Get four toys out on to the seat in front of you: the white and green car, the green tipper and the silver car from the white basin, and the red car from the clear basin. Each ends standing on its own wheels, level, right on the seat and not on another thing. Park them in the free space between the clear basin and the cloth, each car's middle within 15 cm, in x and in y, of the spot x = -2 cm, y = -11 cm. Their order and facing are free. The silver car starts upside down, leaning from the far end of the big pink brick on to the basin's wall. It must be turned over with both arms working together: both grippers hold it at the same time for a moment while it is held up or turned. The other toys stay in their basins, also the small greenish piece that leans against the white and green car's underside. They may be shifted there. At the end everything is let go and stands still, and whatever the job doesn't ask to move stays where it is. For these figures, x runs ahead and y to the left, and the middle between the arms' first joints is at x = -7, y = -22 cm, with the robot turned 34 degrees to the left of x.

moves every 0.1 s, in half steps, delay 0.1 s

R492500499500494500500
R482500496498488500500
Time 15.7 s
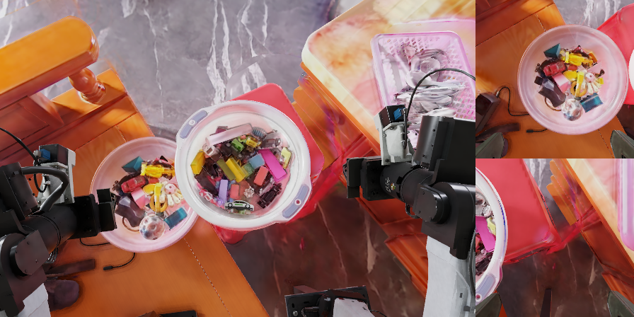C572 R562638292497588546599499510092 L432639275497589546599498512092

R461504493496474499500
R441504488494462499500
R423508486494450501460
R413510486494446501460
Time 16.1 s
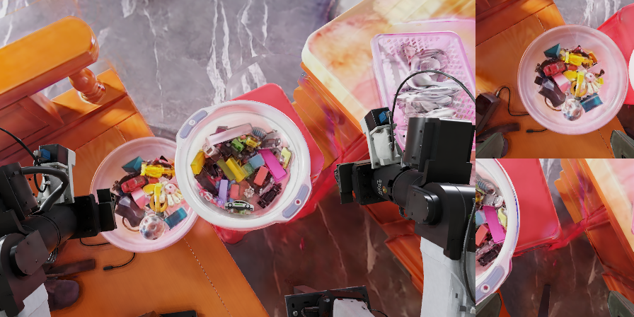C572 R557639290492590543598498521082 L432639275497589546599498512092

R407514485495444503460
R406518481494446503474
R431518485494460503485
R431520485494460503500
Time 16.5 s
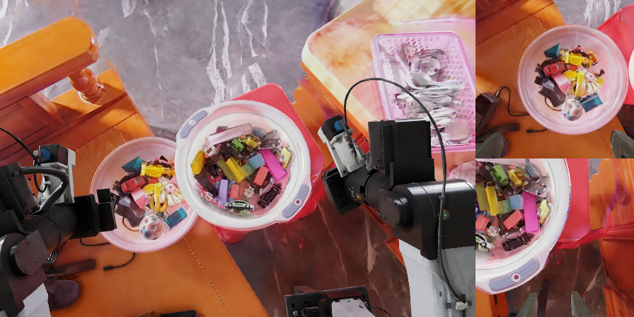C572 R543641287481591537589499547028 L432639275497589546599498512092

R426524482494458501500
R433522485494462501500
R431524487494462503500
R425528488495458503500
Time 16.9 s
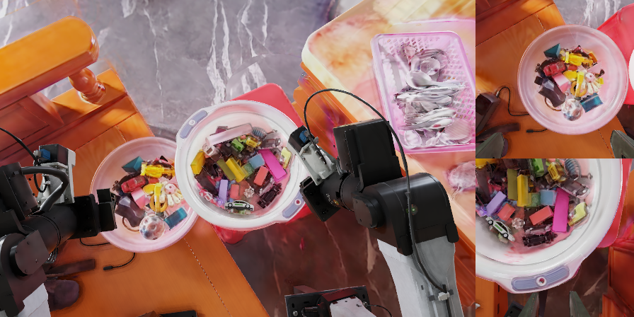C572 R533644284475592529578501562027 L432639275497589546599498512092

R433526489495462503500
R431530487495460503500
R427532488495456503500
R439526490495464503500
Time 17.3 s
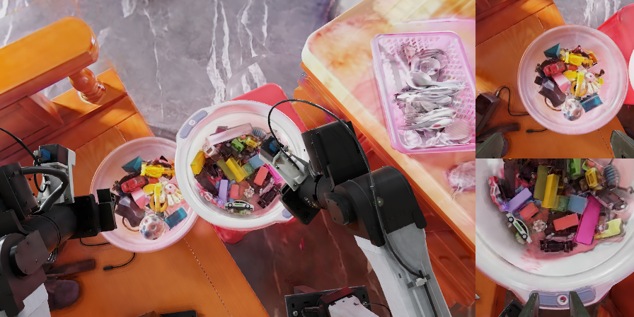C572 R523648282471593521565503576027 L432639275497589546599498512092

R437534489494460503500
R431538487493454505500
R425548486491446505500
R429554486491442505500
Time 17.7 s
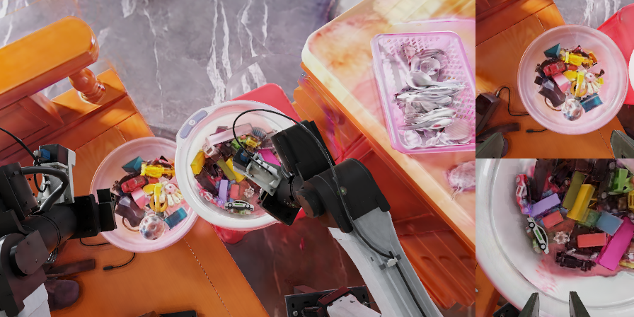C572 R514654281468594511548506587027 L432639275497589546599498512092

R441554490491442505500
R451550491493446507500
R462538495495456507500
R471532494495464507500
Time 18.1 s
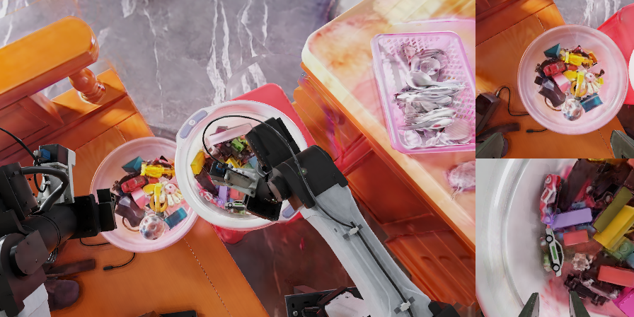C572 R507663280467594498526511596027 L432639275497589546599498512092

R476528497495470505500
R478526497495476505500
R480524497495480505500
R480522497495482505500
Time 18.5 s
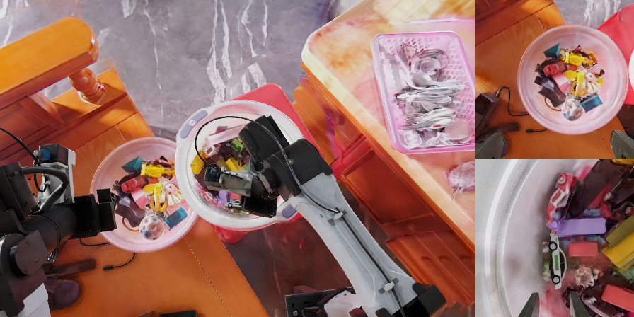C572 R505667280468594492514513598027 L432639275497589546599498512092

R482516496495486505500
R484516496494488503500
R484516498494490503500
R484520498494492503500
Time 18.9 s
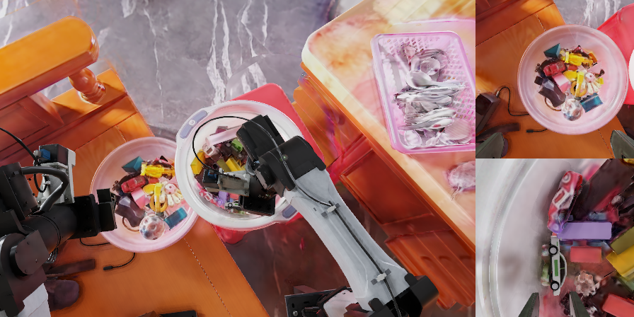C572 R505670281469594488510515598027 L432639275497589546599498512092

R484512498495494503500
R486506496497494506500
R486504496497494506500
R486504496497494506500
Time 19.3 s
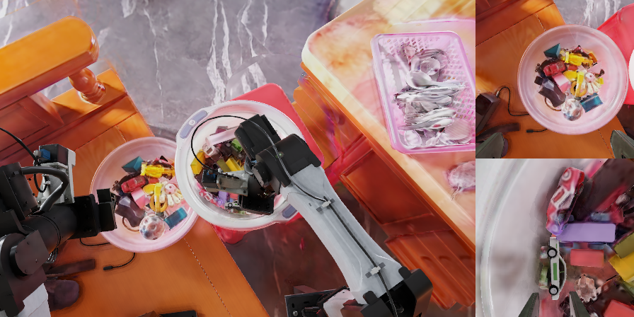C572 R504671281470594487509517598027 L432639275497589546599498512092

R486504496497494506500
R486504496497494506500
R488504496497496504500
R492502497
hold
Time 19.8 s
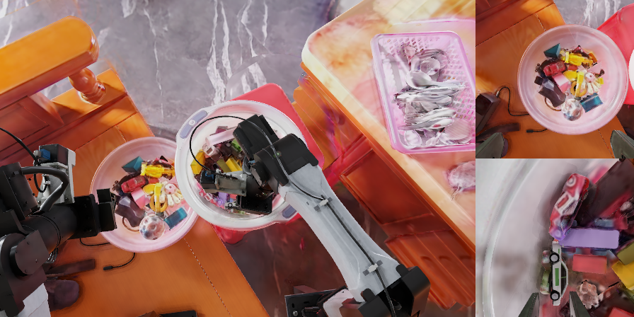C572 R503672280468594485507518598027 L432639275497589546599498512092

hold
hold
hold
R500504502
R500506502498500498500
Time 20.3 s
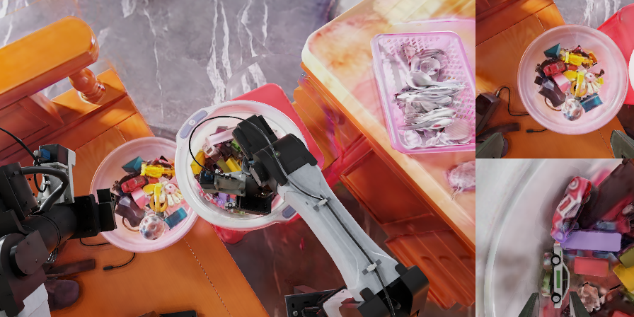C572 R503672280468593485506518598027 L432639275497589546599498512092

R500518500495498495500
R500526500491498495500
R502520500493498495500
R502518500493500495500
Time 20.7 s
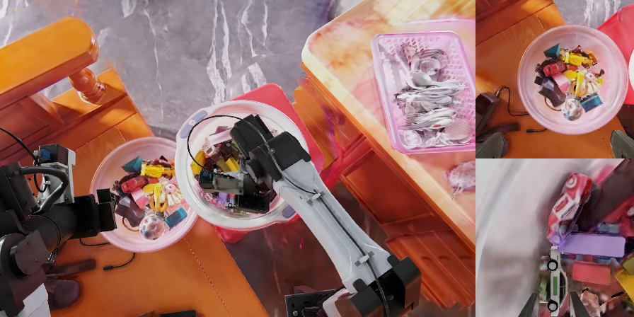C572 R502675281470593482506521598027 L432639275497589546599498512092

R502516500494500497500
R502516500495500495500
R502516500495500495500
R502514500495500495500
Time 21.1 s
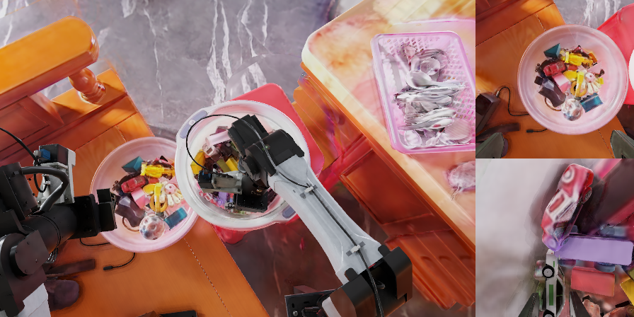C572 R502678281472593478506524597027 L432639275497589546599498512092

R504514499494500497500
R504508499
R504506499
R504504499
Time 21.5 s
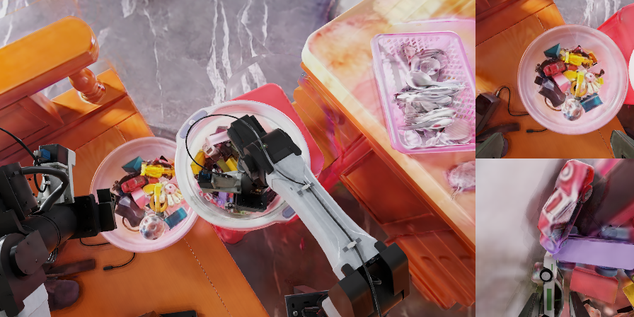C572 R502679281472593477506525597027 L432639275497589546599498512092

R504504499498502498500
R504504501
R504504499
R504504499
R504504499
R504504499
R504504499
R504504499
R504504499
R504504499
R504504499
R502502498
R502502498
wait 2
R502502500500500498483
R502502500500500498483
R501504504500500498491
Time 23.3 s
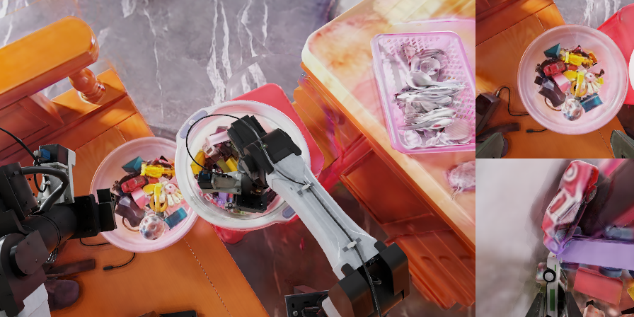C572 R502679280471593476506527596017 L432639275497589546599498512092

R503504505501500496495
R503504505503500496495
R503504505503500496495
R504504503501500496504
R503504505
R503504505
R503504505
R503504505
R503504505
R503504505
R503504505
R503504505502500498514
R503504505502500498511
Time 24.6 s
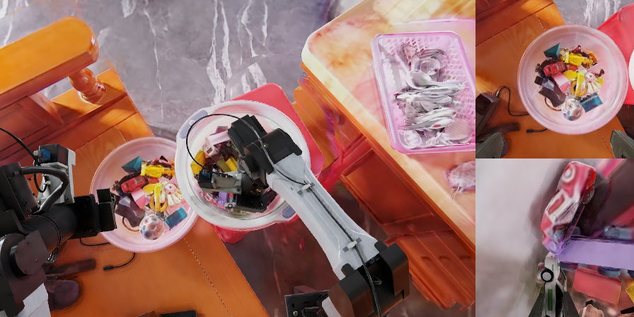C572 R502679280471593476507527596018 L432639275497589546599498512092

R503502505502500498506
R501498504
R501498504
R501498504
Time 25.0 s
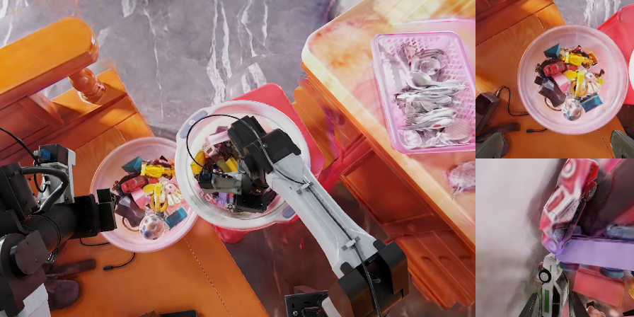C572 R502679280472593476507527596027 L432639275497589546599498512092

R500500502
R500500502500498498500
R502502500
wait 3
R502500502
hold
R499500504502498500483
R499500504502498500483
R501502506502498498491
R501502504502498498492
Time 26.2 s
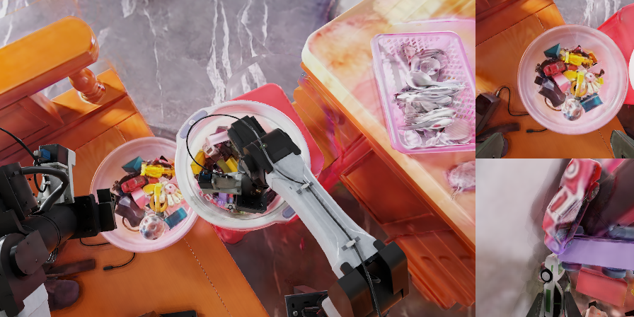C572 R502679280472593475507528596018 L432639275497589546599498512092

R501502504502498498493
R501502504502498498493
R501502504
R501502504
R501502506
R501502506
R501502506
R501502504
R501502504
R501502504
R503498506504500499490
R505492509508500497490
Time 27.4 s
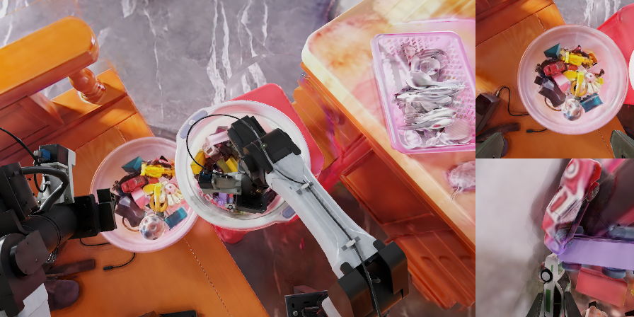C572 R502679280472593475507528596018 L432639275497589546599498512092

R510478514516502498490
R516464518525506497490
R523442521534508499490
R523422521542510502490
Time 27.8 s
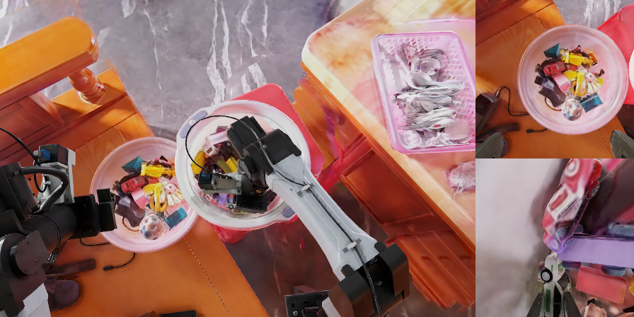C572 R503679280474594478507525597018 L432639275497589546599498512092

R518398515543510510490
R512388502540508516490
R500376482538500517490
R492362469536492517490
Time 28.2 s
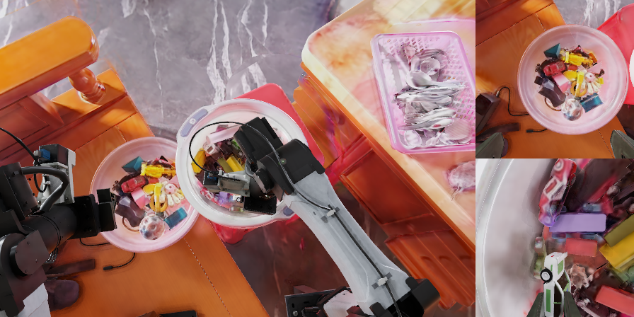C572 R507669283475597498510505599017 L432639275497589546599498512092

R481352447540480518490
R475352432542474516490
R477384418541474514490
R484414413539476513490
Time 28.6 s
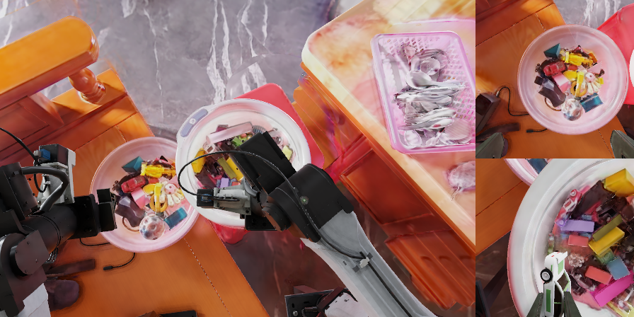C572 R505652275473595513499487599017 L432639275497589546599498512092

R491438420533482512490
R495472421529486510490
R494498423527488510490
R497512419525490509490
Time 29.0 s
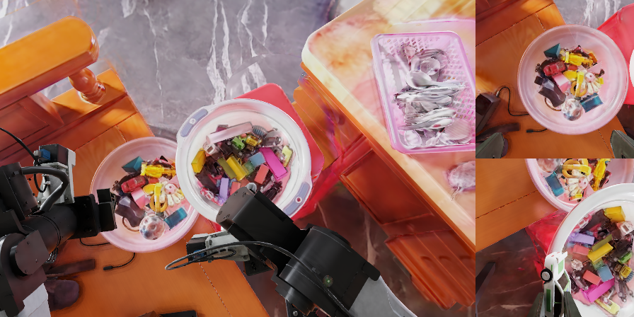C572 R502645262467591525484469594017 L432639275497589546599498512092

R496522429525492511490
R494532439524494513490
R493542445522496513490
R499524466515500510490
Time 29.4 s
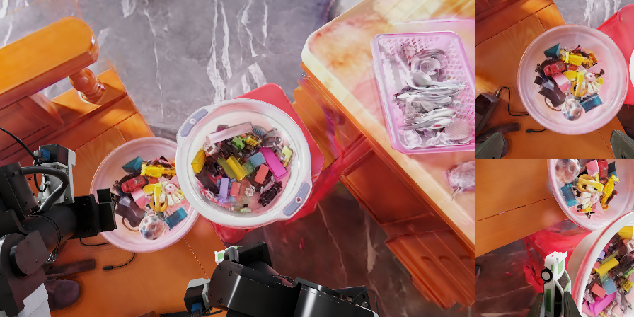C572 R499653249463586534475455586017 L432639275497589546599498512092

R495526479515502512490
R482536483518500517490
R479554475518494515490
R490534483513498510490
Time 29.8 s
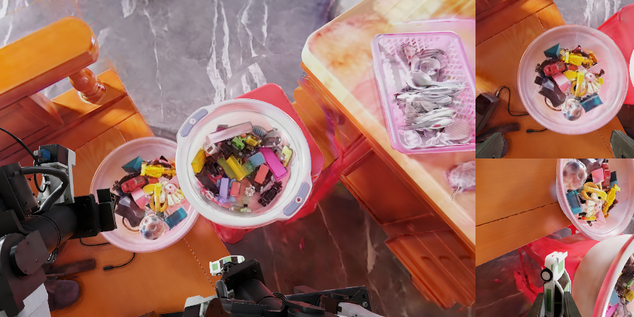C572 R496662245460581542473446580017 L432639275497589546599498512092

R489532494511498512490
R476538501512496516490
R474554500515494512490
R473560504515490508490
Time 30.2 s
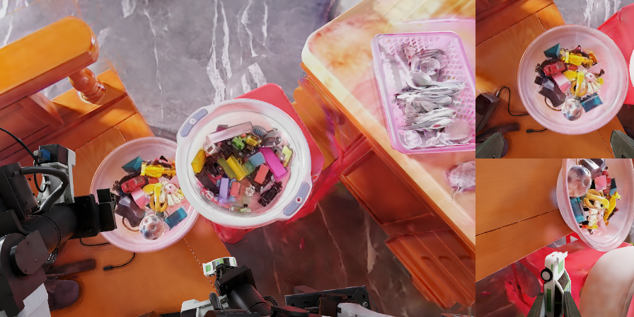C572 R491672245455576548475438575017 L432639275497589546599498512092

R468560512517490506490
R474554513514488502490
R476554517514490502490
R471554522516488504490
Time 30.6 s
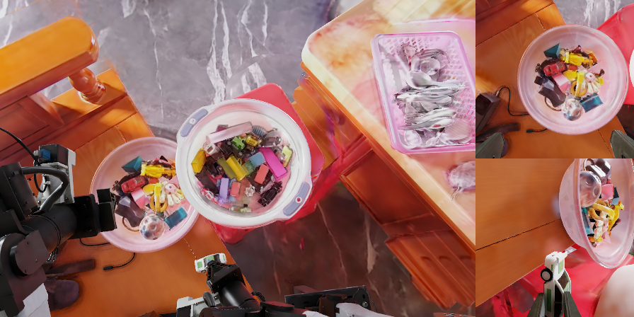C572 R485683247451569552475431568017 L432639275497589546599498512092

R479546521512490502490
R483550524512490498490
R476546525512490504490
R481538520510490501490
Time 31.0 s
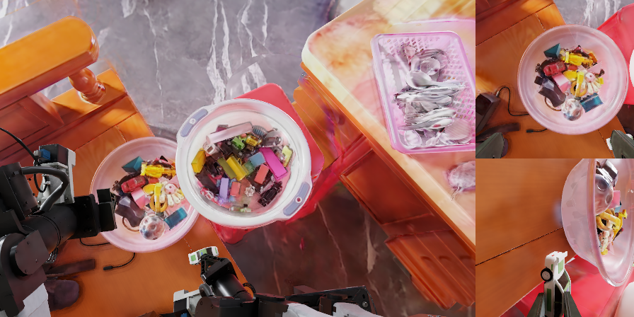C572 R480693251447564556475425561017 L432639275497589546599498512092

R490538515508490499490
R484528512508490503490
R484526512506492503490
R489524509504492501490
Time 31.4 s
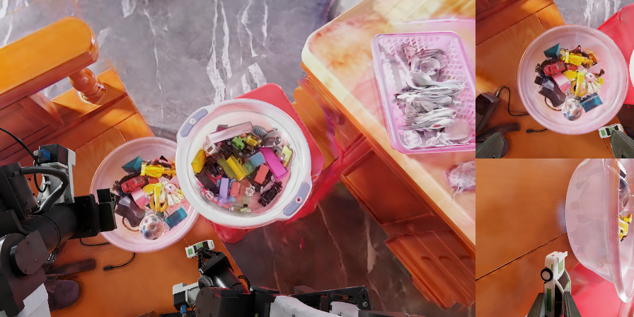C572 R478701255445560559474421556017 L432639275497589546599498512092

R489516505504492503490
R490510503501492504490
R490508501499494504490
R490506501499494504490
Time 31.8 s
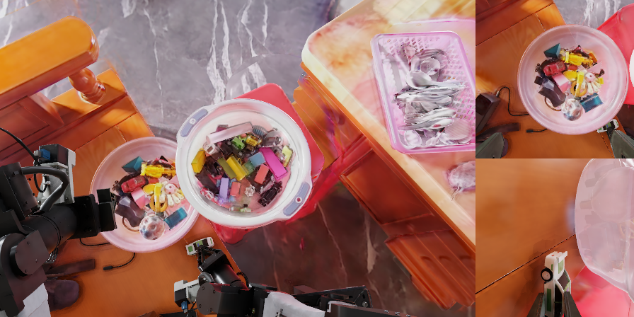C572 R477705256445558560472420553017 L432639275497589546599498512092

R488506498499494506490
R490504499497494506490
R492504497497496504490
R492500497497496504490
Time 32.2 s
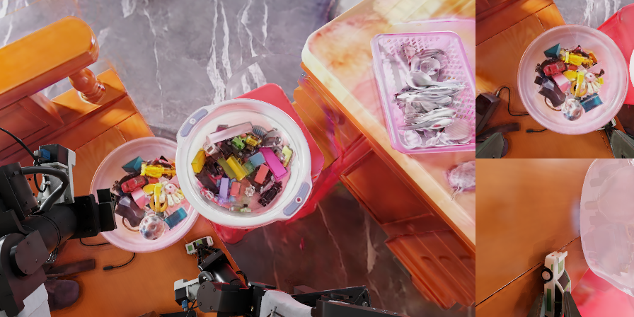C572 R477707257444557560473419552017 L432639275497589546599498512092

R495498495495494503490
R495498495495494503490
R495498493495494503490
R495498493495494503490
R495498493495494503490
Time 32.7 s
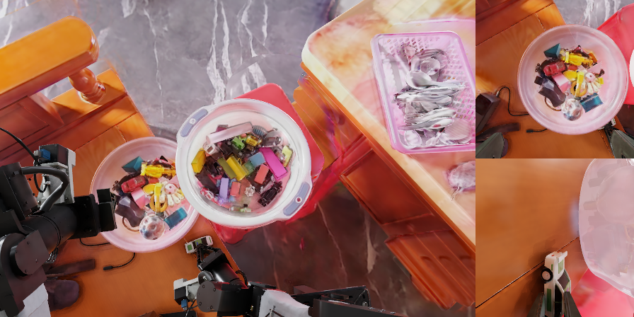C572 R476707257444557561473419552017 L432639275497589546599498512092

R497498494496494501490
R497498495
R497498494
R497498494
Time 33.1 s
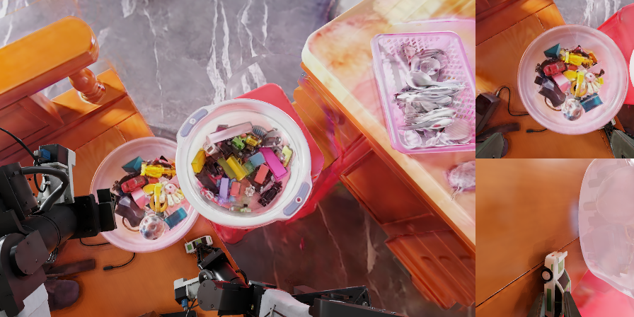C572 R476707257443557560473419552017 L432639275497589546599498512092

R497498494
R497498495
hold
hold
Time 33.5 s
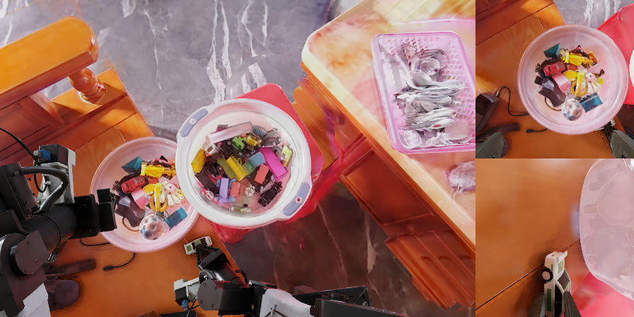C572 R476707257442557558473419553017 L432639275497589546599498512092

hold
hold
R500498500500502500514
R500498502500502500510
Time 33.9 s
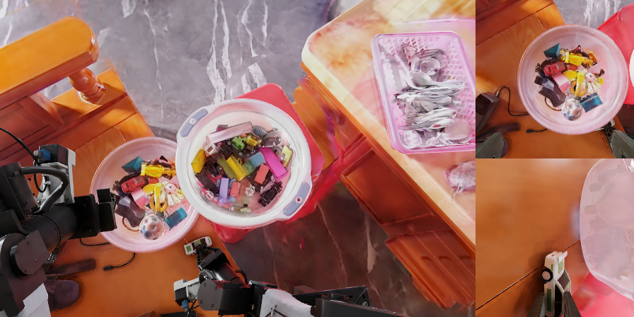C572 R476708257442558558472420553018 L432639275497589546599498512092

R500496502502502502506
R497496504
R497496504
R499496504
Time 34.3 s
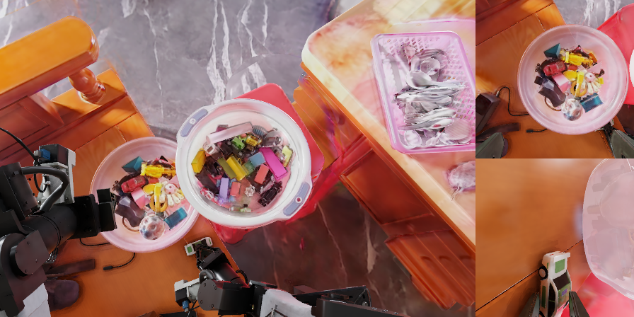C572 R476708256442558557472420553027 L432639275497589546599498512092

R499498504
R504498501
R508500499
R515500492
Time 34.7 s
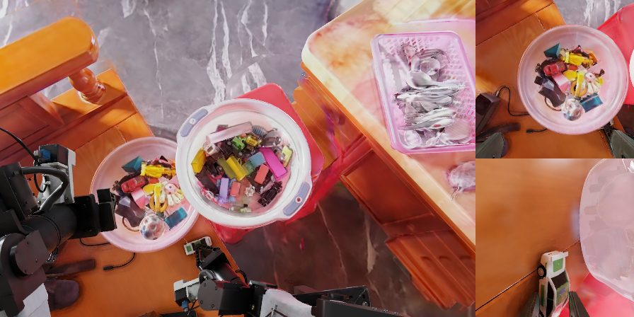C572 R476707257442558558472420553027 L432639275497589546599498512092

R518496484
R522482475497504504500
R524468471495508507500
R518438468490516515500
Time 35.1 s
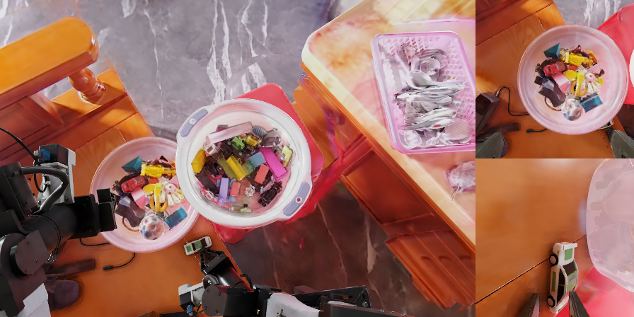C572 R479707254443559557471420553027 L432639275497589546599498512092

R512416469485524522500
R496388473480532532500
R475358476476538543500
R472342486471542549500
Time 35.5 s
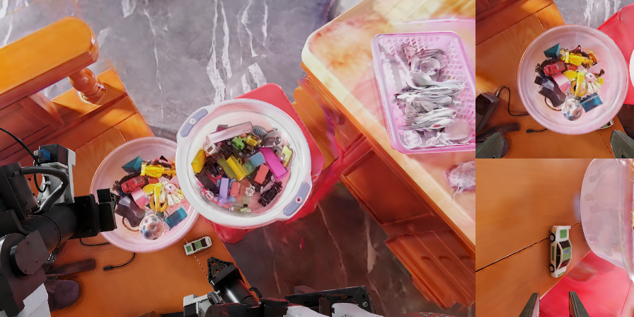C572 R485698247448563558476424560027 L432639275497589546599498512092

R476336495469544548500
R487338518467544548500
R493340533468542546500
R504352557466540542500
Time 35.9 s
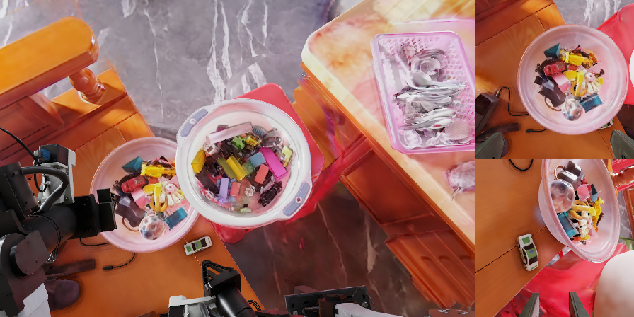C572 R483675247449562559501431573027 L432639275497589546599498512092

R512364572464536540500
R520384588465530536500
R526398592463522531500
R521424582468514526500
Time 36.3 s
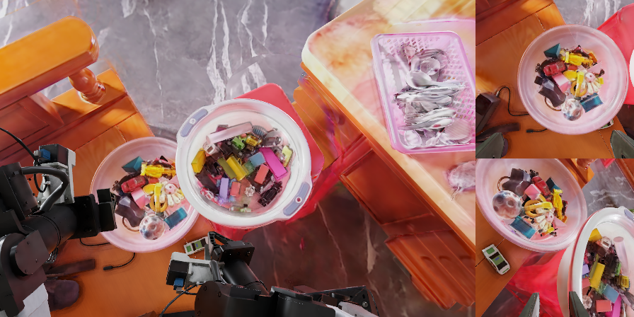C572 R488655262454564562529445578027 L432639275497589546599498512092

R513444566473506523500
R508466558474500517500
R503476539480496511500
R502478543482496514500
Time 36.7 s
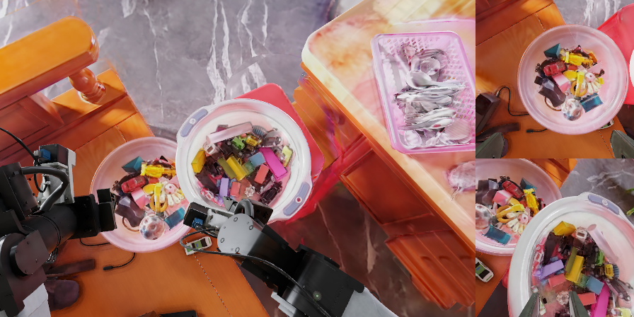C572 R494648277454567559544460580027 L432639275497589546599498512092

R507480551480498513500
R515482567478502513500
R506484545482498512500
R504494545482498514500
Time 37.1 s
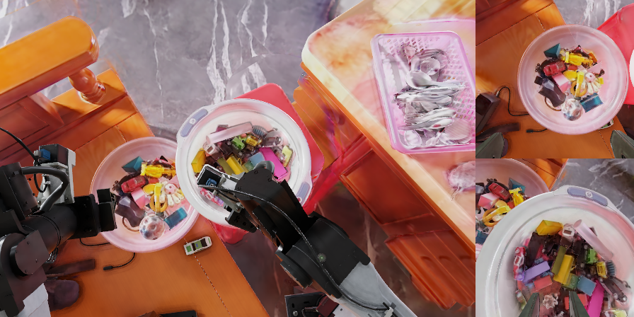C572 R498647287455571554551470581026 L432639275497589546599498512092

R505502551480500515500
R513510566478504515500
R504504545482500514500
R499514538482500514500
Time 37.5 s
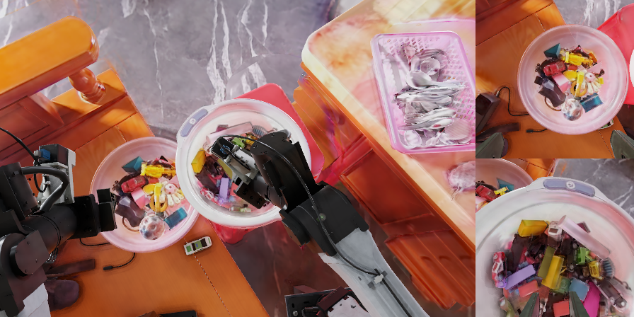C572 R501651297454574549556482580026 L432639275497589546599498512092

R499524538480502515500
R502534547476506517500
R497524538482504516500
R490516527486504514500
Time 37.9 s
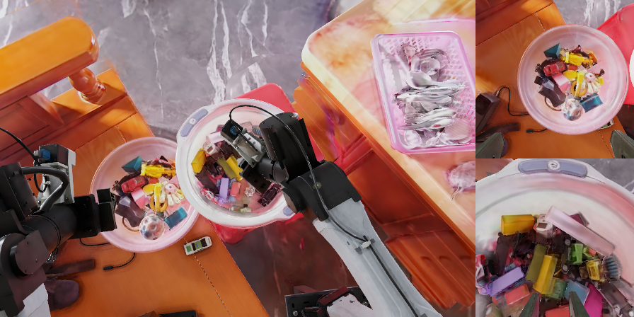C572 R504659304454578541560493580026 L432639275497589546599498512092

R487510520490502515500
R489514519488504513500
R492518517488504511500
R490516513489502509500
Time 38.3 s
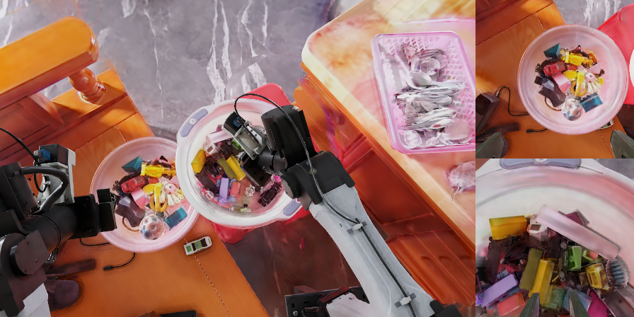C572 R503662307452579538562500579026 L432639275497589546599498512092

R492514511491502509500
R493510509491502507500
R493510507491502507500
R493514507491502505500
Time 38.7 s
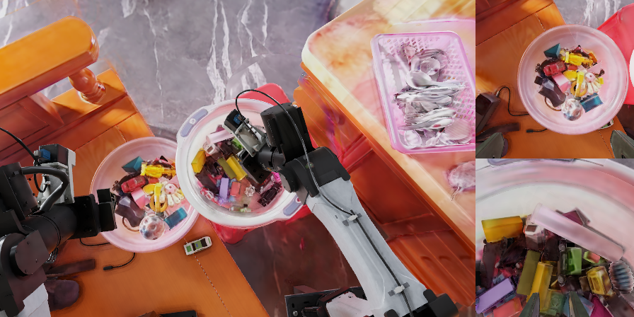C572 R503665308451579536563503578026 L432639275497589546599498512092

R493516507491502505500
R495512507493502505500
R495508505493500505500
R495504503495500505500
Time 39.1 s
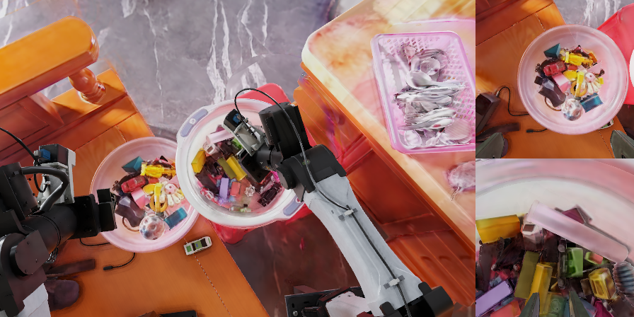C572 R503667309451580535563505577026 L432639275497589546599498512092

R495504503495500503500
R495502503
R495502503
R495500503
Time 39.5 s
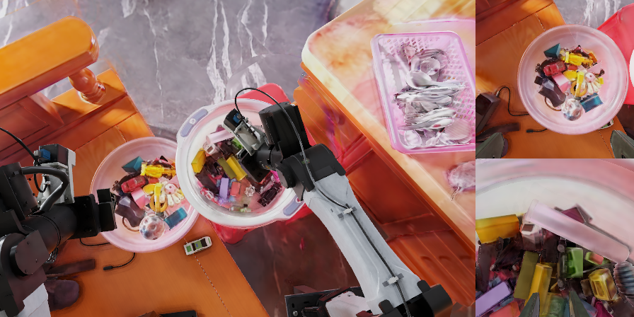C572 R503668309451581534563506577026 L432639275497589546599498512092

R498494502
R498492502
R498492502
R498492502
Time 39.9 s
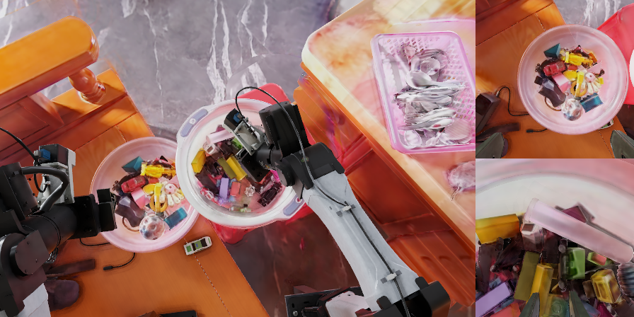C572 R502668309450581533563508577026 L432639275497589546599498512092

R500494502
hold
hold
hold
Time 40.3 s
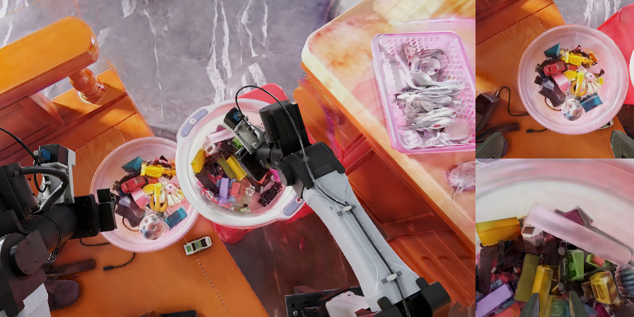C572 R502667309450580533563508577026 L432639275497589546599498511092

hold
R504504501 L497502508498506502500
R506510501499502496500 L496504514496510501500
R508524503495504493500 L492510531493524505500
R509538505491506491500 L488512545491536507500
R509552507487506488500 L487520553491546509460
R509556507487506488500 L485530554489552509460
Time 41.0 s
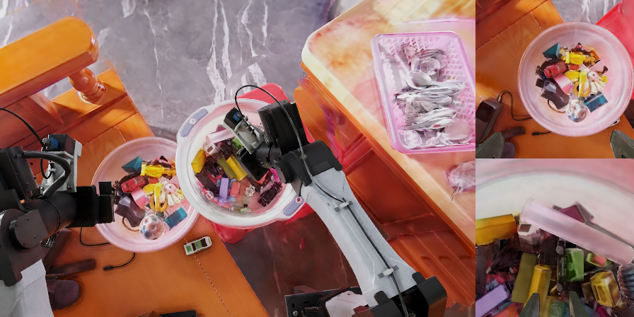C572 R503670309452582531564509576026 L431642280499591541600500501082

R507548505489504488500 L485540550489554509467
R507538505491504491500 L485546550491556509485
R506522503497502494500 L488556547491558509493
R503510505 L488560547493558509500
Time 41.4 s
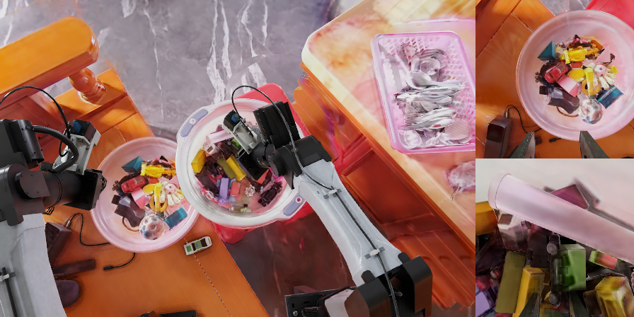C572 R503677310455586526565512575026 L428651288505595531597503476039

R502500502502500498500 L488566543493558509500
R502498502 L489574537493556509500
L495558524493542505500
L498566516489542505500
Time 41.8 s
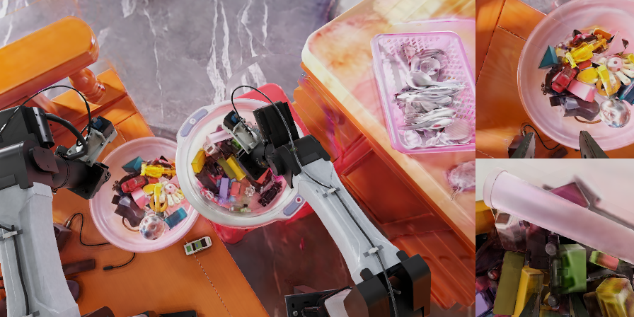C572 R503678310455586526565512575026 L426661295508597525587506451039

L498574518489546507500
L498564514489536505500
R502498502502500498480 L497574510487540506500
R502498502502500498480 L497578510487544508500
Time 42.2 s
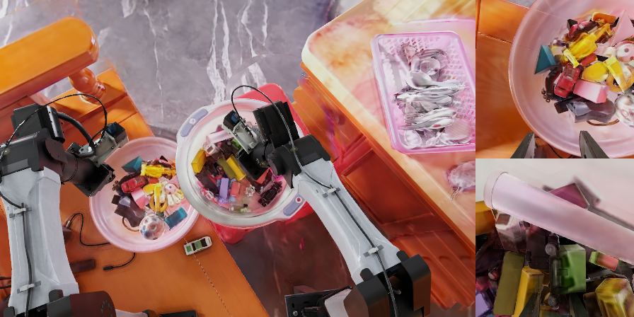C572 R503678310455586526565512575020 L425671297510598519577505436039

R502498502502500500492 L499564506489536507500
L502568502487538506500
L502560502489538509500
L502560502489536507500
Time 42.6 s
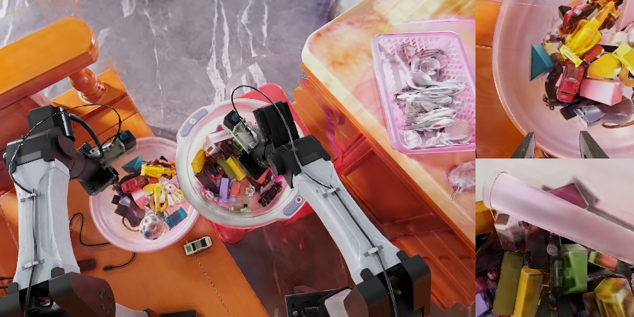C572 R503678310455586526566512575008 L424680299509599513565504424039

L502558498487530504500
L503552496488524502500
L503544496490520503500
L505540497490518503500
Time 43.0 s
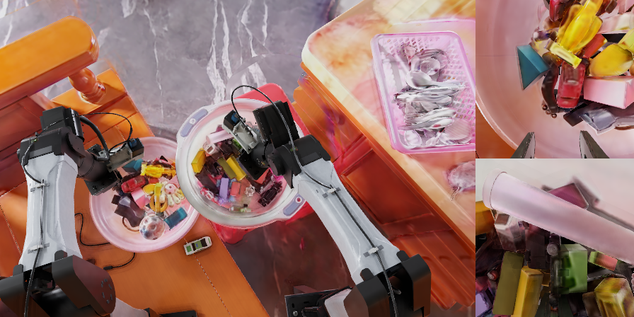C572 R503678310455586526566511575008 L424687299508599507554501416039

L505536497492514501500
L504532499492512501500
L505530497492510499500
L504532499492508499500
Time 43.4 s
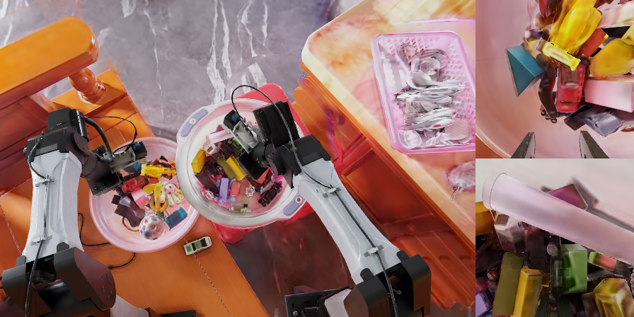C572 R503678310455586526566511575008 L424690299508600504549499413039

L505532497492506499500
L505528497492506499500
L506522497494504499500
L506518499494504499500
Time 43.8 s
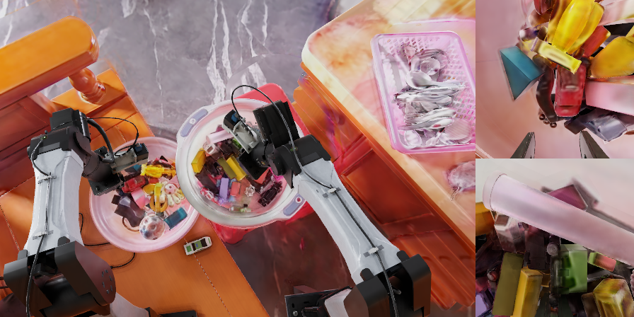C572 R503678310455586526565511575008 L424692298508600502548497412039

L506516499496504499500
L504516499
L504514499
L504514499
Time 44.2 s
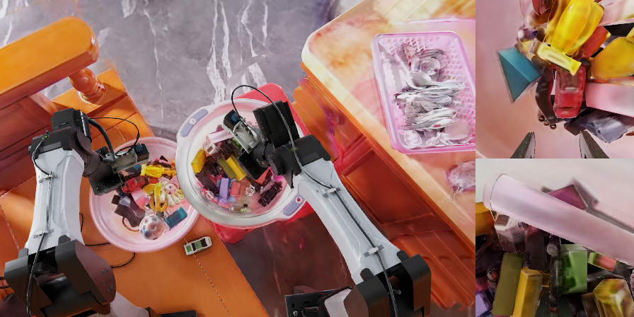C572 R503678310455585526565511575008 L424693298508600501548497412039

L504512499
L502506498
hold
hold
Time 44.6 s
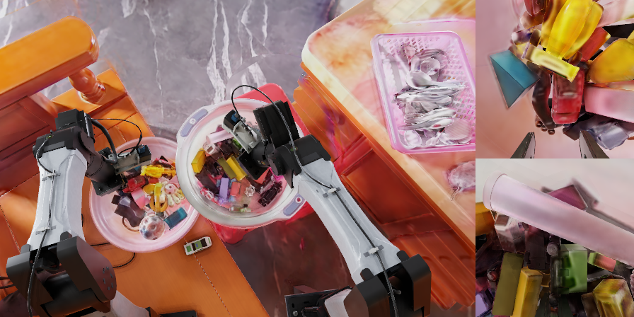C572 R503678310455585526565511575008 L425694298508600499547496412039

hold
hold
hold
R498504498
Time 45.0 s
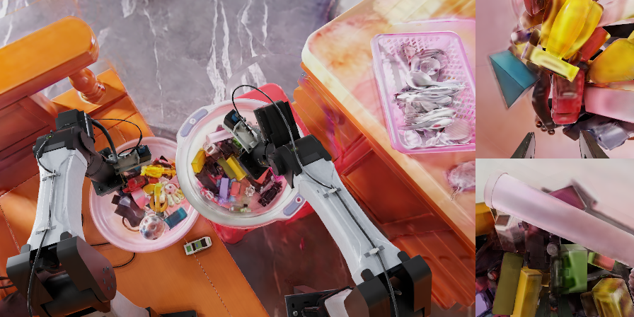C572 R503677310455585527565511575008 L425694298508600499547496412039

R498504498
R502498498 L500502498498502500500
R505496497500502498500 L501506496496504497500
R509482495505504497500 L503518492492506497500
R513472494506506497500 L504528488487506494500
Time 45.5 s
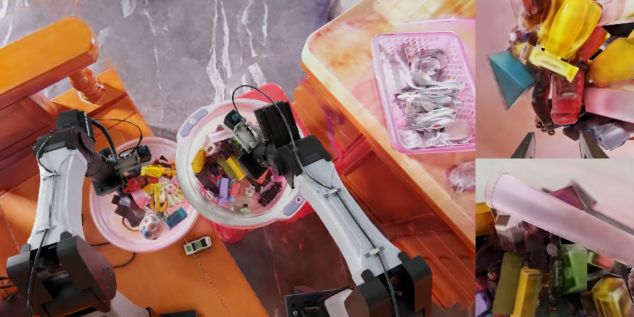C572 R503677310455585527565511575008 L425695298508600499546495411039

R515458492510508497500 L506536487485506494500
R514452490510508499500 L504540488485504494500
R512444485512508504500 L503530490489502494500
R510438483511506506500 L503522490491500495500
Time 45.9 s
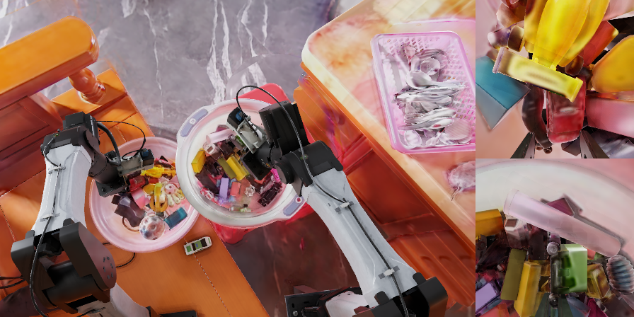C572 R505669310456582535567504574008 L425701297511599492543488411039

R505434475516500502500 L503510494494500497500
R503434466518496498500 L503506496
R493442449523488493500 L503504496
R485454433526480485500 L502502498498498498500
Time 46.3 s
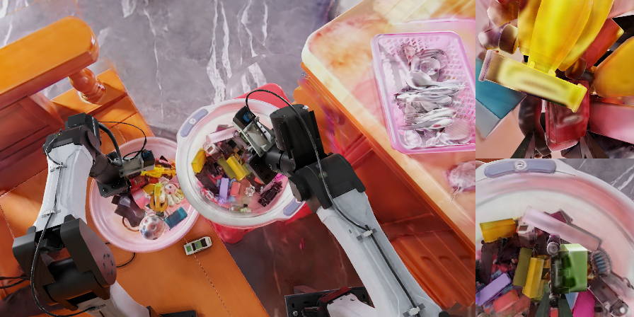C572 R507657307454577545568497573008 L425702297511599491543487411039

R482476441520480485500
R484488439519482482500
R483498433517484480500
R480496423519484480500
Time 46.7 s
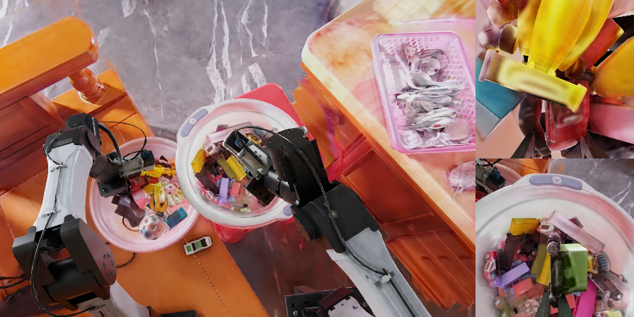C572 R505650297453572551559483579008 L425702297511599491543487411039

R480494421521484483500 L502502498498498498482
R484498421519486482500 L502502498498500498482
R484504421519488480500 L500502502500500500491
R491508446512494484500 L500502502500500500492
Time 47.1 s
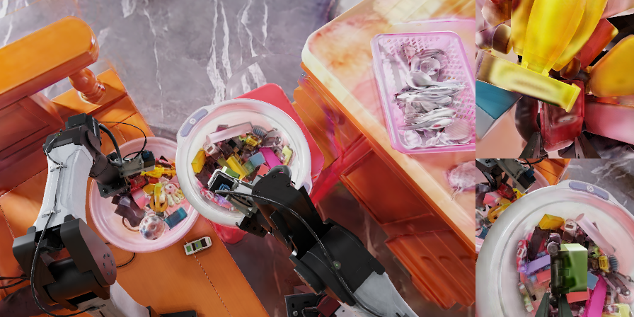C572 R500648282451569554548470582008 L425702296512599490543486411030

R493510447514496484500 L500502502500500500492
R492514440514496484500 L500502502500500500492
R488514424517492482500
R495510449512500487500
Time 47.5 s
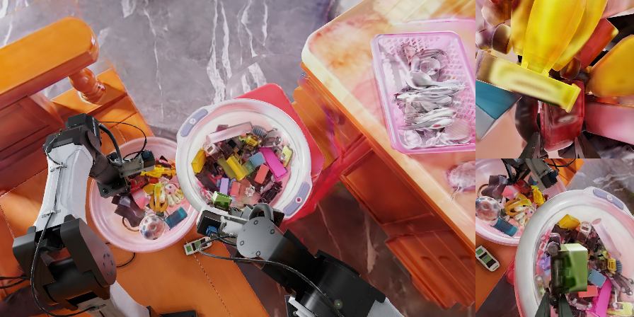C572 R498648272451567555540461583008 L425702296512599490543486411030

R496514453516500488500
R495520445518498486500
R491522430520494485500
R495526433524496483500
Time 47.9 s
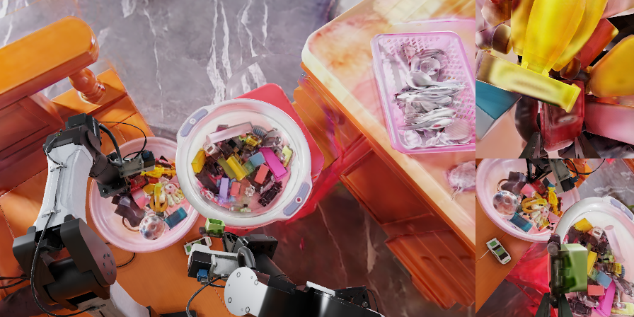C572 R495650259450565557528450582008 L425702296512599490543486411030

R497532435526496483500
R499530449526498485500
R500538458530496486500
R499550460533494482500
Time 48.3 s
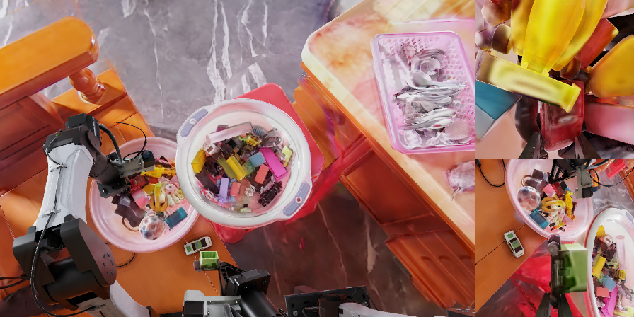C572 R493655246449562560516439577008 L425702296512599490543486411030

R500548470528496484500
R496552481528494488500
R495560489530490488500
R499558492528490486500
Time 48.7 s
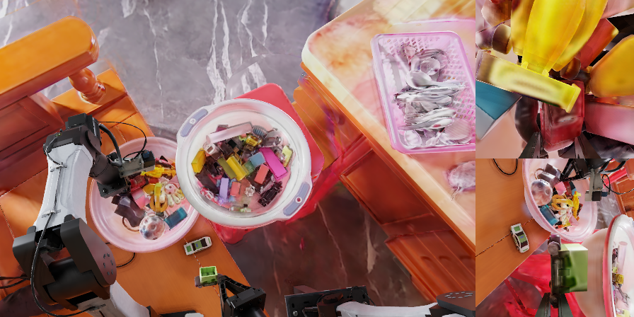C572 R493664240449558564506428570008 L425702296512599490543486411030

R502564500531488482500
R497570508531486482500
R503570508529484478500
R504574515530484474500
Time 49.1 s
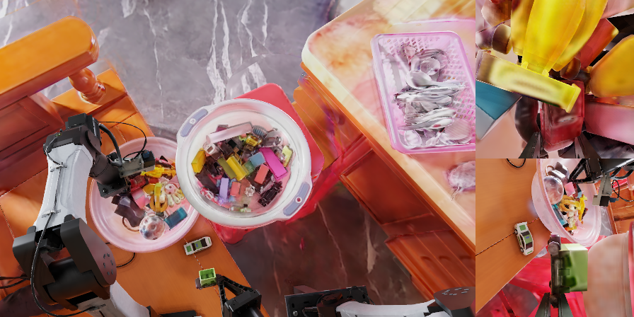C572 R492675240446552566499421561008 L425702296512599490543486411030

R501576520530484476500
R505566521526488475500
R507568523526488471500
R499570524524488475500
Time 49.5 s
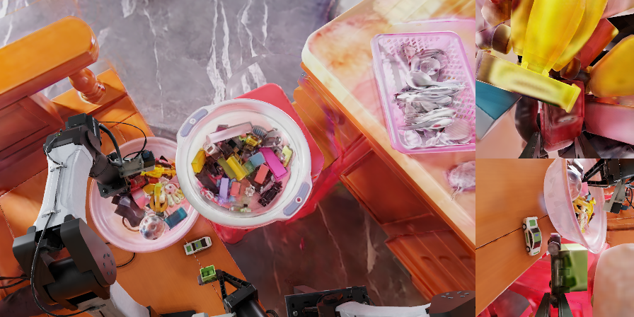C572 R491686242444548568490415552008 L425702296512599490543486411030

R498580526524488473500
R501582524520486470500
R504562515516488474500
R503554508511488475500
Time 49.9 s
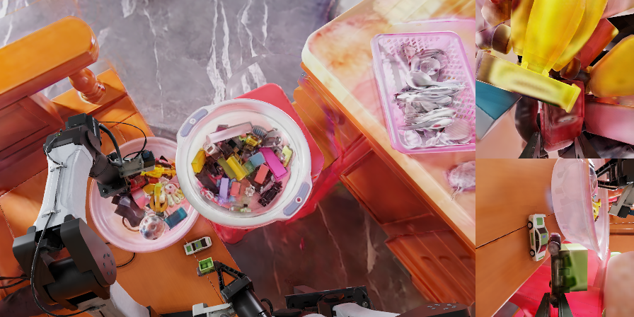C572 R490694247443543570486411544008 L425702296512599490543486411030

R499548508509490481500
R497548508508492483500
R501544504506492483500
R502540502504494484500
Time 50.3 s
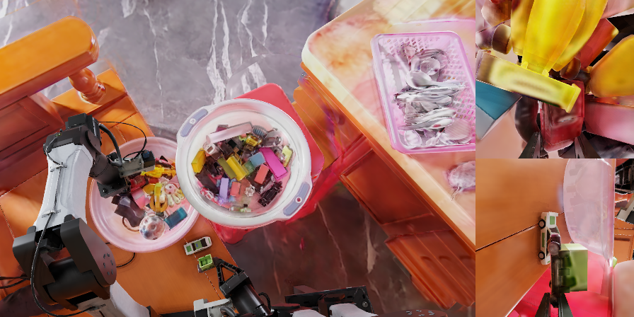C572 R489701249443543570479410538008 L425702296512599490543486411030

R502534500504496488500
R502534500504496488500
R504534501502496488500
R504530501501496490500
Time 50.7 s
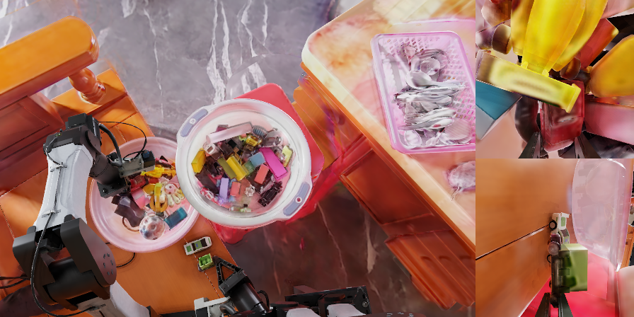C572 R489704249443543570476410536008 L425702296512599490543486411030

R504528499501498492500
R504528499501498492500
R504526499499498492500
R504520499499498492500
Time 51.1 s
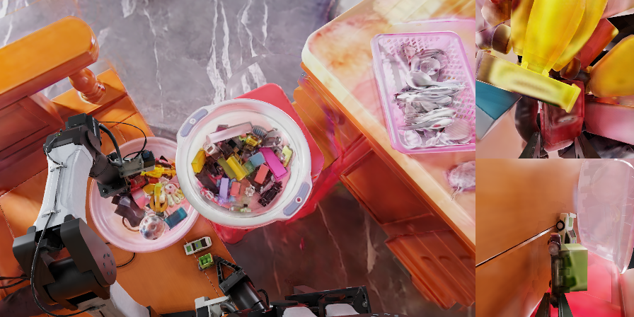C572 R489706250443543570475410535008 L425702296512599490543486411030

R502516498499500494500
R503514496499500494500
R503514496
R503514496
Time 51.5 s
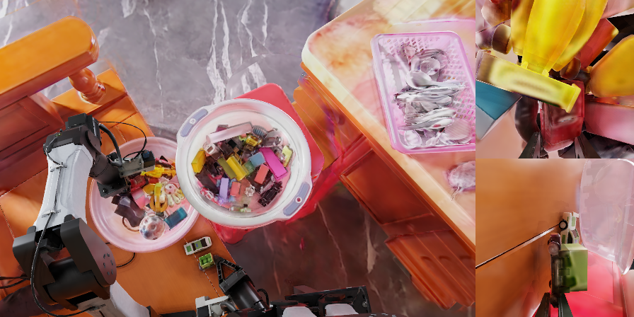C572 R489707250443543570474410535008 L425702296512599490543486411030

R500512498
R500508498
R498506498
R498506498
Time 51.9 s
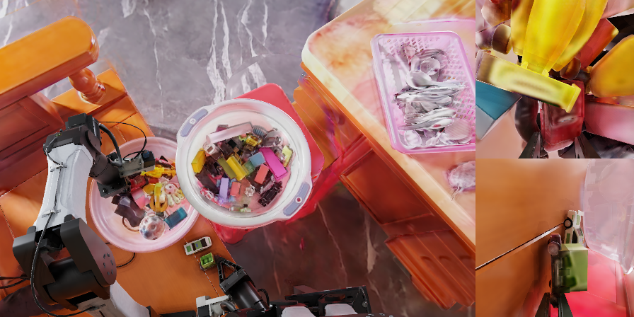C572 R489708250444544570474410535008 L425702296512599490543486411030

R500504498
R500504498
R500504498
hold
R500500498
R500498498
R500498498500498500507
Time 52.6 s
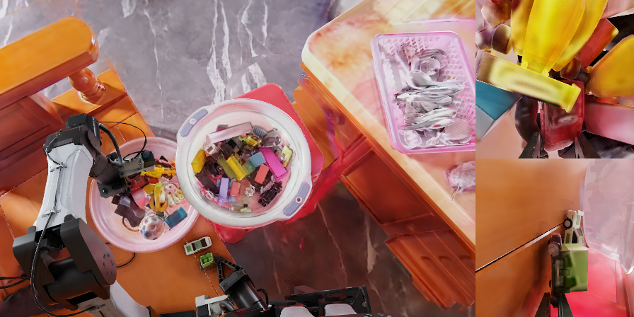C572 R489708250445544571474410535008 L425702296512599490543486411030

R500498498500498500507
R500496498500498500505
R500492500
R498490502
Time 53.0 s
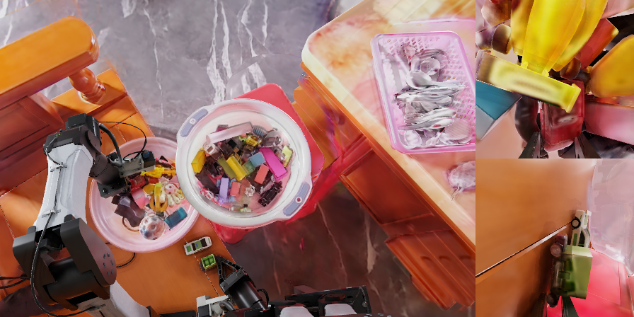C572 R490709250445546570471411536014 L425702296512599490543486411030

R498490502
R500490498
R503490494
R510492487
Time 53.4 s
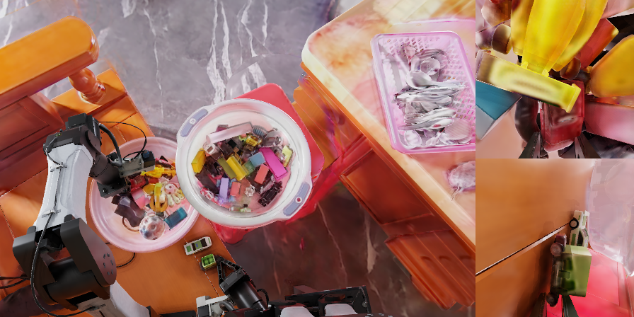C572 R489709250445546570471411535014 L425702296512599490543486411030

R519496482
R525488481499504504500
R527478481499508506500
R523460483497510510500
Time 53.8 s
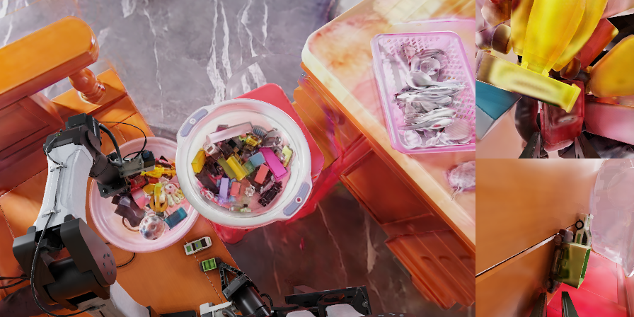C572 R492709246444548568466412534014 L425702296512599490543486411030

R516446486494512511500
R501430490494514517519
R487418488491516521519
R485410490489516521509 L498496500
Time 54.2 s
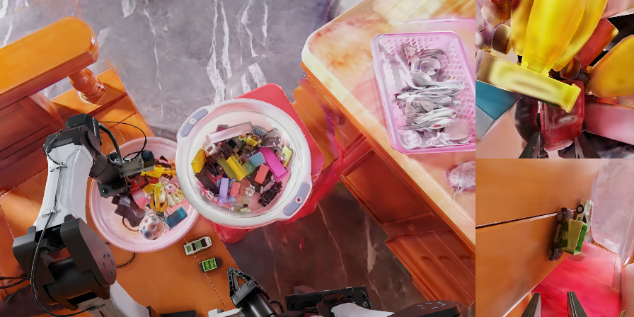C572 R497704243448552568462415536028 L425702296512599490543486411030

R487404490487516520500 L496492499500500502490
R485396490485516520500 L490482497501500508490
R485392492483516518500 L485470494502500512490
R483412494485514520500 L483468494502500512490
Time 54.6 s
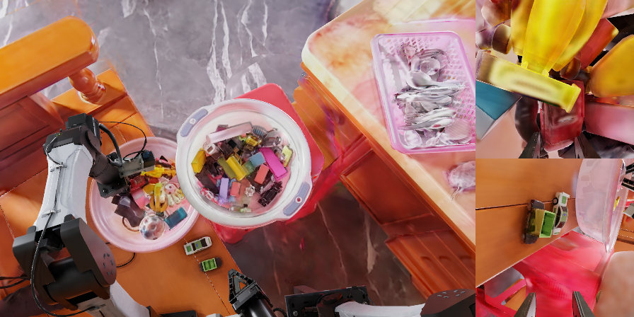C572 R499691242453555568463417542033 L425702296512599490543486411030

R486404500481514518500 L479448493508500517490
R497392508481516509500 L473428490513500522490
R497370524474518511500 L477396491521500523490
R497362540472522514500 L483370490530498520490
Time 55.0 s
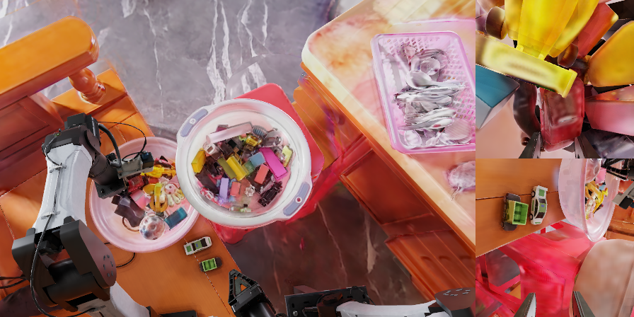C572 R499676242457560567466420550033 L424700295507599489543487411030

R506376559471520508500 L500362474529498512490
R511390570473516502500 L512362457527498506490
R513418570476508499500 L526386443522498501490
R510444564478502495500 L535410436518498498490
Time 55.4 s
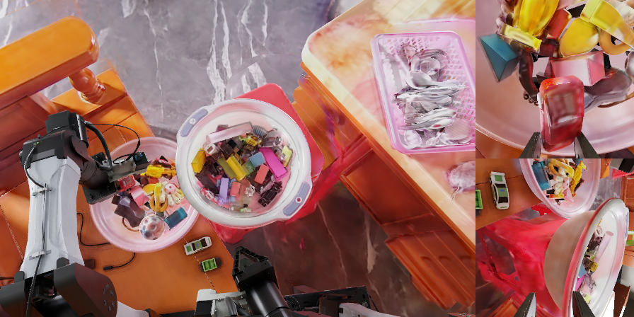C572 R503656254466568565479427565033 L424682291502600499543498410030

R508458560481498493500 L544430427513498494490
R501470538487494494500 L534450446511498495490
R501474540488494496500 L538456445511498495490
R507474551486498496500 L545462435509498495490
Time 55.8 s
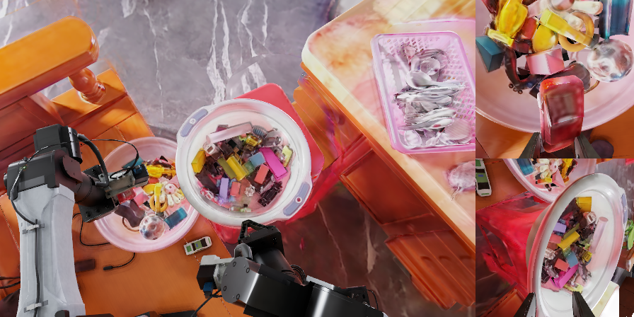C572 R506650265471574560480434572033 L429674281504600503544501410030

R513470568486502496500 L555460423509498493490
R505476551488498498500 L544462441511498495490
R505482551488498498500 L546466442511496495490
R510484558486500498500 L551476434507496495490
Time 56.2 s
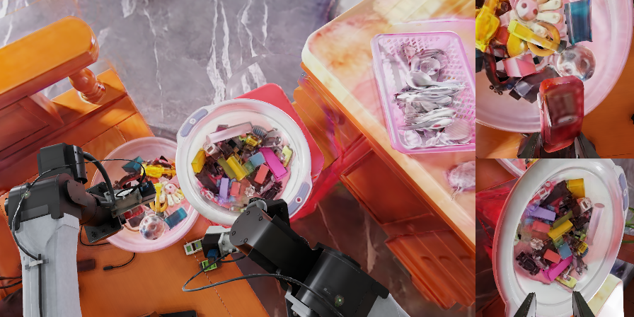C572 R509647275476579556482439577033 L435671272507600504544501410030

R514484573486502498500 L559476423507496495490
R509486556490500499500 L546476442508496497490
R509492556490500499500 L546480442508494497490
R512494562488502498500 L551488434505494497490
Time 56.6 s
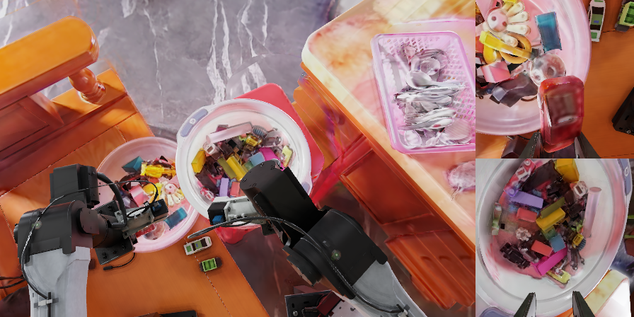C572 R513646285481584551483446582033 L443669263508600505544501410030

R518498577488506498500 L559488423505494495490
R510500560490502499500 L546486442507494495490
R512508558488504498500 L546492442506492497490
R515512565486506496500 L553500439503492496490
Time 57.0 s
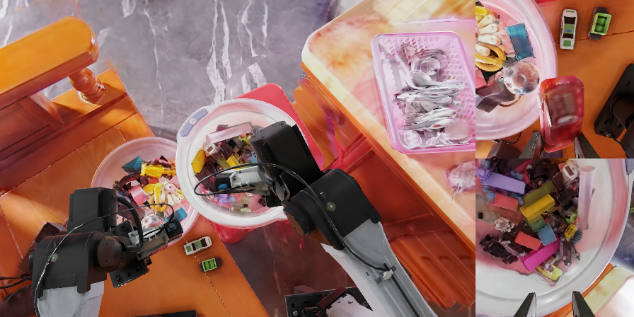C572 R516646295486587547486451586033 L450668254510599505543500410030

R521520580484510496500 L558502427503490496490
R512518558488506496500 L540498447505488497490
R511528552488508496500 L537504449503486496490
R511534552486510496500 L543510447501486496490
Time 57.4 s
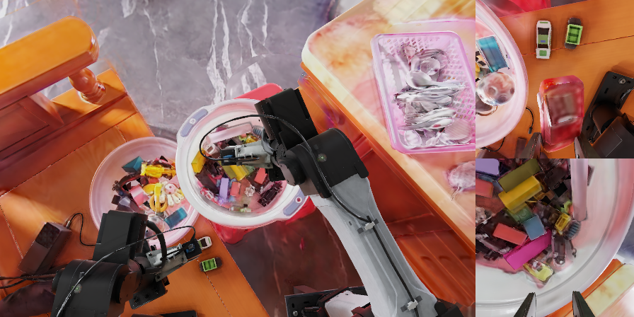C572 R520650306492591540489460591033 L460668244511599504543499409030

R516546563483516494500 L549514440501486496490
R513560556481516493500 L552520442499482496490
R508564547481516493500 L554526445498480498490
R505550535485514494500 L544526460498478498490
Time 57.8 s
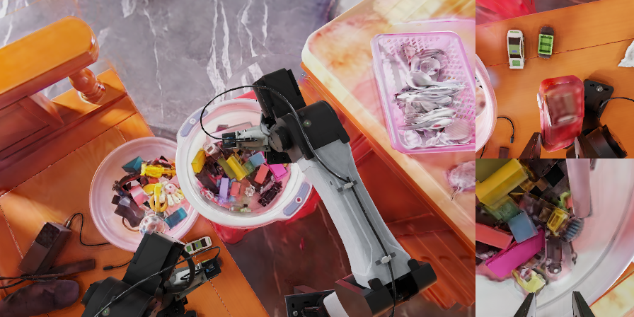C572 R522659313498595530492470595033 L469672235511599500541496409030

R505534525490512497500 L541534469498474498490
R504522519496510497500 L542546475498474498490
R506514515498508498500 L542552473496478497490
R506512513496508497500 L535560482492478501490
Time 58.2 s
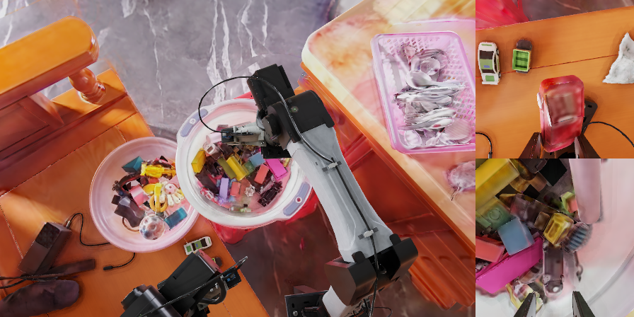C572 R521665316501597525495475597033 L479679230512599498545493411030

R504510513496506497500 L531568492490478501490
R504506513500506500500 L529574496488482500490
R505502511500506500500 L517550494492486499490
R507502509500506500500 L510550497492490497490
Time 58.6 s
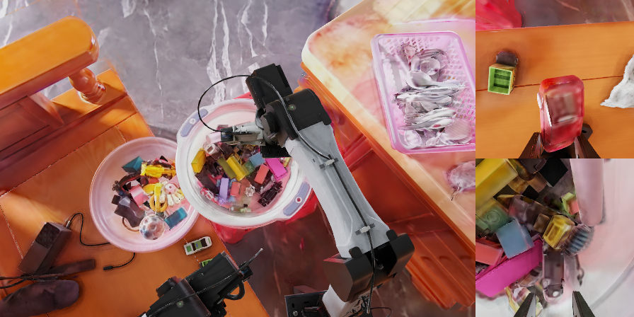C572 R521666316502597523495477597033 L484691229510599493552489415030

R507502509500506500500 L512552504493492495490
R505502509 L506558503490492499490
R503502506 L502550502492492499490
R501500504 L502530502496494497490
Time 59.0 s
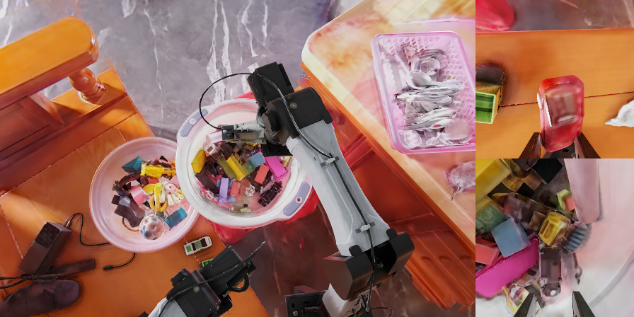C572 R522666317502597524497477597033 L487701230509599488555485418030

L500522502497496495490
L499520504499496496490
L499522504499496496490
L500518502
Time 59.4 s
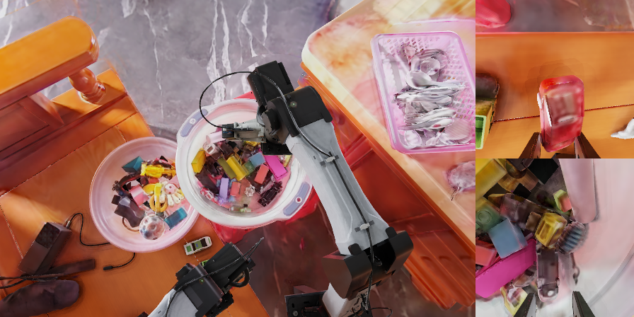C572 R522666318502597524497476597033 L487706230509598485556483419030

L498514502
L497514504501498496490
L499510504
L499510504
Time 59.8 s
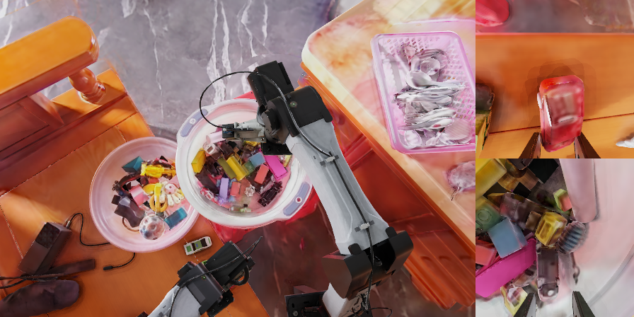C572 R522666318502597524497476597033 L487709230509598484557482420030

L500508502503498494490
L498504502
L498504502
L498504502
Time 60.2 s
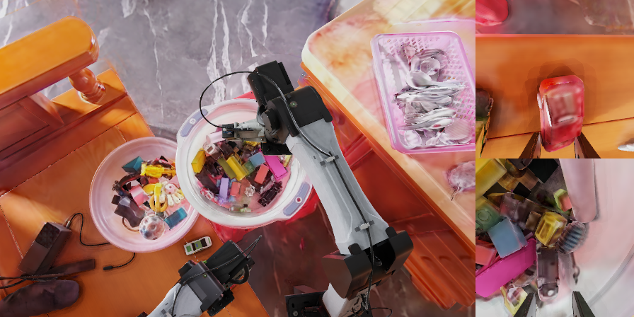C572 R522666318502597524497476597033 L487710230509598483558481420030

L498504502
L498504502
L498504502
L498504502
L498504502
R500504498498502500500 L498502502
R500508498 L498500502
R498520498494504499500 L498500502503500496514
R500532498490506497500 L498500502503500496511
R500544498486506496500 L498500502503500496507
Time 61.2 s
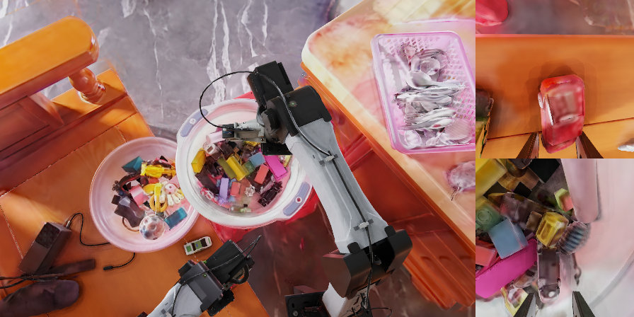C572 R522667318502597522498478597033 L487710230509598483558481421037

R498546500486504496500
R498536498490504497500 L497494504505500495500
R498526498492502497500 L497488504
R498512498 L499472506
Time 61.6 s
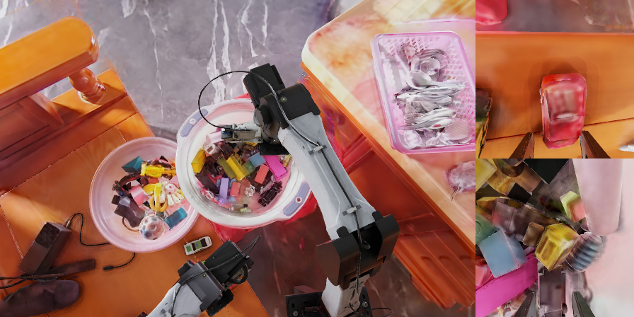C572 R522673318505599516499484599033 L487710230510598483558481421041

R500506498 L497458506
R498498500502500500500 L503436508
R498494502 L514422518507500493500
R498494500 L517432521509500491500
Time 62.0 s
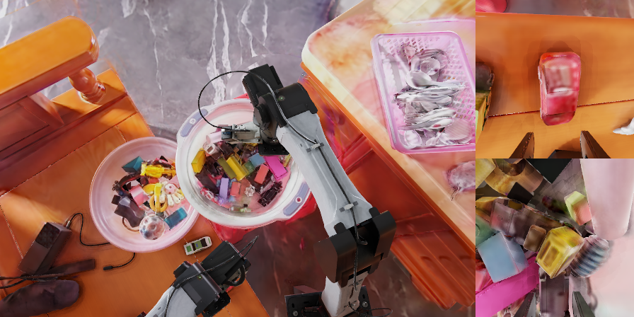C572 R522675318506599514499486599033 L485705229508598481558481421041

R498494498 L516442518509500491500
R498494500 L510448514507500493500
R498494500 L510448514507500493500
R498494500 L510452514507500493500
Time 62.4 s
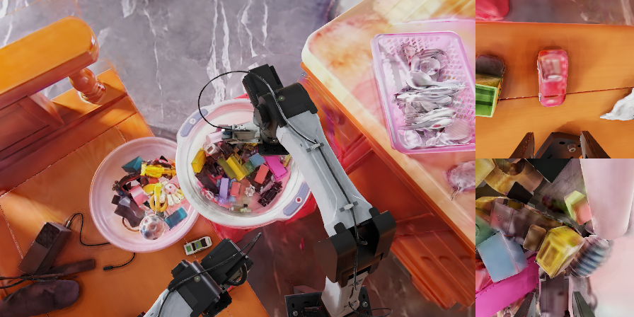C572 R522675318506599514499486599033 L486698230508598482558481421041

R498494498 L510458514507500493500
R498494498 L509464511507500493500
R498494498502500502486 L509464511507500493500
R498494498502500502486 L507464509507500493500
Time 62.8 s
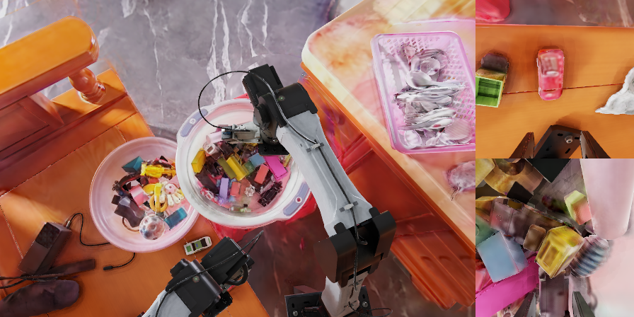C572 R522675318506599514499486599029 L486694230508598482558481421041

R498494498502500502492 L509462511507500491500
R498494498502500502494 L507464509507500493500
R498494498502500502494 L507470509507500493500
R498496498502500500494 L507476509507500493500
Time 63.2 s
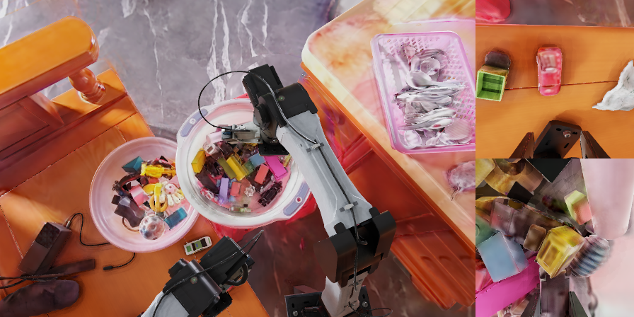C572 R522675318506599514499486599024 L486692230509598482558481421041

R500496498502500500504 L507478509507500493500
R500496498 L507478509507500493500
L507478509507500493500
L505482507507500495500
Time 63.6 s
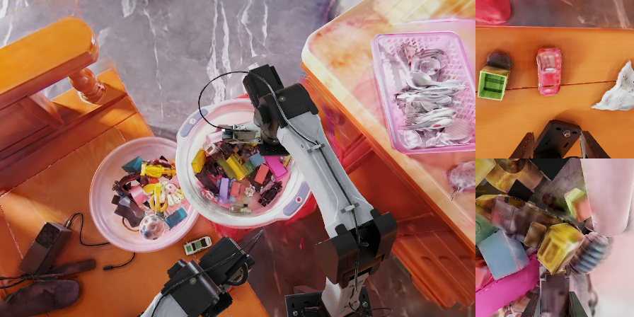C572 R522674318506599515500485599024 L486691231510598483558481421041

L501492504
hold
hold
hold
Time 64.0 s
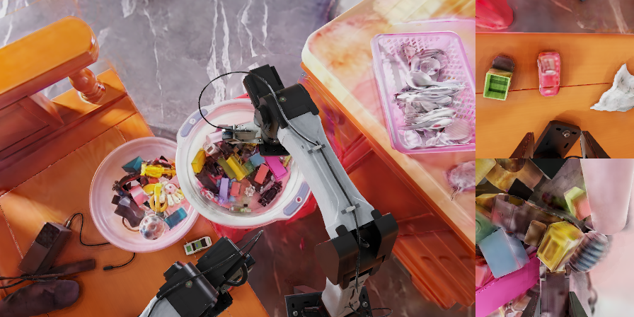C572 R522674318506599515500485599024 L487689231512598485557481420041

R498496502502500502500 L502492500500498498500
R498492502 L502486500501498494500
R496476499507498507500 L506470499504494488505
R492460499511498510500 L508458497504492482505
R491440495516496512500 L512448498503490478500
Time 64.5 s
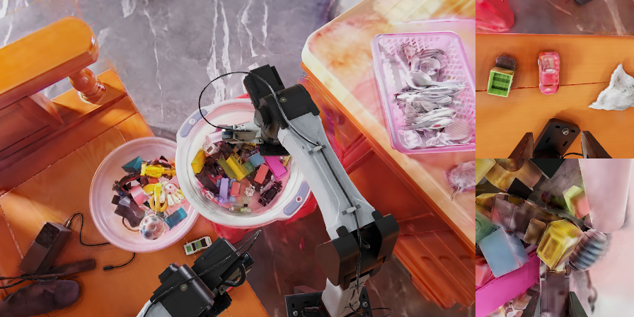C572 R522673318506598517500483599024 L487686231515598487558481421043

R489430490516496514500 L514446498501488476500
R492430487516496516500 L516446498502488474500
R492436485514496516500 L516446498500488474500
R478450487513502522500 L516448498499486476500
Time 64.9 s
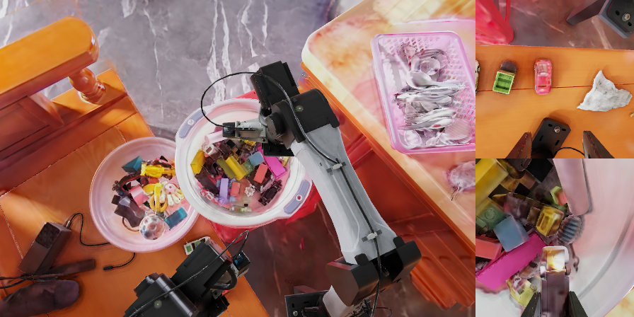C572 R522661317498596528501472596024 L488677232527596492559477423045

R463464491511506526500 L518448500499486476500
R447488491503512535500 L518450502497486475500
R433506491499516540500 L518448504498486473500
R423512486494518546500 L517450506498486473500
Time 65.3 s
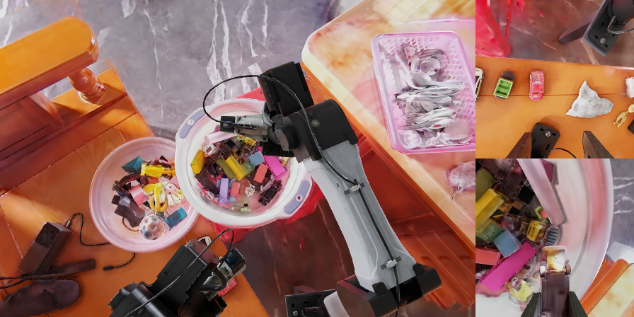C572 R517653317486591539510462592024 L490668233540592496561471426045

R424508484492518547500 L517450506498488473500
R426502480489518549500 L517448508497488475500
R428498480489518551500 L519450511497488475500
R431498476485518550500 L518448515498486473500
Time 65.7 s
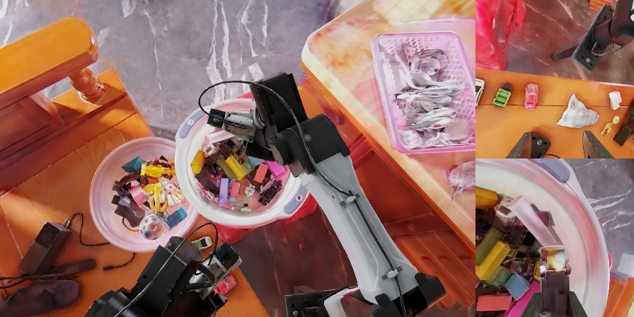C572 R506653317468584544527464589024 L492660235551586502561465429045

R433496475483516552500 L516450516498486473500
R435494473481514552500 L518448519498486473500
R437494471479514552500 L517446521500488472500
R442492468477512551500 L517446524500488472500
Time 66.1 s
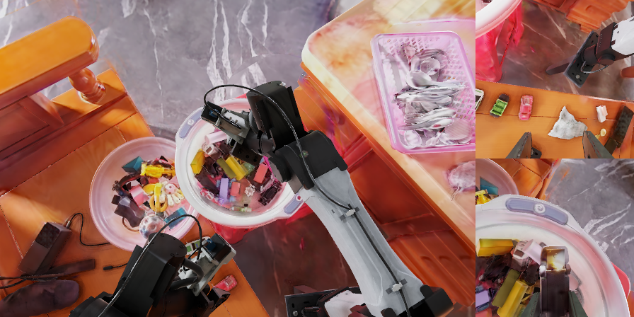C572 R496650315450573547544475586024 L493652238561579507562458434045

R444490466477510551500 L516446528500488472500
R450488465475508549500 L516446530500488472500
R453488463473506549500 L516446532500488472500
R456486464471504549500 L514446534500488472500
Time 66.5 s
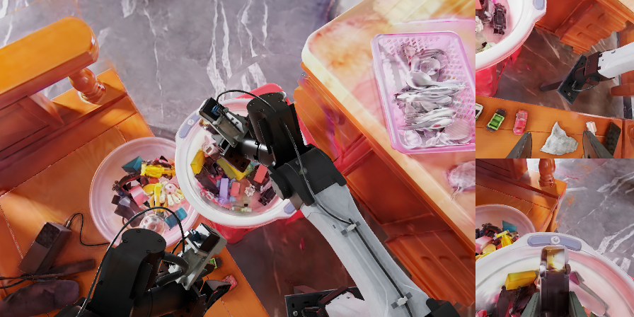C572 R489646312435559547554492584024 L493643243569570515562453437045

R461486462469504550500 L510446534500490472500
R465484459469502548500 L507448535498490473500
R467484457467500548500 L507448537498490473500
R472482456467496548500 L505446537500490472500
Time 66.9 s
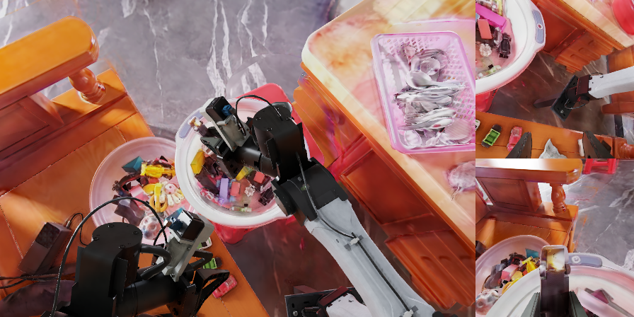C572 R484640308422543546556513582024 L493634248576561523561447441045

R476482456465496548500 L501446536500490472500
R482484453464492546500 L499444534500490472500
R486482452464490546500 L497444534500492472500
R493480449462488543500 L494444531498492469500
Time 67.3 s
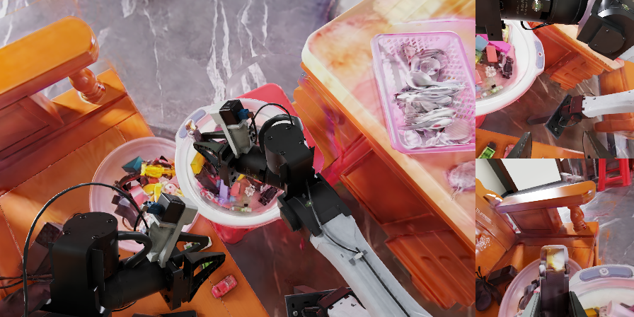C572 R481634302413523542548535580024 L492626255580551531559441444045

R497482449462488543500 L492444531498492469500
R503480448462486541500 L490442527500494470500
R509482447460484541500 L487440524498494469500
R515484446460480539500 L485442520498496469500
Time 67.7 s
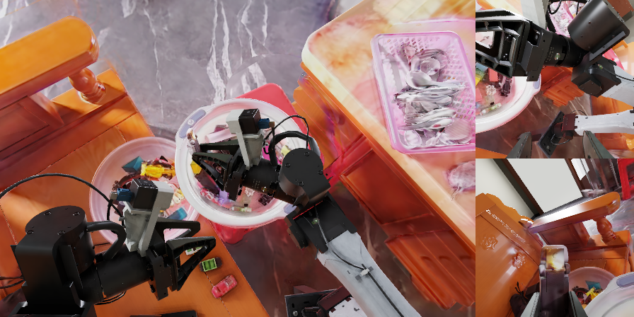C572 R482626294407503536532553578024 L489617260583539539555436447045

R520484442460478539500 L487442518498496469500
R528486441461476537500 L496456516498500473500
R534488440459476535500 L504468513495502479500
R521502464465482521500 L507484507494502485500
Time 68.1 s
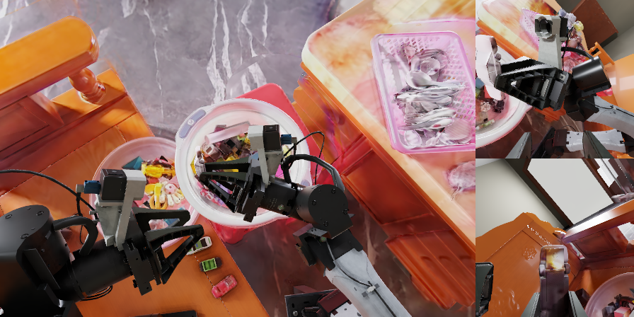C572 R487619282405482525508566575024 L486608263586527544549431447045

R521504464467480518500 L513496510493502489500
R525502465471482518500 L517504508491502493500
R524502469474484515500 L517514506489502494500
R522504473474484513500 L517520510488502496500
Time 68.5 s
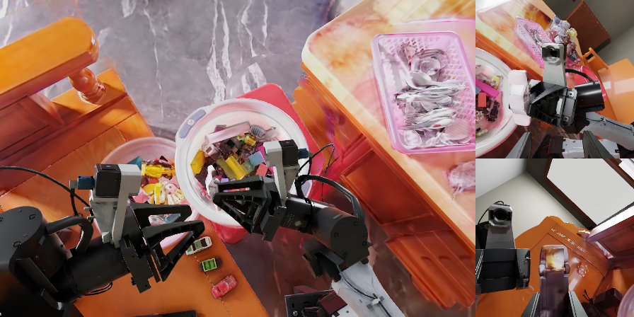C572 R492615273406471517491572569024 L487605264587523544546430445045

R517508480477486509500 L514524514488500498500
R514512486479488507500 L513524512488500498500
R512510489481490506500 L510524514490500499500
R511512495483492504500 L511522512492500499500
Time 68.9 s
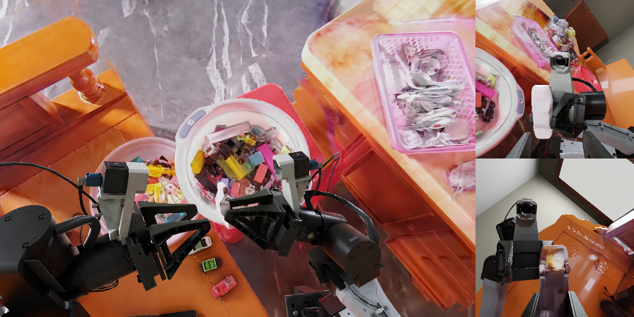C572 R495613267407465512481574564024 L489605264587523543545429446045

R506512503486496502500 L509522509492500499500
R503512505488496502500 L509522509492500499500
R503512505490498503500 L509522509492500499500
R505512505490498503500 L509522509492500501500
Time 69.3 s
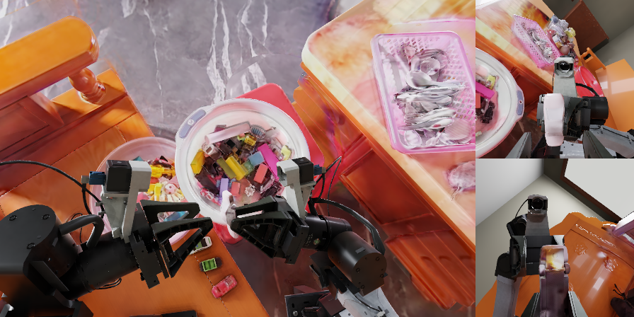C572 R498612263408462509475575561024 L490605265587522543545429446045

R505510505490498501500 L509522509492500501500
R503510510490498501500 L507520509492500501500
R500512514490500499500 L505520509492500499500
R498516518490502497500 L505518509494500499500
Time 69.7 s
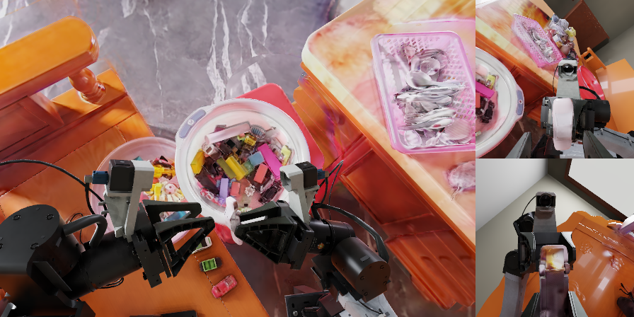C572 R499611261409460507472575560024 L490606265587523543545429447045

R497516520490502497500 L505518509494500499500
R495516522492502497500 L505516507494500499500
R495518524490504497500 L503510505
R495516520492502497500 L501506504
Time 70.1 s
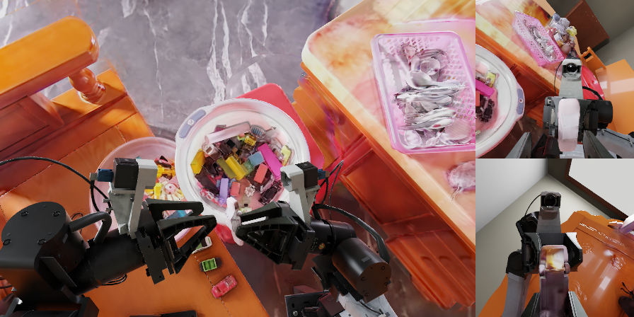C572 R499612262409460507472576558024 L491608266587524543545427448045

R498510514
R499506510
hold
hold
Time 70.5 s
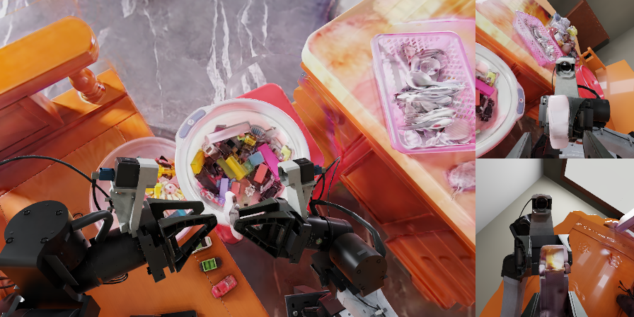C572 R499613264408462509473578556024 L491608266587524543545427449045

hold
L502500500
L504502499
L508504499
L512506498
L520506501
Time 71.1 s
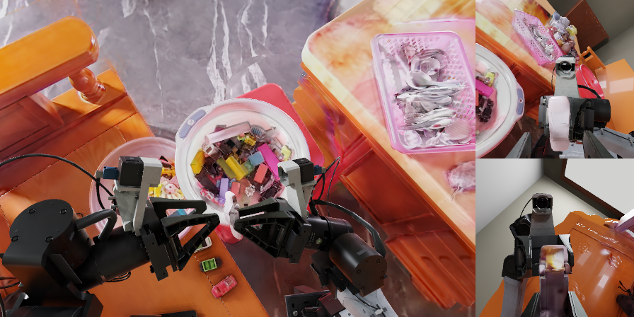C572 R499613264408462509473578556024 L492609266588524542544427448045

L524504503498496500500
L519504507496494499500
L513506508496492499500
L511506510498494500500
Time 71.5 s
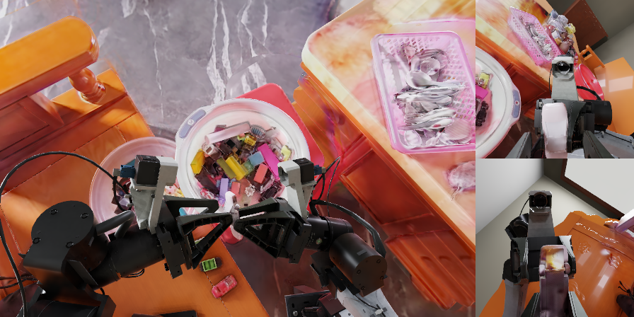C572 R499613264408461509473578557024 L496610267588523541544427447045

L511504508
L511502508
L507502505
L505504507
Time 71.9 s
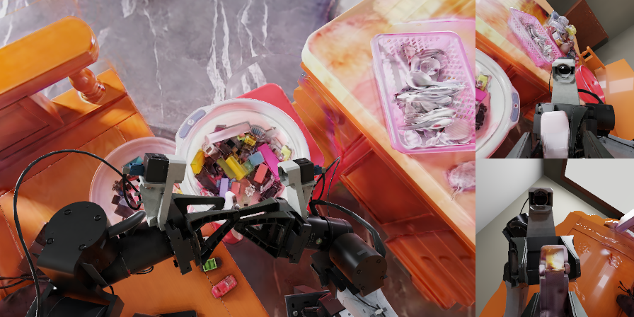C572 R499613264408461509473578556024 L498610268588523542544427448045

L505504507
L505504507
L501504506
L499504506
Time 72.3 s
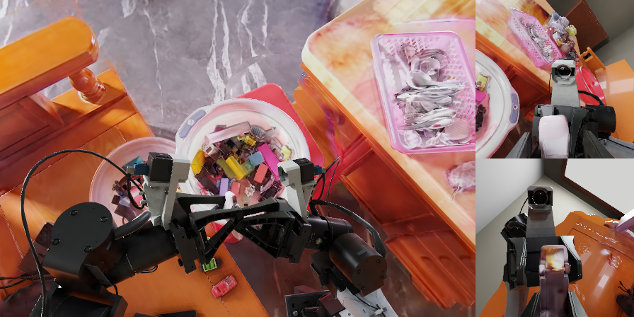C572 R499613264408461509473578556024 L500610268588523542544427448045

L499502504
L499502504
L499502504
L499502504498498500470
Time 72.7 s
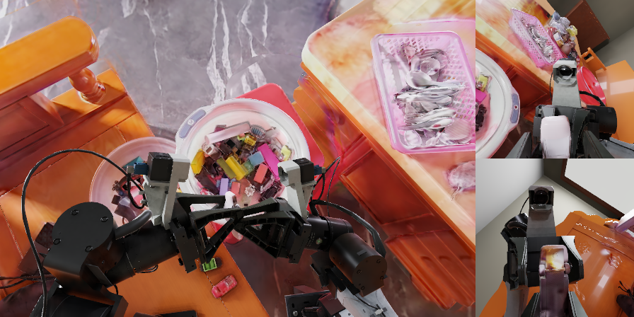C572 R499613264408461509473578556024 L500611269587523543545427449045

L500502502498498500470
L500502502500500500484
L500500500500500500492
L500500500500500500492
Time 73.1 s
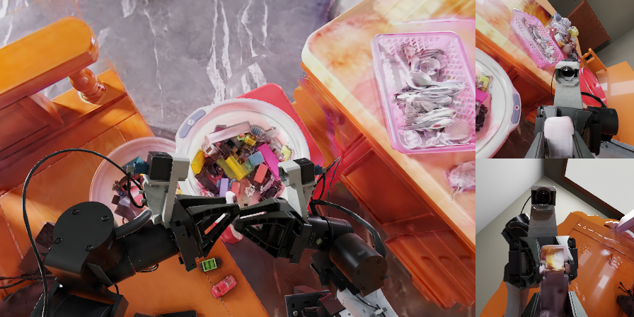C572 R499613264408461509473578557024 L500611269587524544545427449024

L500500500500500500492
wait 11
R500500500500500500519
R500500500500500500519
R500500500500500500511
hold
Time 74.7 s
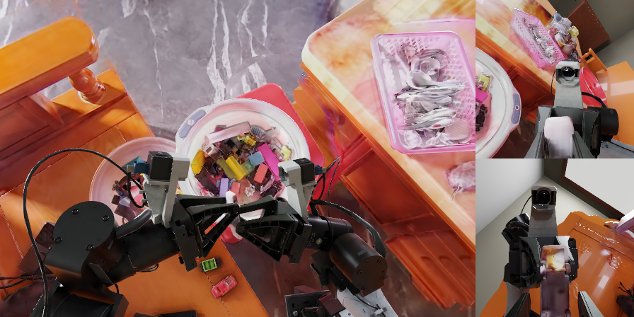C572 R499613264408461509473578557042 L500611269587524544545427449024

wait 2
R504502499
R510504497
R526510500500502500500
R540512499502504500500 L500498498
R551512513500510498500 L493500493500502502490
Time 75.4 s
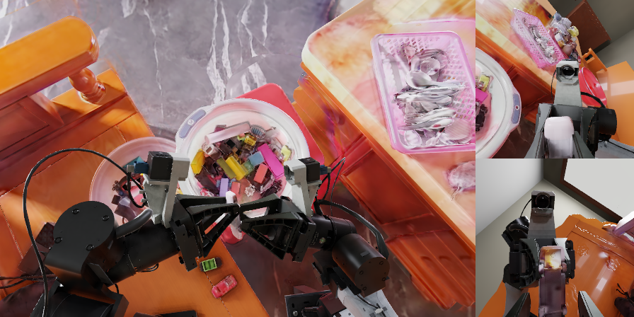C572 R502614265409460512474577558042 L500611269587524544545427449024

R555512524498516498500 L487502490
R558508534496522497500 L496522483501504510490
R561506541498526498500 L507538479504508517490
R543502526500518498500 L509534481506508517490
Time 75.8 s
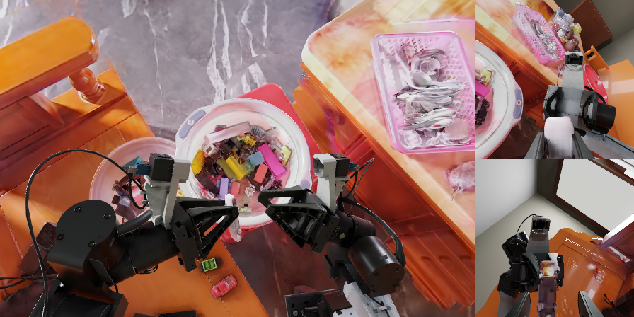C572 R512615272412460525482578560042 L499614268587527542547426451024

R536502519500516498500 L516548484505508521490
R534504519500516498500 L524560483507508525490
R541502522500518498500 L531578482504510531490
R528502514500512498500 L517558490505504525490
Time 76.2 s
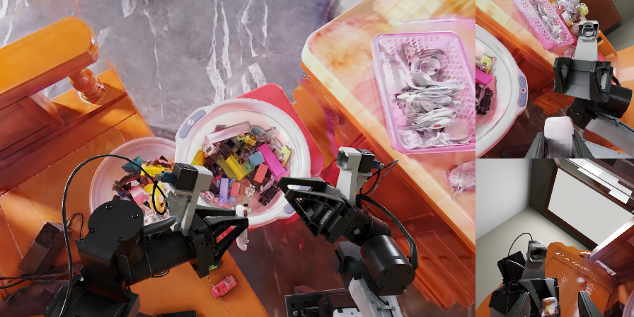C572 R519615277416460537490578562042 L504622265586536536551431448023

R519502507500508498500 L513558492507504525490
R514502504500506498500 L516570488504506527490
R516502504500506498500 L523584481502508533490
R512502502 L514562488503506525490
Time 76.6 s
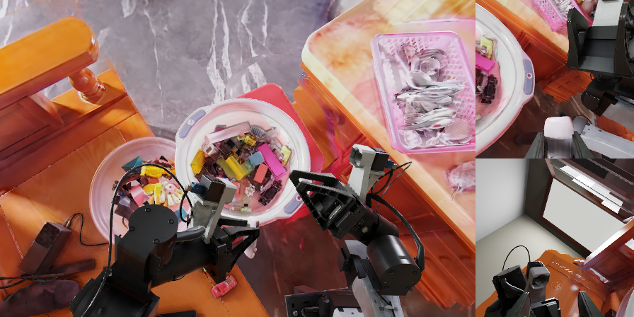C572 R523615280419460542494578562042 L508632262583546532556438445023

R504502499 L510564487502506527490
R501502496 L509572481502508529490
R499502494 L514584472502510533490
R499502494 L506564483502506527490
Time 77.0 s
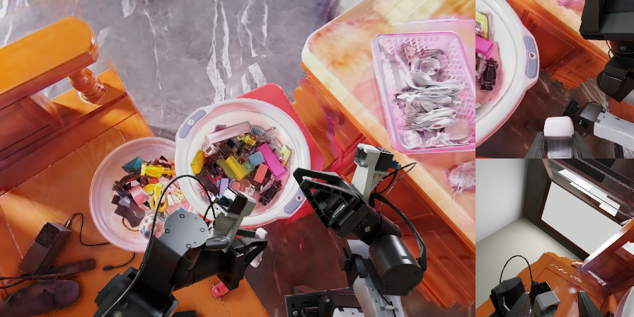C572 R524615281419460544496578562042 L512643258578557527560445442023

R497502494 L502564482502506527490
R499502496 L503570478502508529490
R499502496 L506584469500512532490
L501564480500508526490
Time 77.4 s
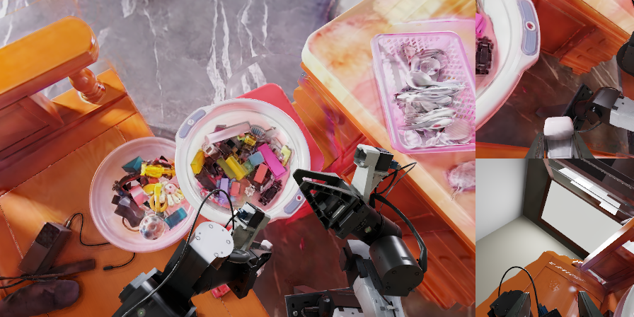C572 R524616280419461543496578563042 L514654253571567522563453438023

L495562479502508527490
L494566473502510529490
L495582463502512533490
L493560477502508527490
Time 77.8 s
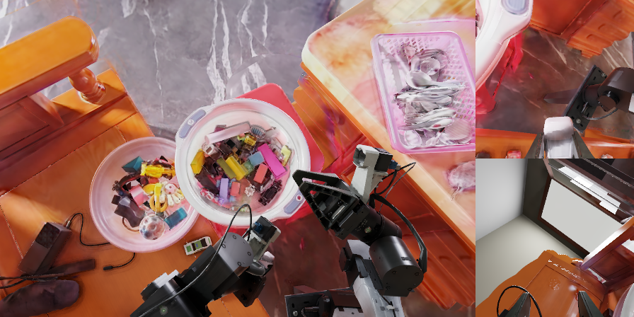C572 R524616280418461543495578562042 L515664247563576517564461434023

L489560478502508527490
L487562474504508529490
L485580462502512533490
L479584461503512535490
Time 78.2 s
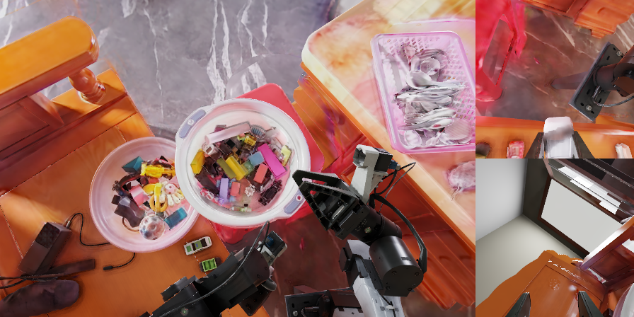C572 R524616280418461543495578562042 L516672243555582513565468431023

L475582464503510535490
L474576466503510535490
L470574466505510535490
L464574465505508535490
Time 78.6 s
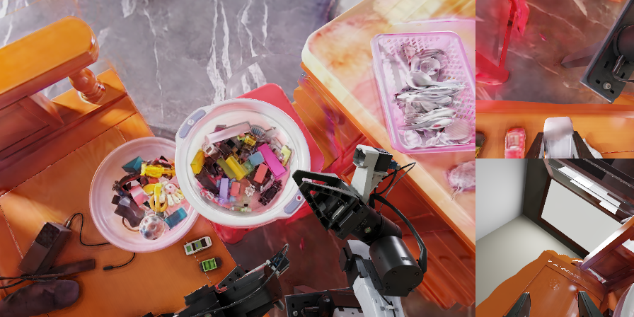C572 R524616280418461543495578562042 L513687234539592508562481424023

L462572467505508535490
L465568475506506529490
L470560484507504525490
L475550489507502519490
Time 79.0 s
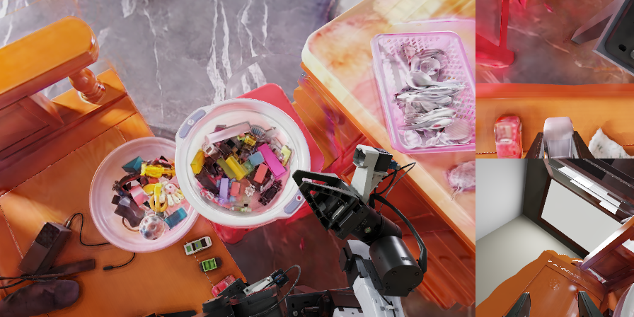C572 R524616280418461543495578562042 L508699227523597507558492419023

L481540493506500515490
L484524498505498511490
L488522502505498507490
L492522503505498505490
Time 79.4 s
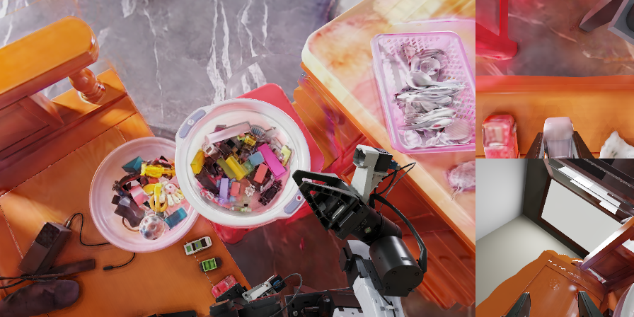C572 R524616280418461543495578562042 L505705225517598508557497418023

L492524503503498506490
L492522503503498506490
L492520503
L492518501
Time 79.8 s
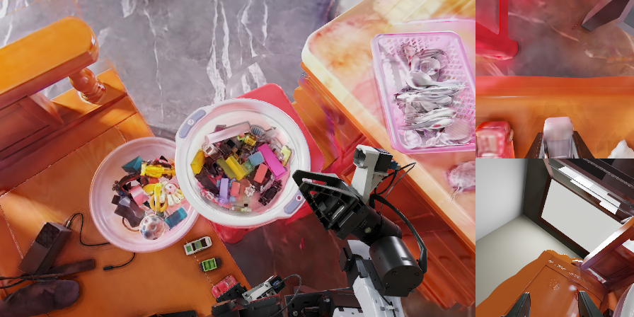C572 R524616280418461543495578562042 L505708225515598509557498418023

L492516503
L494516503
L494512503
L494508503
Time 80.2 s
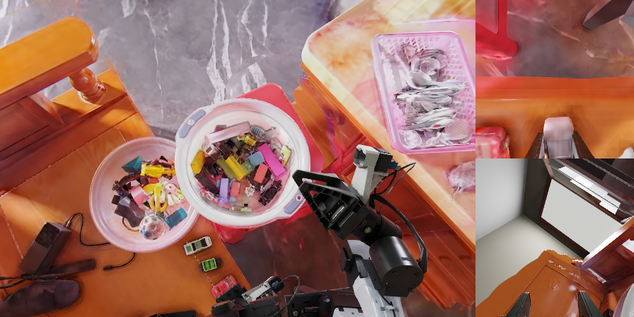C572 R524616280418461543495578562042 L505710224515598509557499418023

L494508503
L494508503
L494508503
L494506503
L494506503
L494506503
L494504503
L494500503
L494500503501500504514
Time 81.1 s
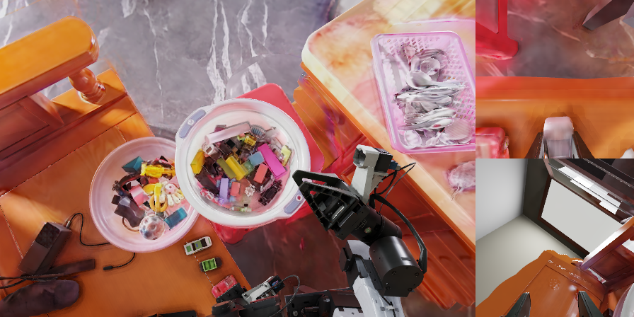C572 R524616280418461543495578562042 L505710224515598509557499418023

L494500503502500502511
L495500503502500502507
L496498501
L498496502
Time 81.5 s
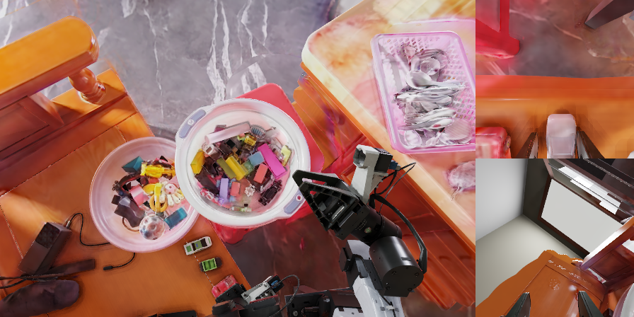C572 R524616280418461543495578562042 L504711225514599510558500418034

L498496502
L498490500
L498484500
L500462500
L504442501
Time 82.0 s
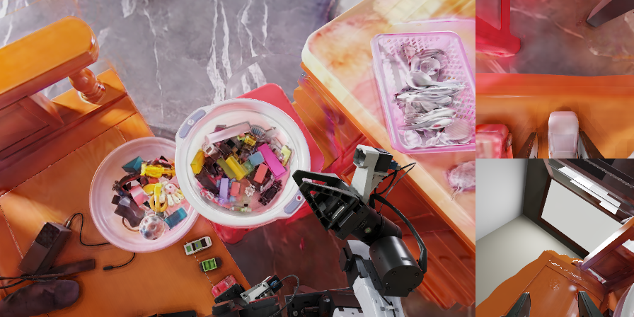C572 R524616280419461543495578562042 L503711224511599510558501418034

L520414505501500490500
L529398506504500486500
L529410506504500486500
L527426506504500486500
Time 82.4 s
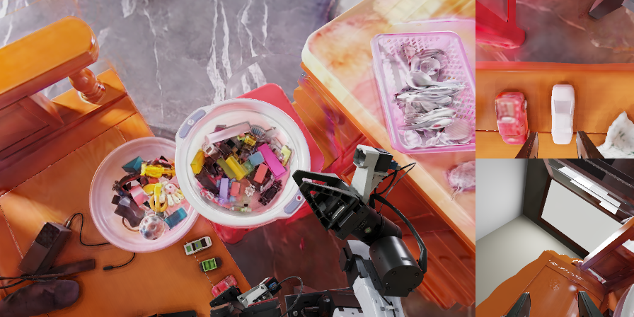C572 R524616280419461543495578562042 L501701224509599509557502418034

L522452505502500488500
L518466502501500490500
L514474502501500492500
L516476502501500492500
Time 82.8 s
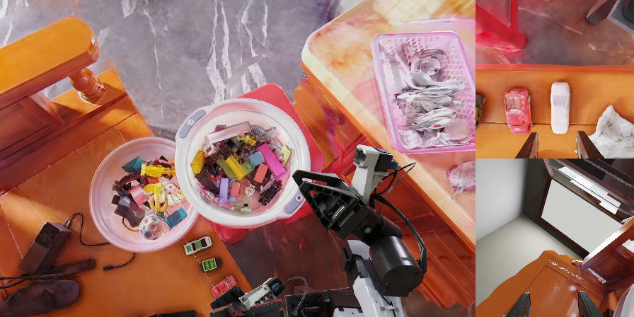C572 R524616280419461543495578562042 L502696224510599509557502418034

L518476502501500490500
L516476502501500490500
L512480502501500492500
L508488501
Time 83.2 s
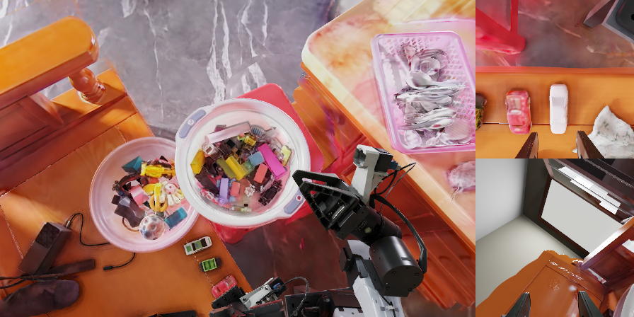C572 R524616280419461543495578562042 L503695225512599510557501418034

L504494499
hold
hold
hold
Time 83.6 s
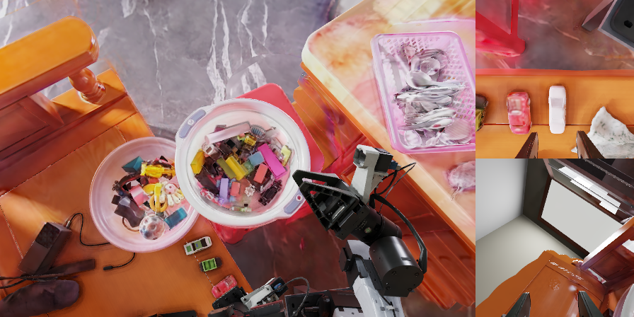C572 R524616280419461543495578562042 L504693225514599510557501418034

hold
hold
hold
hold
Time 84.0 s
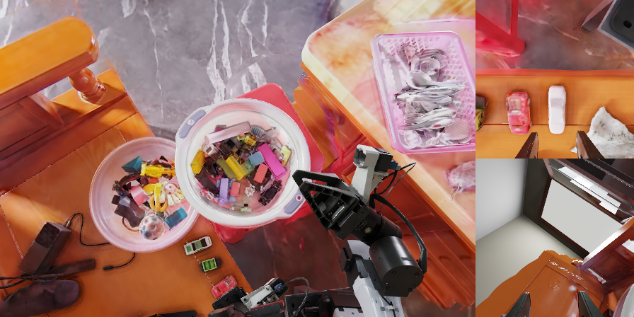C572 R524616280419461543495578562042 L504693225514599510558501418034

hold
hold
hold
hold
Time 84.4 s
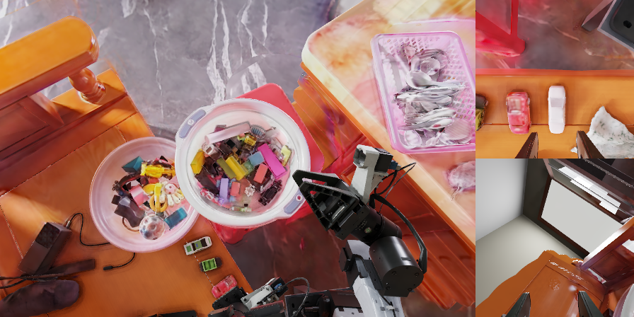C572 R524616280419461543495578562042 L504693225514599510558501418034

hold
hold
hold
hold
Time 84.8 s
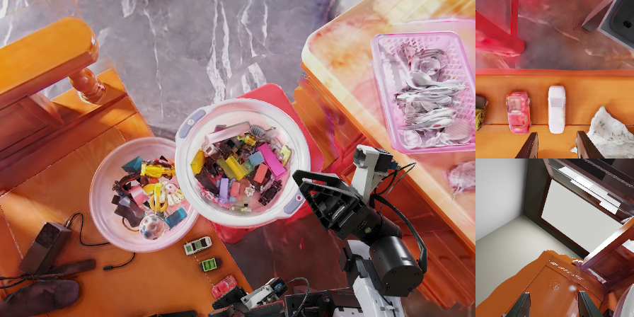C572 R524616280419461543495578562042 L504693225514599510558501418034

done
